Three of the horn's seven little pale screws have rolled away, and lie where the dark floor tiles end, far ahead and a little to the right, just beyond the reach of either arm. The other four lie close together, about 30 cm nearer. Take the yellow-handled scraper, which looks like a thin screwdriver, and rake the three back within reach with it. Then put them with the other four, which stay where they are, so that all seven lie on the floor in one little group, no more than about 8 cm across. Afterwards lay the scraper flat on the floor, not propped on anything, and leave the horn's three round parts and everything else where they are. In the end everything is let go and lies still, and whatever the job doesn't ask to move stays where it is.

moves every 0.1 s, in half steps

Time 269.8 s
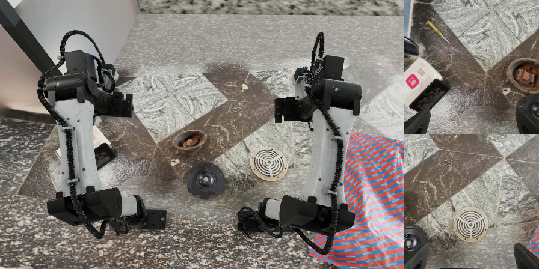C560 R567641352501589546600498501094 L431642356502589546600499496094

L487520519498494500460
L476540537498486498460
L467556552496482498463
L460562563498476498482
L454558567500474500491
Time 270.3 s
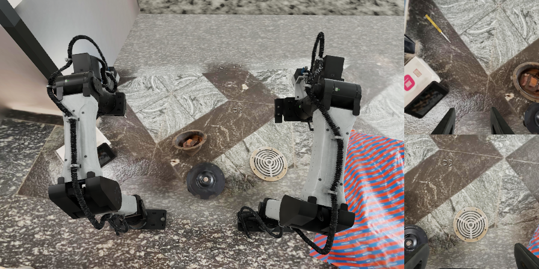C560 R567641352501589546600498501094 L428651363501591542600498502038

L452554565502472502500
L450552567502472502500
L450556567502472502500
L450554565502472502500
L450558563500470500500
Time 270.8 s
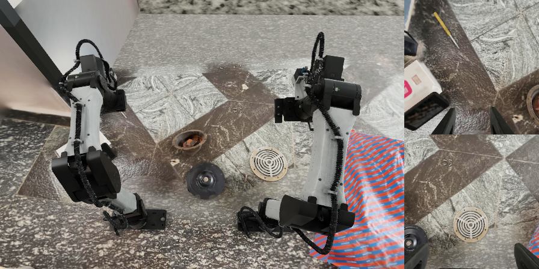C560 R567641352501589546600498501094 L422662373496591540599498514038

L450558563500470500500
L450558561500470500500
L450558561500470502500
L448556563500470502500
L448552563502472502500
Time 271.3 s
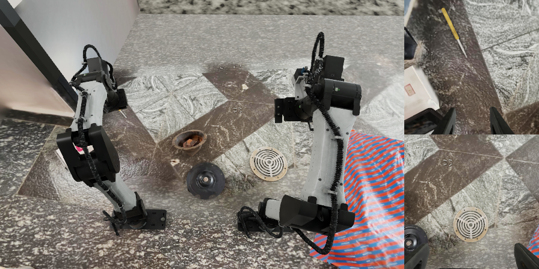C560 R567641352501589546600498501094 L415677384492593535596498529038

L446548567504470502500
L444540569506470504500
L446534571506470504500
L444538571504470504500
L444544567502470504500
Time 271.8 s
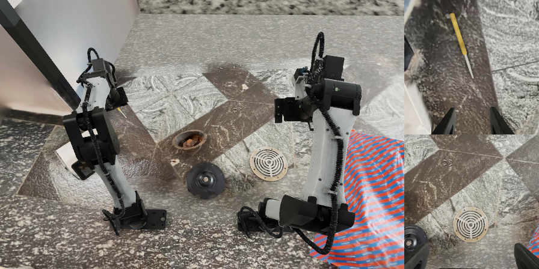C560 R567641352501589546600498501094 L409688395488594532591498541038

L444546563502470504500
L446550561500470504500
L446548561500470504500
L447546557500472504500
L456532539500478502500
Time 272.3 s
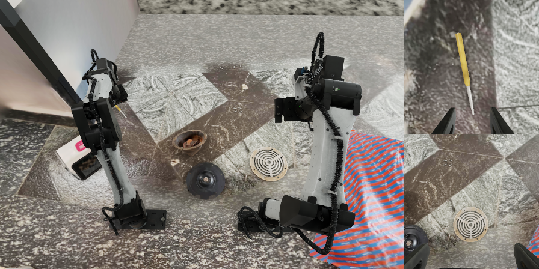C560 R567641352501589546600498501094 L401700408483594528584499554038

L460528528498480502500
L463522524498480502500
L465524522496482502500
L471530510494484502500
L474530500492484500500
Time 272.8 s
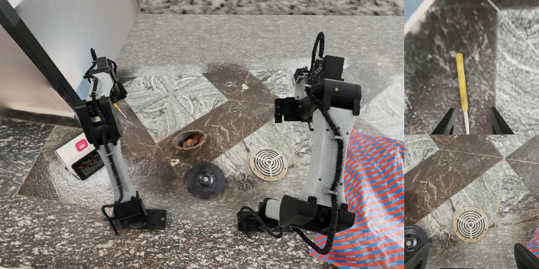C560 R567641352501589546600498501094 L397704415481594530580498560038

L476526497490486501500
L476520501492486500500
L476520499492488500500
L478522493492488500500
L478522493490488501500
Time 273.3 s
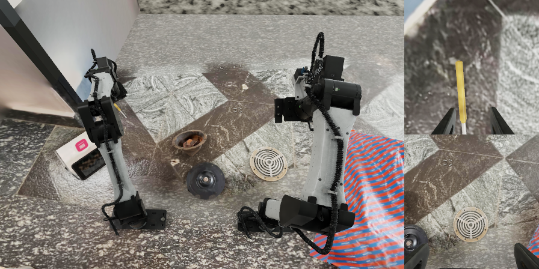C560 R567641352501589546600498501094 L396706417480594528578498563038

L479520491490490501500
L483516489492492502500
L485514483492492502500
L485512483492492502500
L487512483492492500500
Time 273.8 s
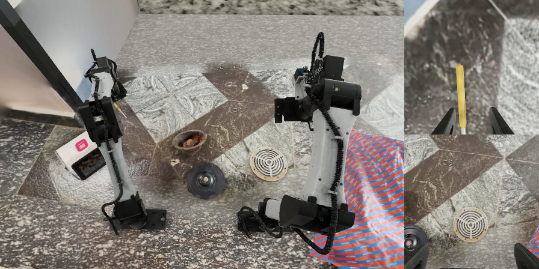C560 R567641352501589546600498501094 L395707418479594528577498564038

L487512483492494500500
L487512483492494500500
L487512483492494500500
L487512483492494500500
L487512483492494500500
L487512483492494500500
L489512485492494500500
L491510488494496500500
L496508496
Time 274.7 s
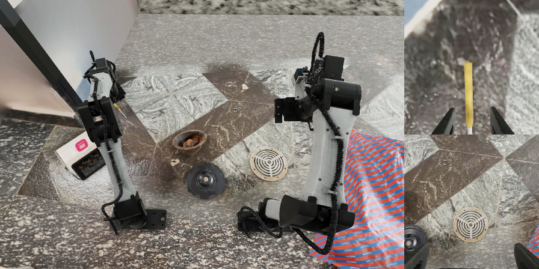C560 R567641352501589546600498501094 L393708416479595524575500566038

hold
hold
hold
hold
hold
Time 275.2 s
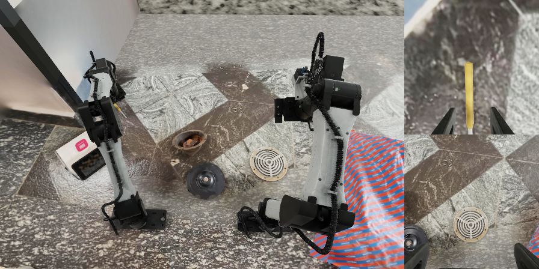C560 R567641352501589546600498501094 L393709416479595524575500566038

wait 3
L500506500
L498512498
L498516498500498500500
L496522496
L496526496
L496530496
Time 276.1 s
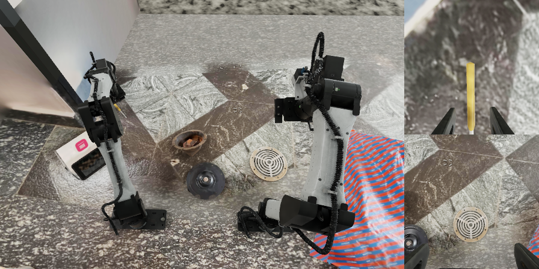C560 R567641352501589546600498501094 L393710416478595523575501567038

L496530498
L498532500
L498528500
L498528502
L498528502
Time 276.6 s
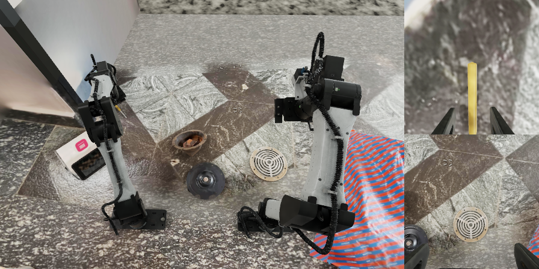C560 R567641352501589546600498501094 L393712415478595523575501567038

L498532502
L498536500
L498530500
L498530500
L500530500
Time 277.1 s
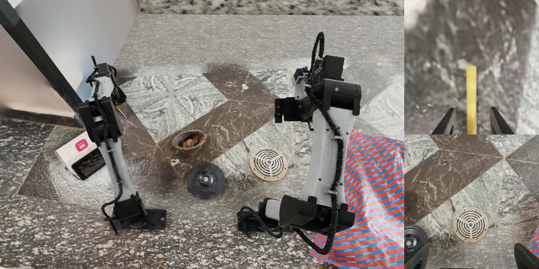C560 R567641352501589546600498501094 L392715416478595524574501567038

L500536498
L500500500
L500500500500500500500
hold
hold
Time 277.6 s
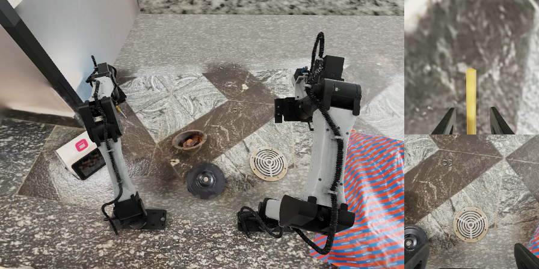C560 R567641352501589546600498501094 L392715417477594524574501567038

L500502500500500500463
L500502500500500500463
L500502500500500500485
L502502500500500500492
L502502500500500500492
L500502500500500500492
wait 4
L518472495500514500492
L534442492498528502492
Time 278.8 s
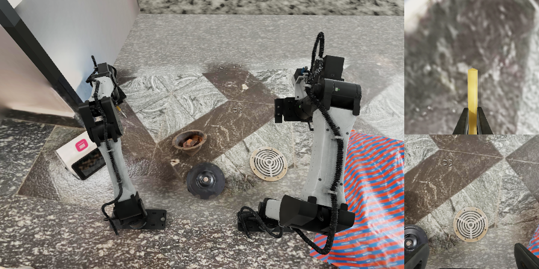C560 R567641352501589546600498501094 L392715416477594524575501566009

L551428489498544504492
L567414488498554504492
L580412495502562504492
L589420507506566504492
L591438509506568502492
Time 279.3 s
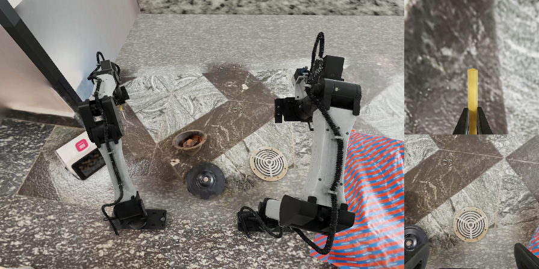C560 R567641352501589546600498501094 L400709413480595524589508544009

L589450509506568500492
L585454513508568500492
L585448515512568501492
L587442519516568501492
L587438521518568501492
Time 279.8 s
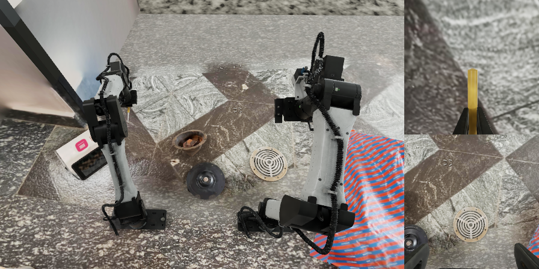C560 R567641352501589546600498501094 L411710412488596524599510510009

L588438523518568501492
L587440521518568499492
L587444517518568499492
L589446515518568499492
L589446515518568499492
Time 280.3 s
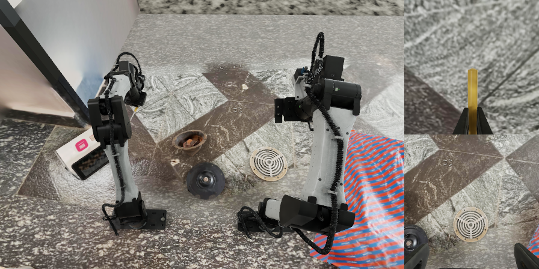C560 R567641352501589546600498501094 L423709413496596527596511476009

L591444517518568497492
L591444515518568497492
L591444513518568497492
L593444510520568495492
L593444508520568495492
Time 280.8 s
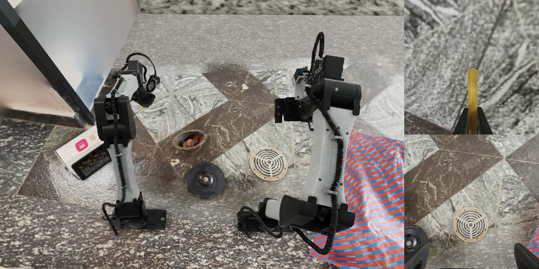C560 R567641352501589546600498501094 L434708414504596528582513445009

L593444508520570495492
L593444506520570493492
L595444506518570493492
L595444506518568493492
L595444506517568491492
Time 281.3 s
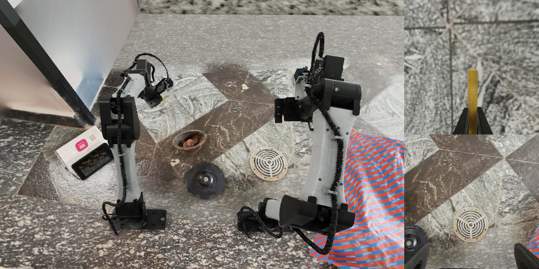C560 R567641352501589546600498501094 L446707415513595529558517420009

L596450504515570491492
L594460498513570491492
L594472494510570491492
L596490490505568490492
L596504490503568490492
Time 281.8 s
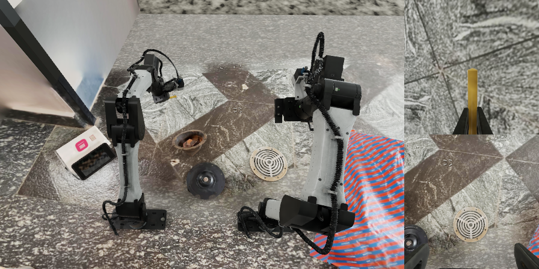C560 R567641352501589546600498501094 L457702417522593529527523407009

L595514486503568490492
L595516484503570490492
L593516484503568488492
L587514487505564488492
L575510483503552486492
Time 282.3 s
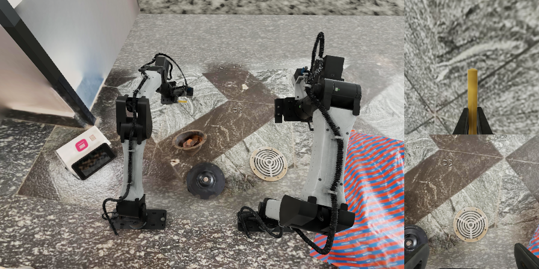C560 R567641352501589546600498501094 L468709418530593522494525403009

L565510482501544486492
L559508484501536486492
L555506485501532486492
L553506483499530486492
L551500485499526486492
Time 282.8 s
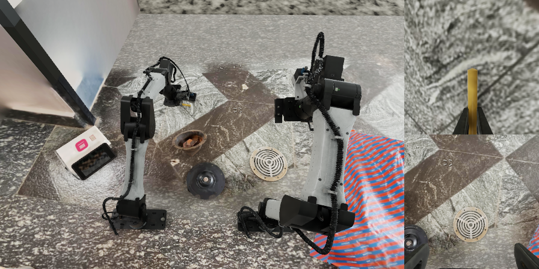C560 R567641352501589546600498501094 L472713417533593518480525405009

L547500487499522486492
L545502483499520486492
L543504483497518486492
L543504483497516486492
L541502486497516486492
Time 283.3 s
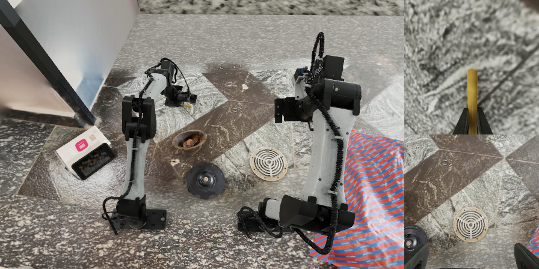C560 R567641352501589546600498501094 L474714417534592517477526406009

L539500486497514488492
L539500486497514488492
L539500484497512488492
L539500484497512488492
L537500484497512488492
L537500484497512488492
L537500484497512488492
L537500484497512488492
L539500484497512488492
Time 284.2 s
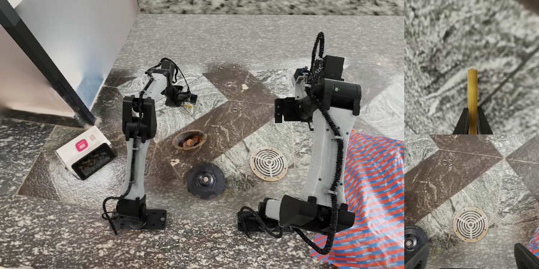C560 R567641352501589546600498501094 L475714417536592517475527407009

L535502484497510488492
L523502487497508490492
L513504491498504492492
L508502494498504494492
L508502494498504494492
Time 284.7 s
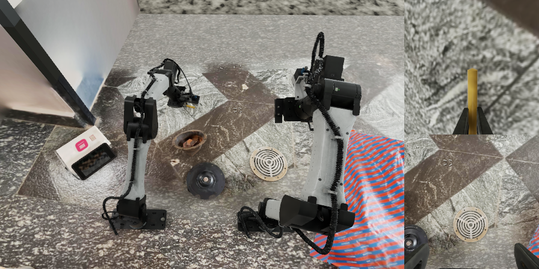C560 R567641352501589546600498501094 L478714416538591515473527408009

L508502494498502494492
L508502494498502494492
L508502494498502494492
L508502494498502494492
L508502494498502494492
L508500494498502494492
L506502494498502494492
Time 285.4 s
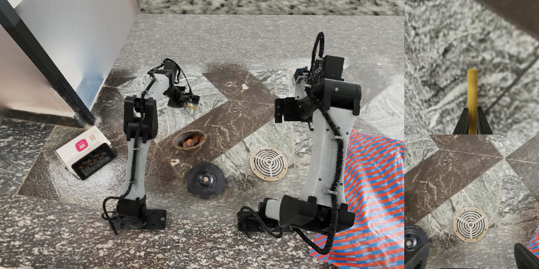C560 R567641352501589546600498501094 L478714416539591515473527408009

L504502496
L504502496
hold
hold
L502502498498500498520
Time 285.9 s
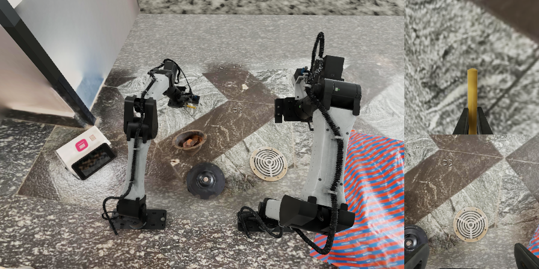C560 R567641352501589546600498501094 L479714416540591514473527408011

L502502498498500498520
L500502498500500498516
L495506490
L495506488
L495508488
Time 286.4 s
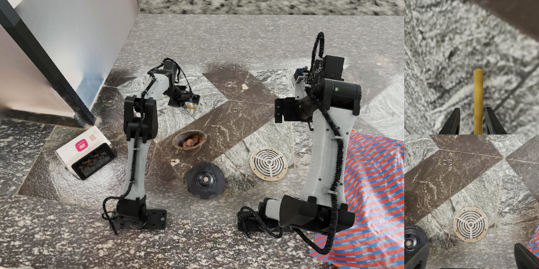C560 R567641352501589546600498501094 L479714417541590516473529408028

L495508488
L495508488
L495508488494500502500
L495508488494500502500
L495508488494500502500
L495508488494500502500
L495508488494500502500
L495508488494500502500
L495506488
L495506488
L495506490
L495506490494500502500
L495506488494500502500
L495506490
L495506490494500502500
L495506490494498502500
L495506490494498502500
L495506490494498502500
L495506488494498502500
L495506490494498502500
L495506490494500502500
L495506490
L495506490494500502500
L495506490494498502500
L495506490494498502500
R483514515502492502460 L491482487494494502500
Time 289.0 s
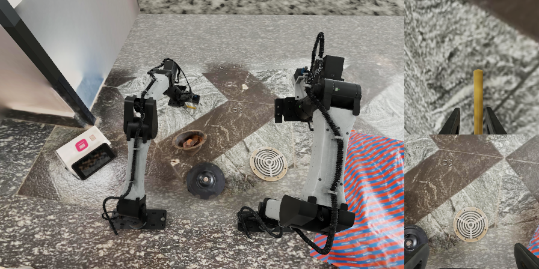C560 R567641352501589546600498501085 L479714417541590516472529408028

R464530528504484504460 L489460485494490500500
R446544543508476506462 L481438477492474498500
R437540554514472507482 L476416471492460494500
R451518549518478507491 L479412479498462496500
R449512553523476509500 L472392496508458494500
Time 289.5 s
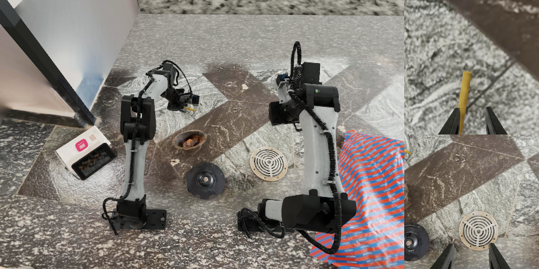C560 R559652356494590543599501512038 L478712409541591510482518403028

R445516557523474509500 L464380504514454493500
R445520551519474509500 L462386508516456495500
R441522554519472509500 L457380515520454495500
R437526560519470511500 L455378511522452495500
R441528558517470509500 L454390509520454495500
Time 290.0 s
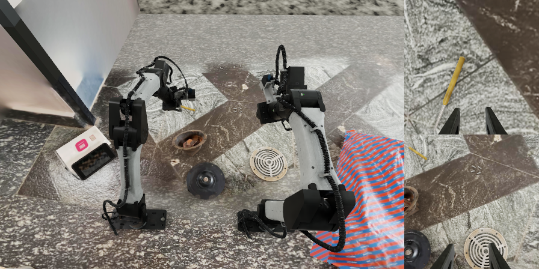C560 R550658364483586548596504527038 L473700402540591514507513401028

R437534560517468511500 L450386505522454497500
R434534562517468511500 L446384503522452497500
R435532560517468511500 L448390499520454497500
R432534562517468511500 L444388497520452495500
R430534562519466511500 L441388489520452495500
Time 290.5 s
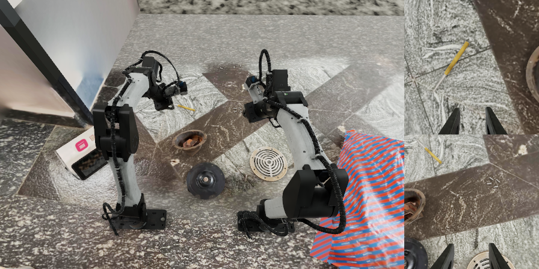C560 R540668373471583548590507543038 L465688396537590523530511405028

R431532558519468511500 L443396485518454497500
R429534558517466511500 L441396481518454497500
R429536560517466513500 L441396478516454497500
R429534558517466513500 L440404472514454497500
R427538556517464513500 L438404468512454497500
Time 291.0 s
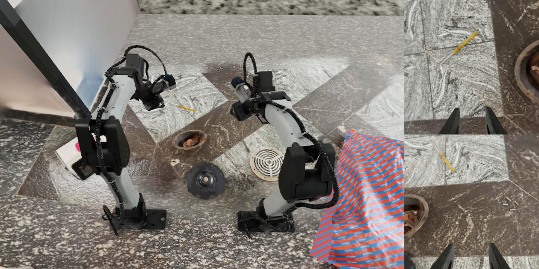C560 R529677383460579546581508558038 L456676389533589531552510415028

R423538555519464513500 L440406464512452497500
R425536555519464513500 L440410464512454497500
R423536555519464513500 L442414461512454497500
R423534557519462513500 L442416461512454499500
R423528559519462515500 L444420461512454499500
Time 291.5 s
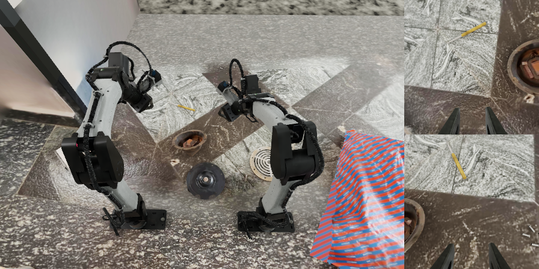C560 R519689390449576540570510570038 L448667381528589535569506428028

R420518565523462515500 L443420459512454499500
R420512567525462517500 L443422459510454499500
R418514565523462517500 L445426459510454499500
R417520561521462517500 L450426461512454499500
R419524557521462517500 L452422465514454501500
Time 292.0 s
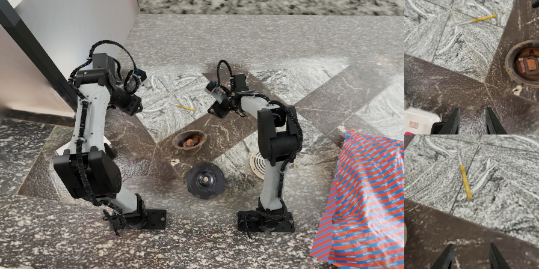C560 R506699401437570534554508584038 L440660371522590537586500449028

R423524553519462515500 L454420469516456501500
R438510538517470513500 L461428480518464503500
R446506533515472513500 L465430488520468505500
R450504527513474513500 L469432492520470507500
R452506529513476511500 L470430494522472507500
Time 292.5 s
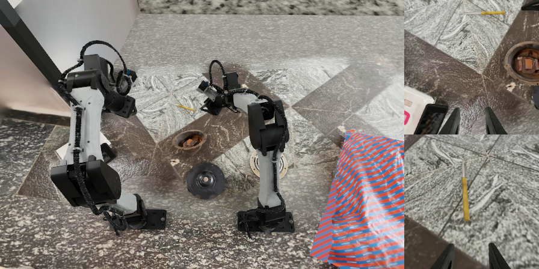C560 R498704409430565529542504591038 L436657366518592536593497463028

R455512519509478512500 L470430496525474509500
R461512512507480510500 L472432498525476509500
R465508510505482510500 L474434500525478509500
R467506510505484510500 L474436502525480509500
R468506506504484508500 L474436504525482509500
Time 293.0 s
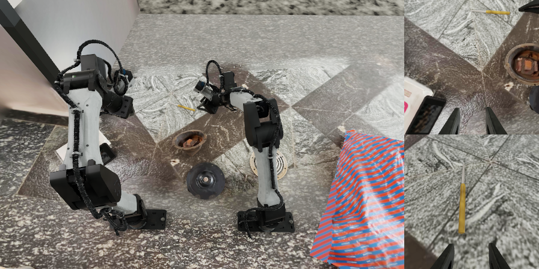C560 R494706412427563527536502593038 L435655363515592536596496471028

R468508506502484508500 L474436504525482509500
R468510504502484508500 L474436504527482508500
R474510500498486508500 L476438503527484510500
R480508493496488506500 L476440505527486510500
R481506491496490506500 L478442507525488511500
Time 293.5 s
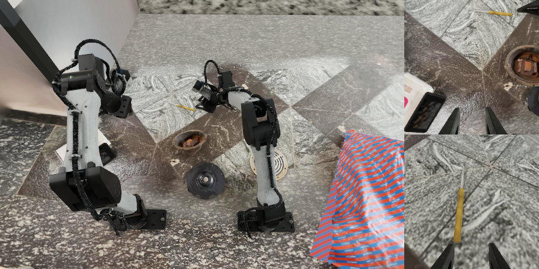C560 R492707414426562526533500595038 L434654363514592537597495475028

R483506489496492506500 L479444509525490511500
R483506489496492506500 L479446509525490511500
R483506489496492504500 L479446511527490510500
R483506489496492504500 L479446511527490510500
R483506489496492506500 L479446511527490510500
R485506491496492506500 L479446511527490510500
R485508491496492504500 L479446511527490510500
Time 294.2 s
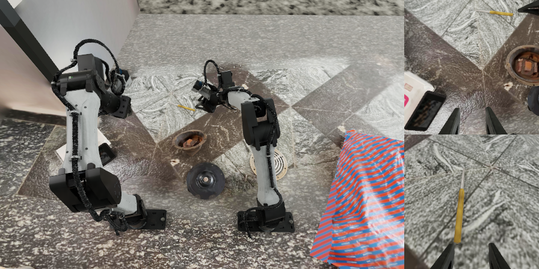C560 R491707414425562526532499595038 L434653362513592538597497476028

R485506491496492504500 L483448513525492509500
R485506489496492504500 L487460517520496507500
R485506491496492506500 L491478517512498505500
R485508491496492506500 L493494514506498504500
R485508491496492504500 L495494514506498502500
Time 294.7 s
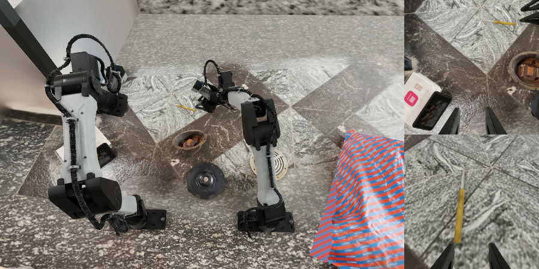C560 R491707414425561526532499595038 L432648362509589545598501478028

R485506491496492504500 L495494514506498502500
R485506491496492504500 L495494514
R485508491494492506500 L495494514
R485506491494492506500 L495494514
R485506491496492504500 L497494514
R485508491496492504500 L497496512
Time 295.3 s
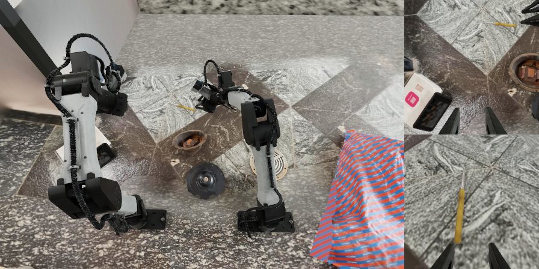C560 R491707414425561526532499595038 L432647363509588546598502479028

R485508491496492504500 L497496510
R485508491494492504500 L498498506
R485506491494492504500 L498498506
R485508491494492504500 L498498506
R485508491494492504500 L498498506
R485510489494492504500 L498498506
R485510489494492504500 L498500506
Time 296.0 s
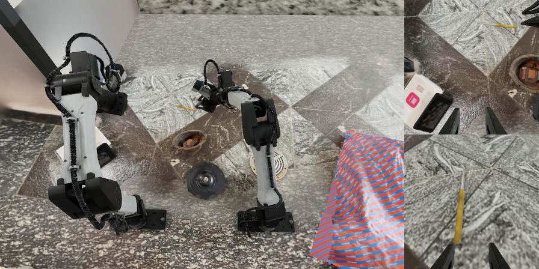C560 R491707414425561526532499595038 L432647363508588547598502479028

R481510487494494504500 L498500504
R475512485494496504500
R473514484494496504500
R471516484496498504500
R473516486496500504500
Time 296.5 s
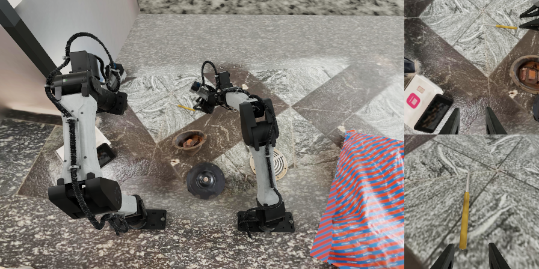C560 R489708412425561524530500595038 L432647363508588547598502479028

R477514489496502504500
R478508493498504504500
R478506495498506504500
R478504495498506504500
R478498497500506504500
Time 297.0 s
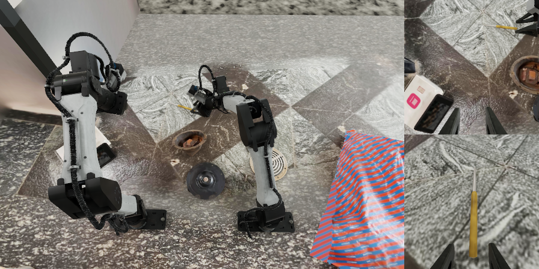C560 R486711410425562524532502595038 L432647364508588547598502479028

R476494499502504504500
R478494499502504504500
R484496501
R488502503
R492506502
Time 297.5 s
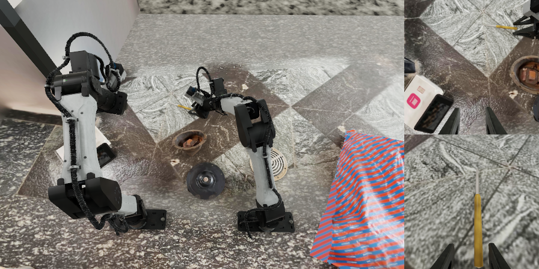C560 R484712409425561525533502594038 L432647364508588547598502479028

R492508504
R492516502
R494520500
R494528498
R494534496
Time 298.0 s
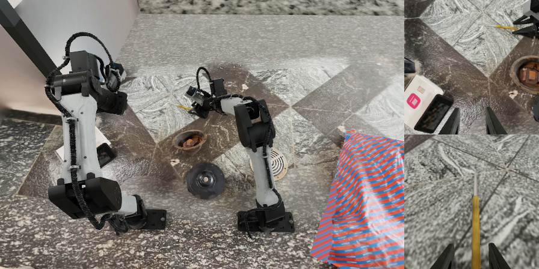C560 R483712410425560527533500594038 L432647364508588547598502479028

R494536498
R494542498
R494546496
R496546494
R500500500500500500500
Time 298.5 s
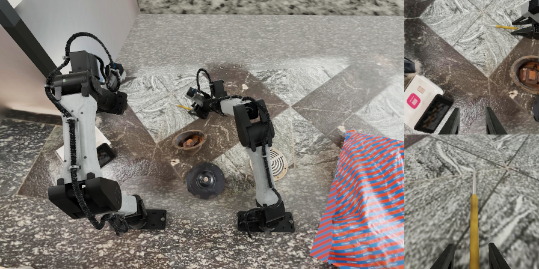C560 R483714411424559527533499594038 L432647364508588547598502479028

R500500500
hold
hold
R500502500500500500462
R500502500500500500462
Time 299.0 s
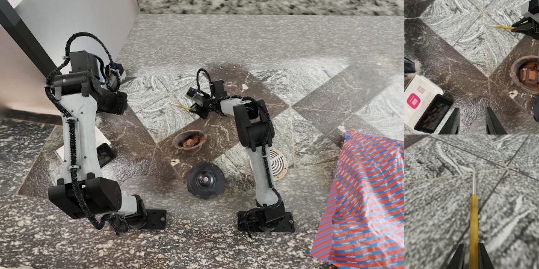C560 R483714411424559528534499594012 L432647364508588547598502479028

R500502498500500500485
R500502498498500500492
R500502498498500500492
R500502498498500500492
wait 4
R504466502498504502492
R510430505496508504492
R525404517492518506492
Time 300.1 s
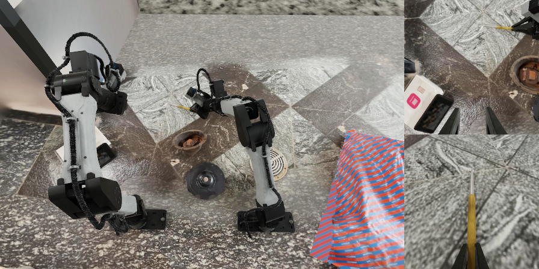C560 R483714411424560527534500594008 L432647364508588547598502479028

R536382526490526509492
R551384547493540510492
R562398560493548512492
R564420566489554513492
R562436566487556513492
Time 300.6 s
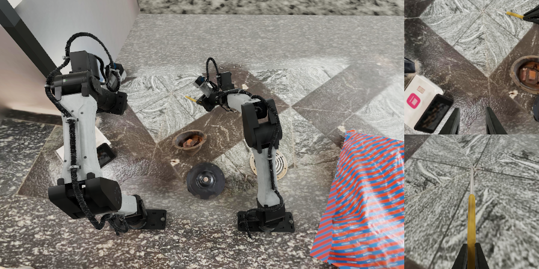C560 R493705416431562537556513582008 L432647364508588547598502479028

R556438571489556515492
R553432577493556516492
R551432583495558518492
R551436587495558518492
R551446589495560520492
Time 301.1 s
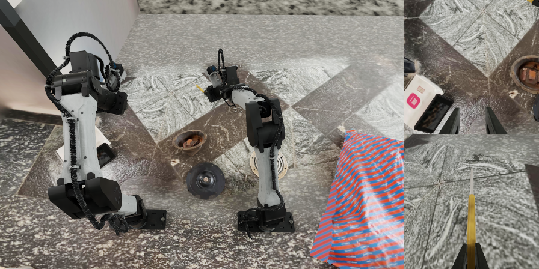C560 R501700425440562550576524561008 L432647364508588547598502479028

R552460591493560520492
R552482591491560521492
R552500591489560521492
R551520587489558521492
R551526583489556521492
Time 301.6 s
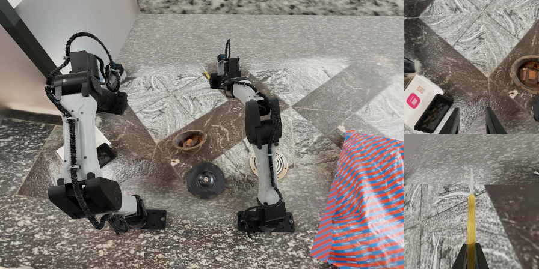C560 R508696442454559566588537529008 L432647364508588547598502479028

R542522564493544514492
R537524554497536512492
R531524546499530510492
R527524546503526510492
R525522543504522508492
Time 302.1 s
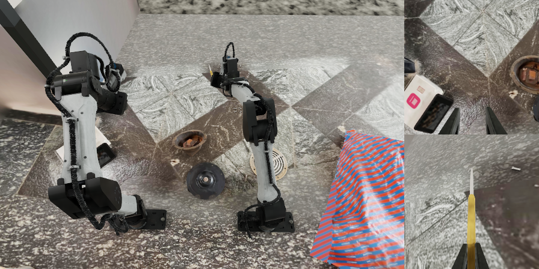C560 R512703448462561570589544511009 L432647364508588547598502479028

R524516539506520506492
R522504541508518506492
R520496541512516505492
R520494541512514505492
R520498539512514505492
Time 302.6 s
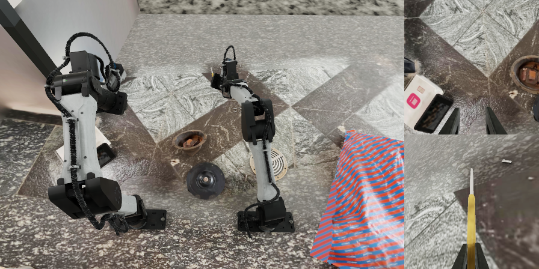C560 R513707450465562570589545504009 L432647364508588547598502479028

R520498541512514505492
R520494537512514503492
R518488535514512503492
R516482533514510501492
R514480531516508501492
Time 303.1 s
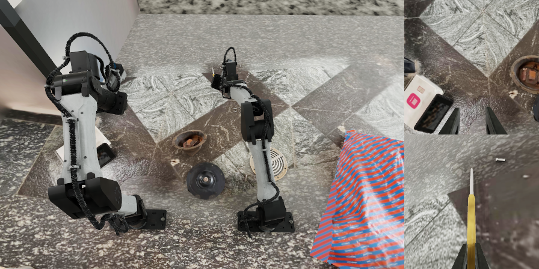C560 R514709451467562571589546501009 L432647364508588547598502479028

R514480531516506501492
R512482529514506501492
R512484529514506501492
R512482529514506501492
R514484529514506501492
R514484529514506501492
R514486527514506501492
R512486527514506501492
R514486527514506501492
R514484527514506501492
R514486527514506501492
R514486527514506501492
R514486527514506501492
R514484527514506501492
R514486527514506501492
R512486525512506501492
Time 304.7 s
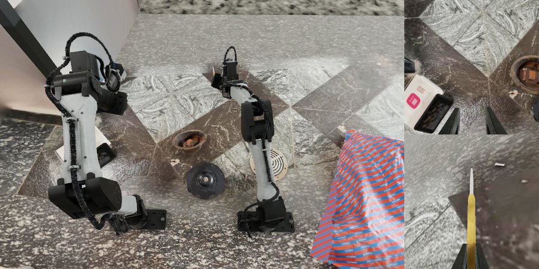C560 R514708452467561572589546501009 L432647364508588547598502479028

R509488523512506501492
R507488522510504501492
R507486522510504501492
R507486522510504501492
R507486522510504501492
R507486520510504501492
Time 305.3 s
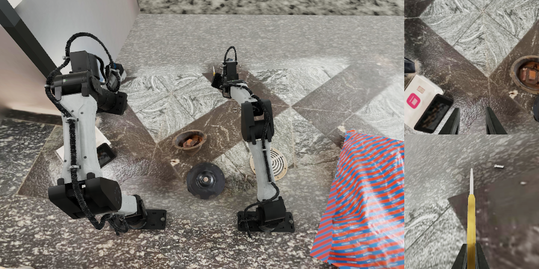C560 R514708453468561573589546501009 L432647364508588547598502479028

R507488520510504501492
R507488520510504501492
R509498521506504502492
R511512523504502502492
R514524525502502502492
R515536521496500500492
R515540517
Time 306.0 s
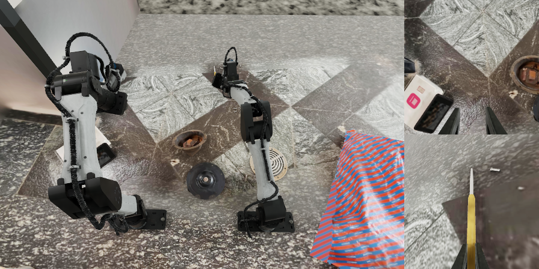C560 R516711456468560574589546501009 L432647364508588547598502479028

R515540513492498500492
R518544505490496501492
R522548503488496501492
R532552496488496499492
R538554494488496497492
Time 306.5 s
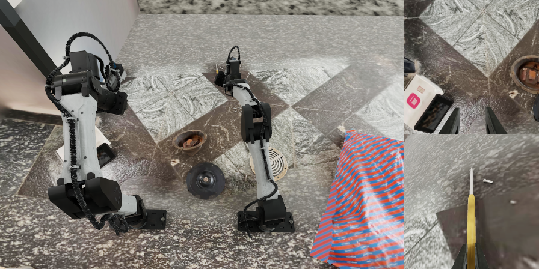C560 R519712460468558575588548501008 L432647364508588547598502479028

R544554491488496497492
R548554491488496497492
R550552491486498499493
R548552491486498499493
R546554491486498501493
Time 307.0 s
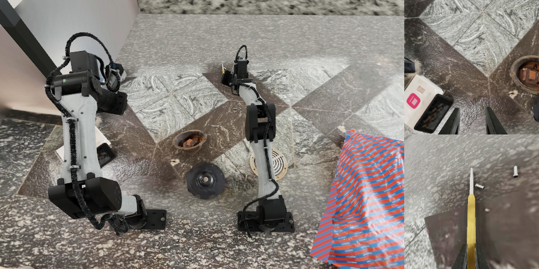C560 R527712462468558575588548501008 L432647364508588547598502479028

R543558489486498501492
R541558490486500503492
R542556492486500503492
R544556491486502503492
R544560491486504503492
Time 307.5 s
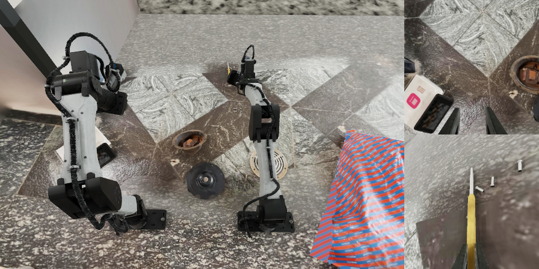C560 R535712463468557576587550500008 L432647364508588547598502479028

R543558489484504503492
R543558489484504503492
R542560492484506505492
R541558490484506505492
R539560490484508505492
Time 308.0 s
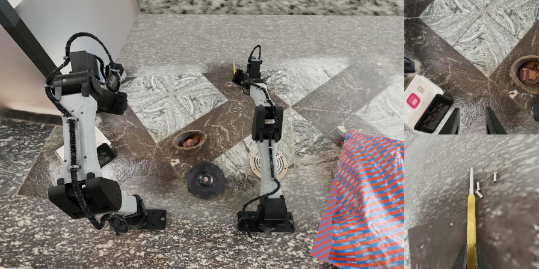C560 R542713465469556577586551498008 L432647364508588547598502479028

R537564490482510505492
R537566488482514505492
R537566486482516505493
R539564482482520503492
R543564479482526501492
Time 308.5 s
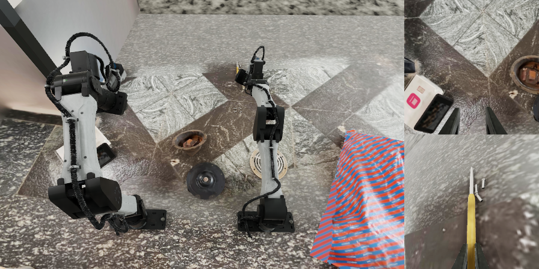C560 R545713466471553579584553495008 L432647364508588547598502479028

R547562475480534499492
R552560471478540497492
R556558469478544493492
R556556469477546491492
R556556467475548491492
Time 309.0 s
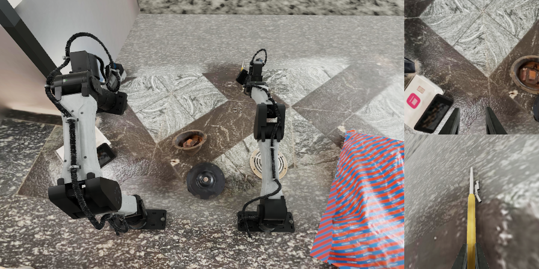C560 R550713466484553583582554481009 L432647364508588547598502479028

R558554464475548491492
R560552458475550491492
R559550454475550491492
R557550453476550493492
R555550451476548495492
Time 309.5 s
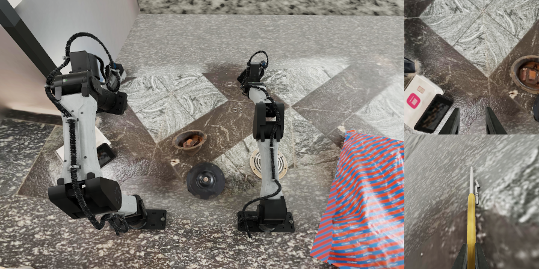C560 R555713465503554584577552464009 L432647364508588547598502479028

R551548449476546497492
R549546447476544497492
R541546449476534497492
R535544450476532497492
R531544448476530497492
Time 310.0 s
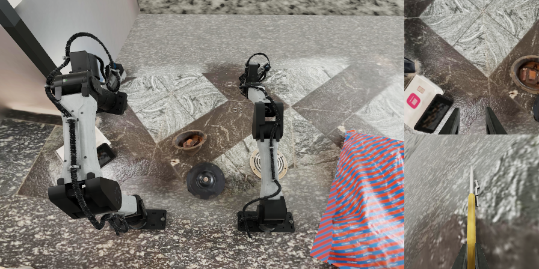C560 R561713463520554581568552448009 L432647364508588547598502479028

R527544448476528497492
R527542446476526497492
R527542446476528499492
R523544449476524499492
R517544453478518499492
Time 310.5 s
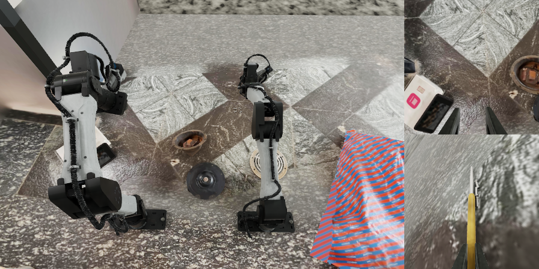C560 R564713461529555579561552441009 L432647364508588547598502479028

R513544455476512499492
R511544455476510497492
R509544457476508499492
R500500500500500500492
R500500500
hold
hold
R500504498
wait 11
R494468504
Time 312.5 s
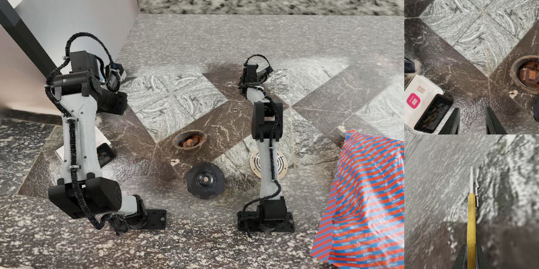C560 R564713460531555578560552440009 L432647364508588547598502479028

R489434511496496498492
R490412509491488490492
R494402508491478487492
R507440490483468479492
R523464477478462473492
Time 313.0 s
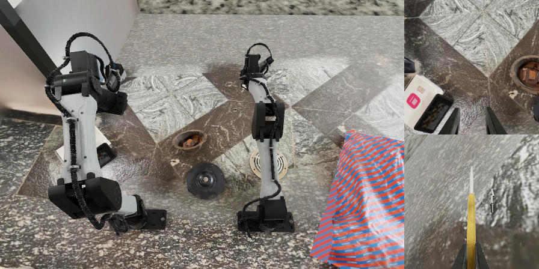C560 R563705461526560576568544442009 L432647364508588547598502479028

R538464474482458469492
R545446475488456469492
R541420486496454466492
R534410492500452466492
R528414494500450466492
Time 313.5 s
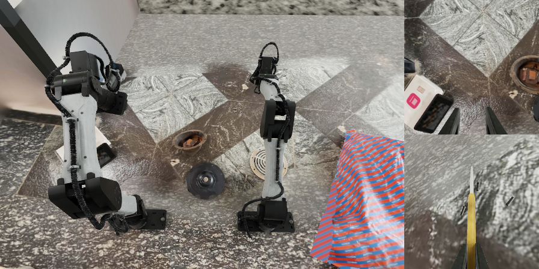C560 R573708455519568571584525453009 L432647364508588547598502479028

R528424492500448464492
R532430492500450464492
R534432492502450464492
R536430496504450462492
R534426498506448462492
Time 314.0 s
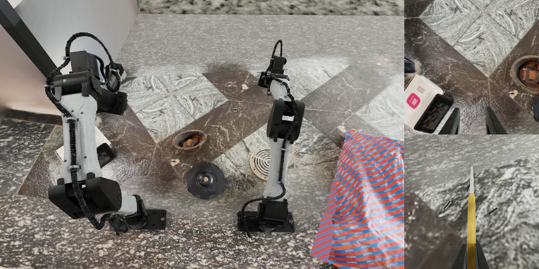C560 R580708452512571569597506477009 L432647364508588547598502479028

R534424500510448461492
R532420504512448461492
R533418508514448461492
R533418510516448461492
R533418516520448461492
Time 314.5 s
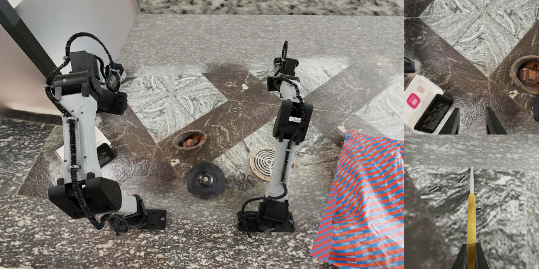C560 R590709449505572569599485508009 L432647364508588547598502479028

R531420524522448461492
R530436528524450461492
R526458529524452465492
R516486525518460471492
R510500527519468477492
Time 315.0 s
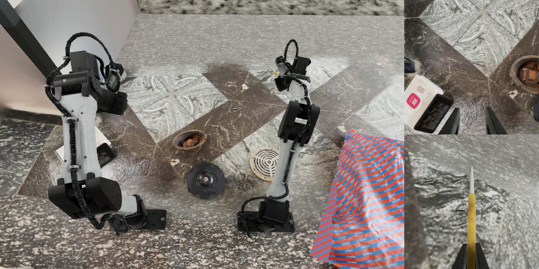C560 R596704450501568573591469529009 L432647364508588547598502479028

R506504530519474481492
R504500530519478485492
R506494530519480487492
R510494529519482489492
R512494529519484489492
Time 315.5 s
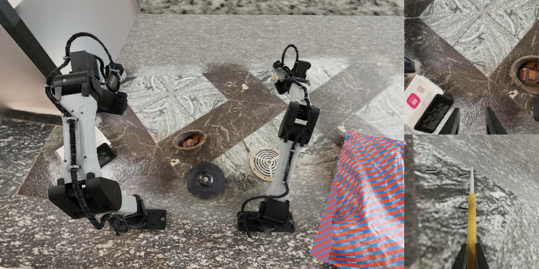C560 R597709451497567574584462538009 L432647364508588547598502479028

R512492529519486489492
R510484527519488491492
R506484526518490493492
R503484524516492495492
R503482522516494495492
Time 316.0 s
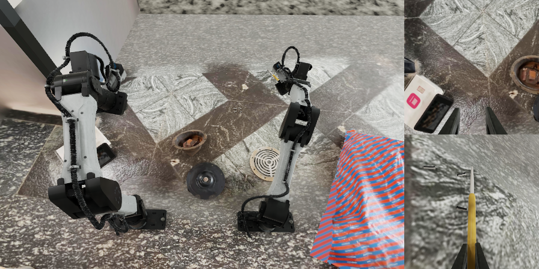C560 R598710452496566575582459541009 L432647364508588547598502479028

R503482522516494495492
R503482522516494495492
R503484522514494497492
R503484522514494497492
R503484522514494497492
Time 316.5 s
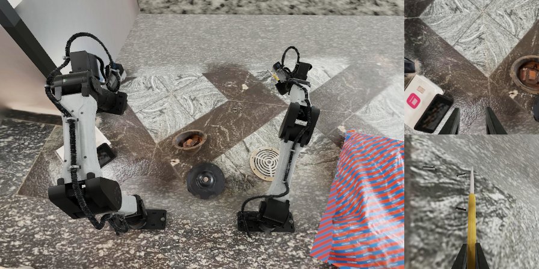C560 R598710452496566575581459541009 L432647364508588547598502479028

R503482520514494497492
R503482520514496497492
R503482520514496497492
R503482520514496497492
R503482520514496497492
R503482520514496497492
R503484518514496497492
R503486514510496497492
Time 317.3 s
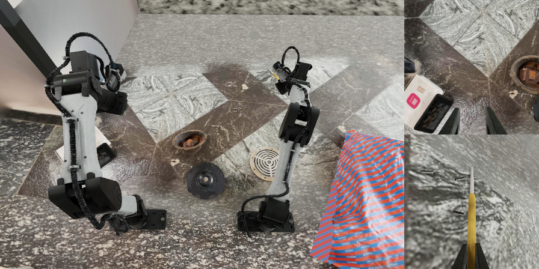C560 R598709453495563577581457540009 L432647364508588547598502479028

R503488510508498498492
R502492506
R500492506
R500494504
R500496504
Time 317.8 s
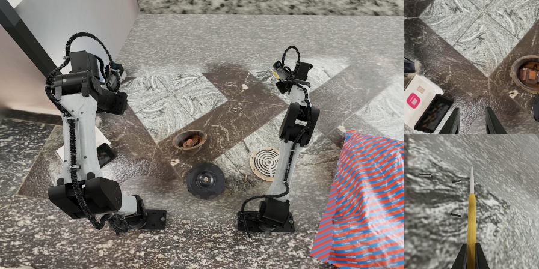C560 R598708454495561579580456540009 L432647364508588547598502479028

hold
R500498502
R500498502
R500496502
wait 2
R508506502500498498492
R516516501498498498492
R520526501496498498492
R522536497492500498492
R515542491488500499492
R509544487486500499492
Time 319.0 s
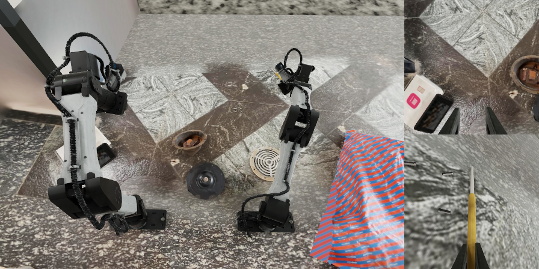C560 R602711456496560580579453539009 L432647364508588547598502479028

R503542484486498499492
R501548480484498499492
R494548474484498501492
R488550473484496501492
R482552469484494503492
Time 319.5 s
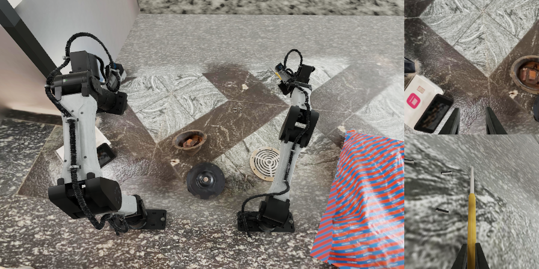C560 R603712456496559581578451540009 L432647364508588547598502479028

R476550463482494503492
R469546458478492503492
R463540456476490501492
R459538452476488501492
R455540451474488504492
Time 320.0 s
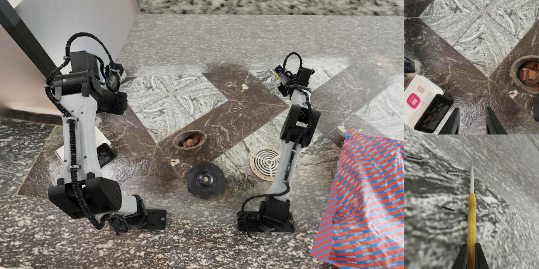C560 R601713455493557582576450541009 L432647364508588547598502479028

R453538451474488504492
R451538453474486504492
R445536451474486502492
R441536449476484501492
R437536446476484501492
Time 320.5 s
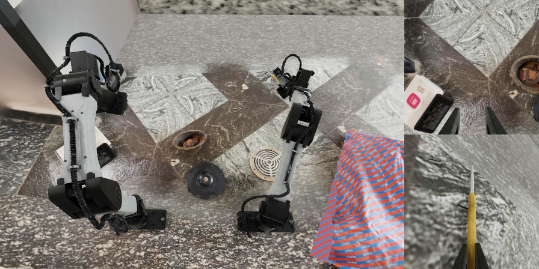C560 R598713452489557581573450546009 L432647364508588547598502479028

R435538448476482501492
R433540446476480501492
R431542446476480503492
R426540440476480503492
R424538438476478503492
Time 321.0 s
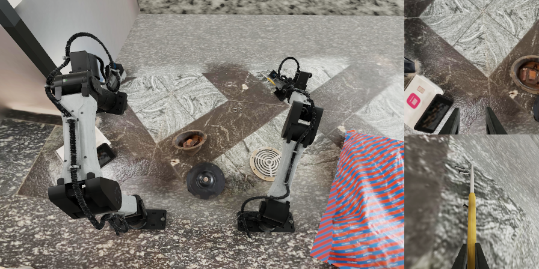C560 R592713448483558580568449552009 L432647364508588547598502479028

R422538435476478503492
R424538434476476503492
R424538430476476503492
R426536428476476503492
R427534426476476503492
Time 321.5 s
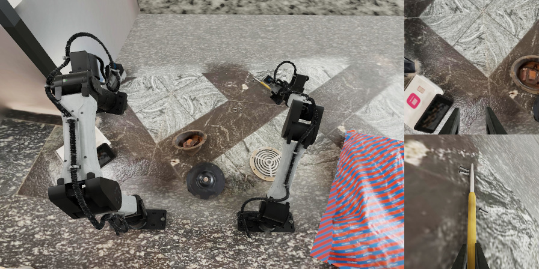C560 R584713442474558577562449560009 L432647364508588547598502479028

R427534426478476501492
R429536424478476501492
R427536422478476501492
R429534420478476501492
R429534418476476501492
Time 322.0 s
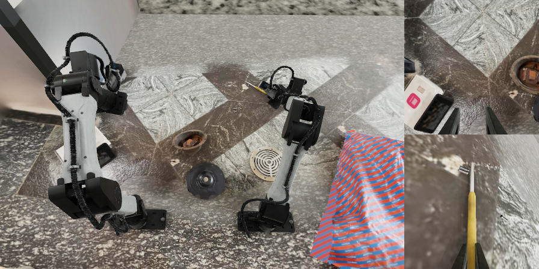C560 R578713436466558574555448566009 L432647364508588547598502479028

R431532416476476501492
R433530416476476501492
R435530414476476503492
R437528412476476503492
R438528410476476501492
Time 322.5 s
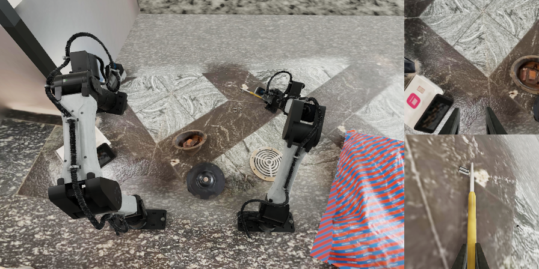C560 R571713428457558569545447572009 L432647364508588547598502479028

R440532409476476501492
R442530409476476501492
R444530409474478502492
R446532409474480504492
R451532413472482504492
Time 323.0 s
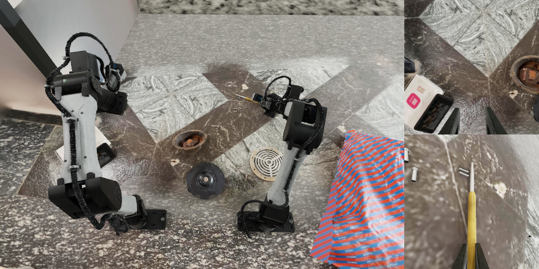C560 R566713420450558565535446576009 L432647364508588547598502479028

R457534422472486504492
R461534424472486504492
R461534424472488504492
R463534422470490504492
R466534426470492504492
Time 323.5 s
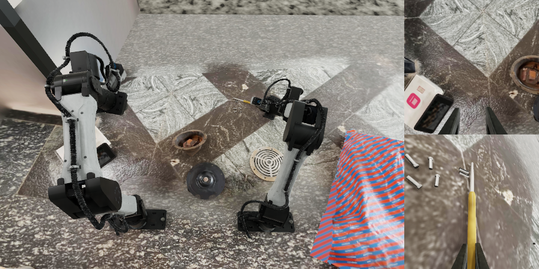C560 R564713417447557562530444577009 L432647364508588547598502479028

R468534428470492504492
R468532426470492504492
R467532422468492504492
R470532426468494504492
R472536432468496504492
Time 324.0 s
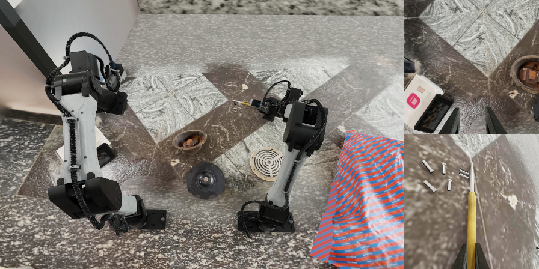C560 R562713415444557560527444578009 L432647364508588547598502479028

R476536437468498502492
R476536437468498502492
R500500500500500500492
hold
hold
R494504496
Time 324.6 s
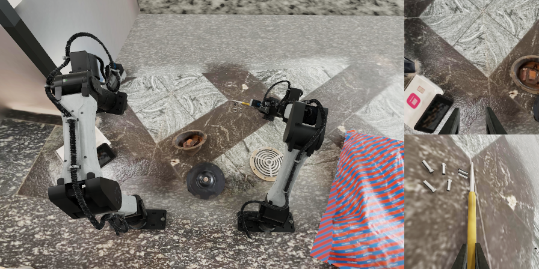C560 R562713415444557561526443578009 L432647364508588547598502479028

R494504494
R494504494
R494504494
R494504494
R494504494
R494504494
R496504494
R498504494
R498504494
R498504494
R498504494
R498504494
R498504494
R498504496
R498502496
hold
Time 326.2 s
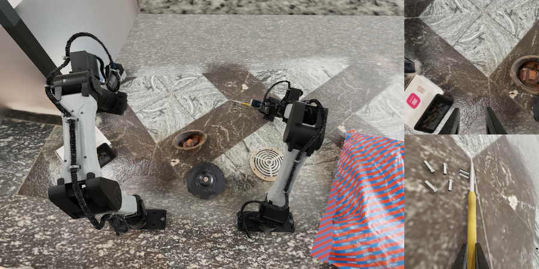C560 R562713415444557560527444578009 L432647364508588547598502479028

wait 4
R505482516496506500492
R508464534492510502492
R527452550492520502492
R542450560492530504492
R563470544488538505492
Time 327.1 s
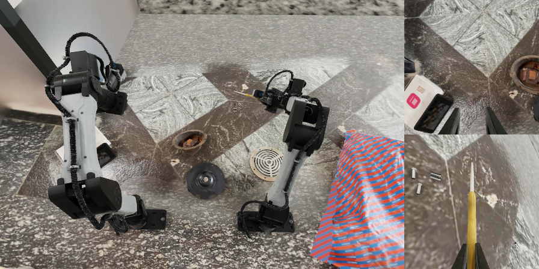C560 R566704422449558564532444576009 L432647364508588547598502479028

R580486533484544505492
R565498520486534505492
R581498519490538505492
R591494521492540502492
R573494520494534502492
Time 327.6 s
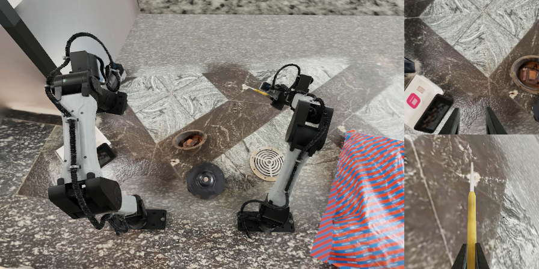C560 R577703425460562568547450573009 L432647364508588547598502479028

R582490527496536502492
R588490531496540502492
R593496541496544502492
R593502541496546502492
R574504534496538502492
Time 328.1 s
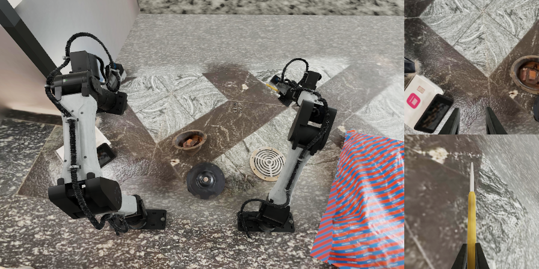C560 R588702430473563573560452564009 L432647364508588547598502479028

R560510528496532502492
R552512527498528502492
R550512527500526502492
R545510523500524502492
R543506521502520502492
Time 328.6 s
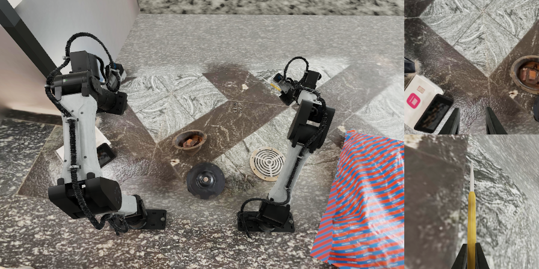C560 R594707434482566573568456558009 L432647364508588547598502479028

R541500522504520500492
R539500522504518500492
R539500522504518500492
R539502522504518500492
R535500518504516500492
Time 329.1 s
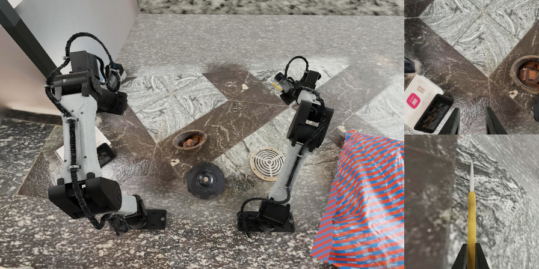C560 R597709436485567573572457554009 L432647364508588547598502479028

R531498514504512500492
R529494512506510500492
R527490510506510498492
R527490510506510498492
R527490510506510498492
R527490510506510498492
R525490511506510500492
R525490511506510500492
R525490511506508498492
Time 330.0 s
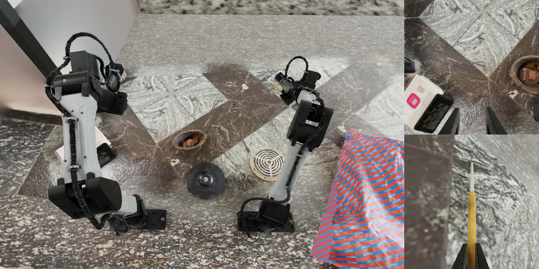C560 R597709436486567573573457554009 L432647364508588547598502479028

R525490511506508498492
R525490511506508498492
R525490511506508498492
R525490511506508498492
R525490511506508498492
R523490511506508498492
R519492509506506500492
R510494507506504500492
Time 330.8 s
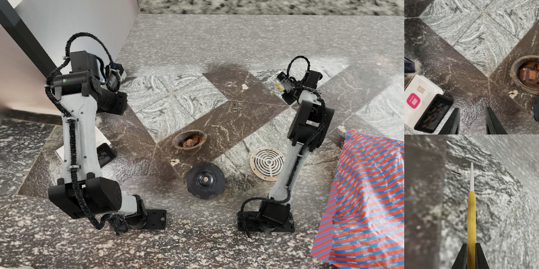C560 R600709436488567573574457551009 L432647364508588547598502479028

R507492510506502498492
R505492510506502498492
R505492510506500498492
R503492510506500498492
R503492510506500498492
R503492510506500498492
R503492510506500498492
R503492510506500498492
R503502510
R502514508502500496492
R502528506498500494492
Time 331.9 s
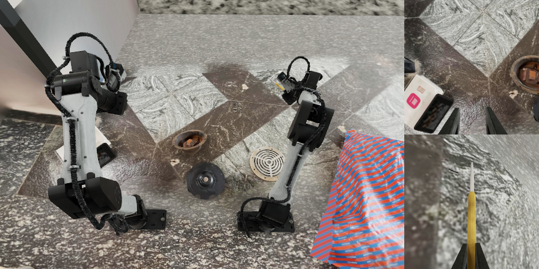C560 R601710437489567574574457551009 L432647364508588547598502479028

R500536502496500494492
R498536498496500494492
R495546488492498494492
R487546481492496494492
R478544473490494497492
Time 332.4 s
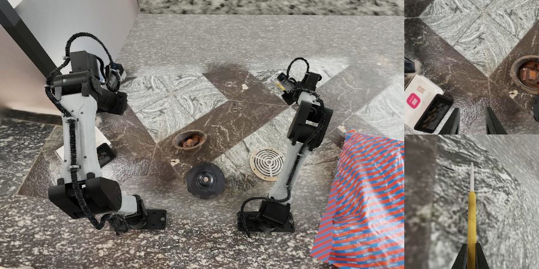C560 R602711439491565575574454549009 L432647364508588547598502479028

R470544466490492497492
R463544458486490499492
R455540451484488499492
R447534447480486499492
R436534440478484499492
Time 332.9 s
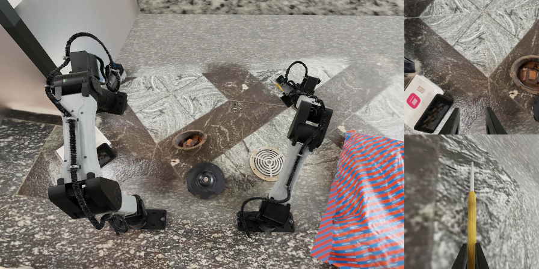C560 R601712438491562578573450548009 L432647364508588547598502479028

R430534438478480499492
R426534434478478501492
R426532434480478501492
R422536433480476501492
R420538431480476499492
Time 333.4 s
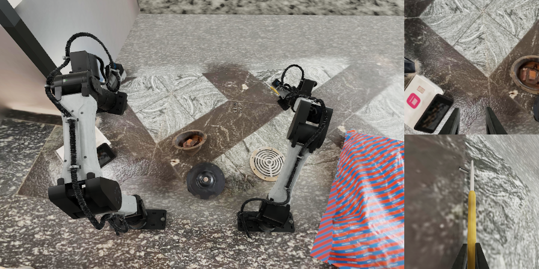C560 R594713432487563577570451552009 L431647364508588547598502479028

R420540429480474499492
R417542427482474499492
R419536425482474501492
R419534421480474501493
R419534421480474503492
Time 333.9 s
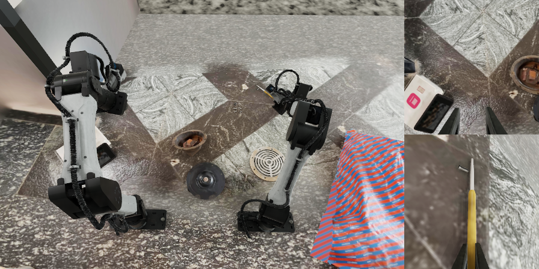C560 R587713426482563576564449558009 L431647364508588547598502479028

R417534419480474503492
R419534417480472503492
R419534415480472503492
R421532415480472503492
R423530412480474503492
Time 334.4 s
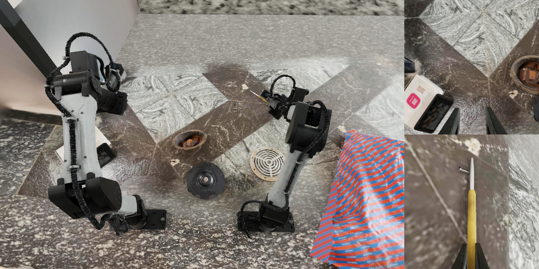C560 R579713419475563573558449563009 L431647364508588547598502479028

R423528412480474503492
R425530410482474503492
R427530412482474503492
R433528414482476503492
R439526423480478503492
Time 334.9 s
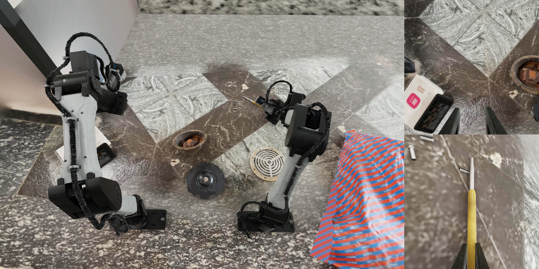C560 R573713412470564571552449568009 L431647364508588547598502479028

R444530427480480503492
R446528429482480503492
R448526427482482503492
R450526431480484503492
R452526433480484503492
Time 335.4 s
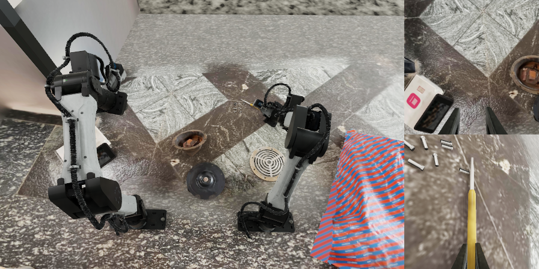C560 R570713409467563570549449570009 L431647364508588547598502479028

R452526433480484503492
R452526431480484503492
R454526433480484503492
R458526438480486503492
R460530440480488503492
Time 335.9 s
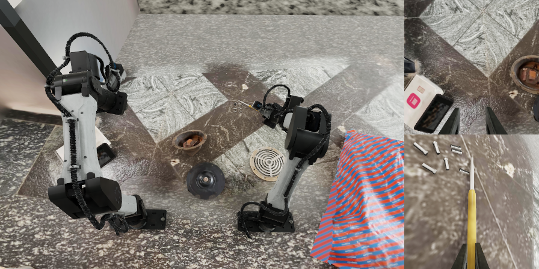C560 R568713407465563569547449571009 L431647364508588547598502479028

R462530442480488503492
R462528442480488503492
R500500500500500500492
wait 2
R494502496
R494502496
R494502496
R494502494
R496502496
R496502496
R496502496
R494502494
R496502496
R496502494
R498502494
R496502496
R496502496
R496502496
R498502494
R498502496
R498502496
R498502496
R496502494
R498502496
R498502496
R498502496
R498502496
R498502496
R498502496
R498502496
R507476512
R516452529496500496492
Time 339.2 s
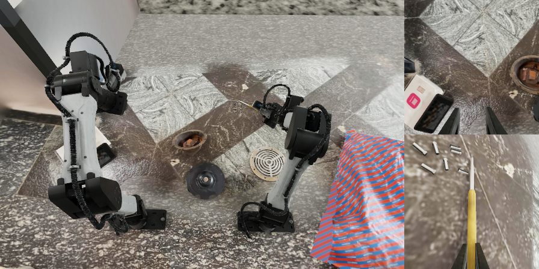C560 R569712408465564569547449572009 L431647364508588547598502479029

R536452536488504505492
R550468531479510511492
R550504503465516522492
R545532479454520533492
R532538466448522541492
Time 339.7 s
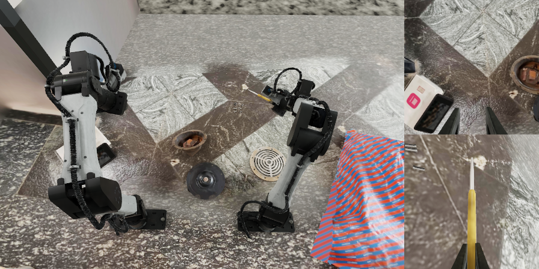C560 R579705416467568565556458572009 L431647364508588547598502479029

R522528469451524545492
R516516471455524549492
R514512471457524551492
R506522472463520544492
R498528472470514538492
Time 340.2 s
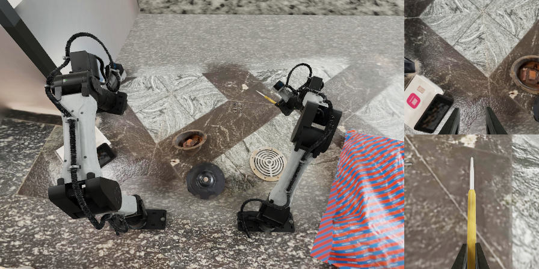C560 R586708415462574556571484569009 L431647364508588547598502479029

R490530475476510533492
R487520481484506527492
R489512487489504521492
R491508490495502514492
R494512492497502512492
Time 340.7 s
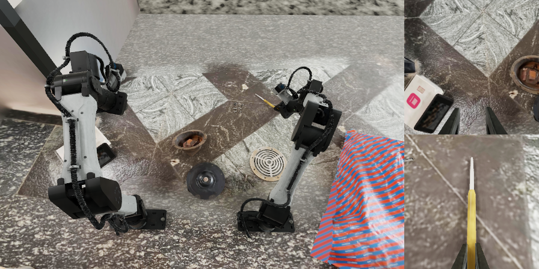C560 R585713413458575551575497567009 L431647364508588547598502479029

R494518492495502512492
R494518492495502512492
R494518492497502510492
R496516492496502508492
R498516492496502508492
R498516492496502508492
R498516492496502508492
R498516492496502508492
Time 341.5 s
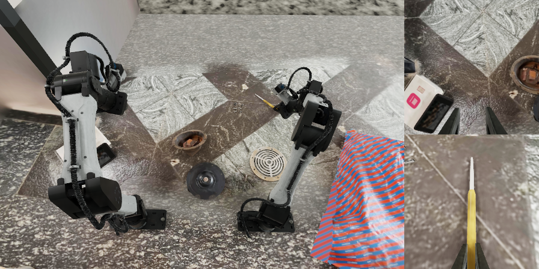C560 R585713413456575550575499566009 L431647364508588547598502479029

R498516492496502508492
R498514492496500506492
R498512492
R498512492
R498510492
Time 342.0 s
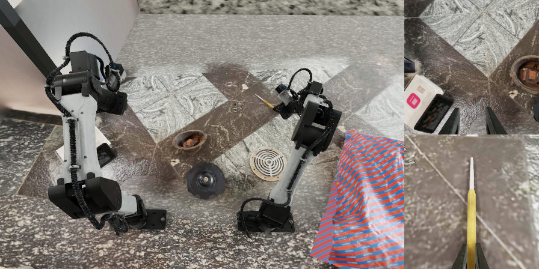C560 R584714412454573551575501566009 L431647364508588547598502479029

R498510492
R498510492
R498510492
R498510492
R498510492
R498510492
R498510492
R500508492
R498508492
R500508492
R498508492
R498508492
R500508494
R498508492
R500508494496500500527
R500508494496500500527
R500506494496500500520
R500504494
R502504494
R502504496
R506470492
R507434488
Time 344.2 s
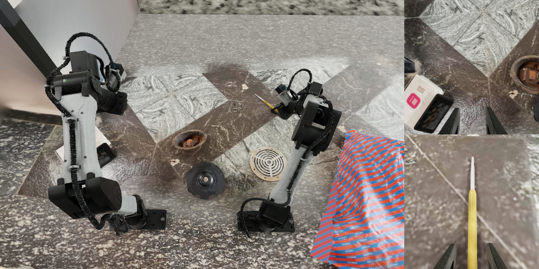C560 R584714412453573550575502566034 L431647364508588547598502479029

R511400485
R515366485
R517336491506500494500
R514352495512498491500
R512342493513498491500
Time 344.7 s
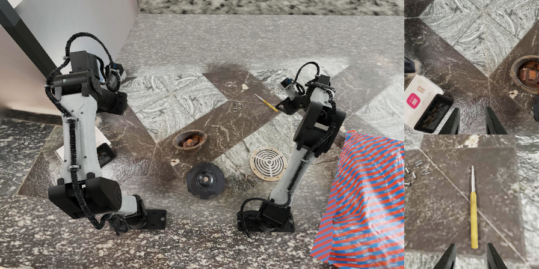C560 R586703410452574547576508565034 L431647364508588547598502479029

R509340489512496491500
R511328487512496491500
R507354486512496491500
R499392482510496493500
R493424480506496494500
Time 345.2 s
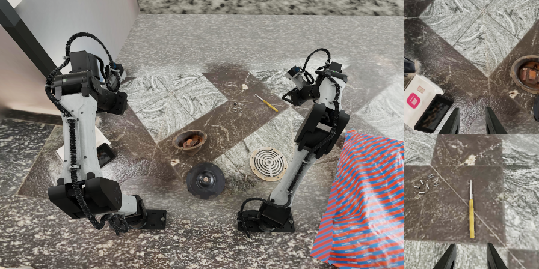C560 R589688410453574547576508564034 L431647364508588547598502479029

R493432486508496494500
R496430494512496491500
R500428498515496491500
R500428500515496489500
R500428500515496489500
R500428500515496489500
R500428500515496489500
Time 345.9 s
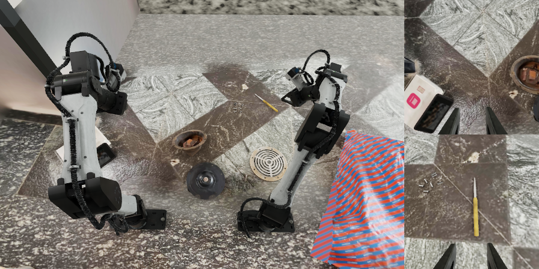C560 R588689409452575545576510564034 L431647364508588547598502479029

R500428500515496489500
R500430500515496491500
R500440500514498493500
R498464500508498496500
R498488498
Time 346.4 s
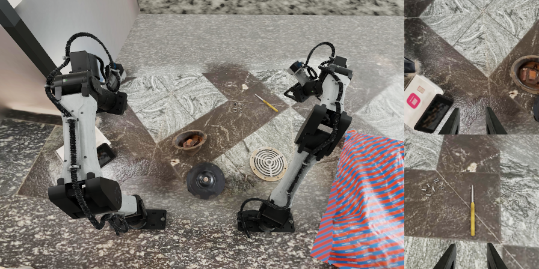C560 R588680409454574549575503566034 L431647364508588547598502479029

hold
hold
hold
hold
hold
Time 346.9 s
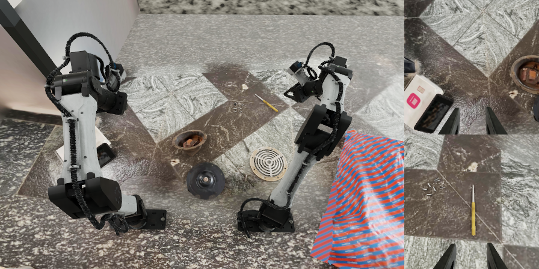C560 R588680408454574549575503566034 L431647364508588547598502479029

hold
hold
hold
hold
hold
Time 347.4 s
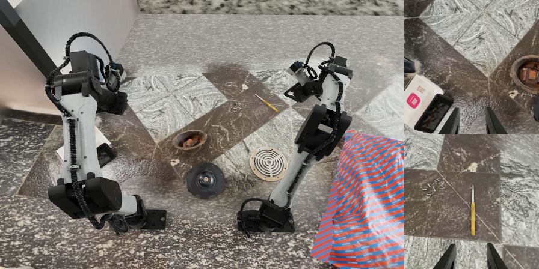C560 R588680408454574549575503566034 L431647364508588547598502479029

hold
hold
hold
hold
hold
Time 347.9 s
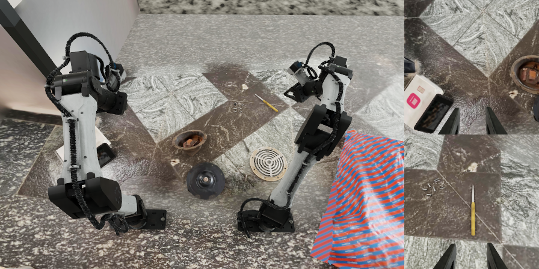C560 R588680408454574549575503566034 L431647364508588547598502479029

done
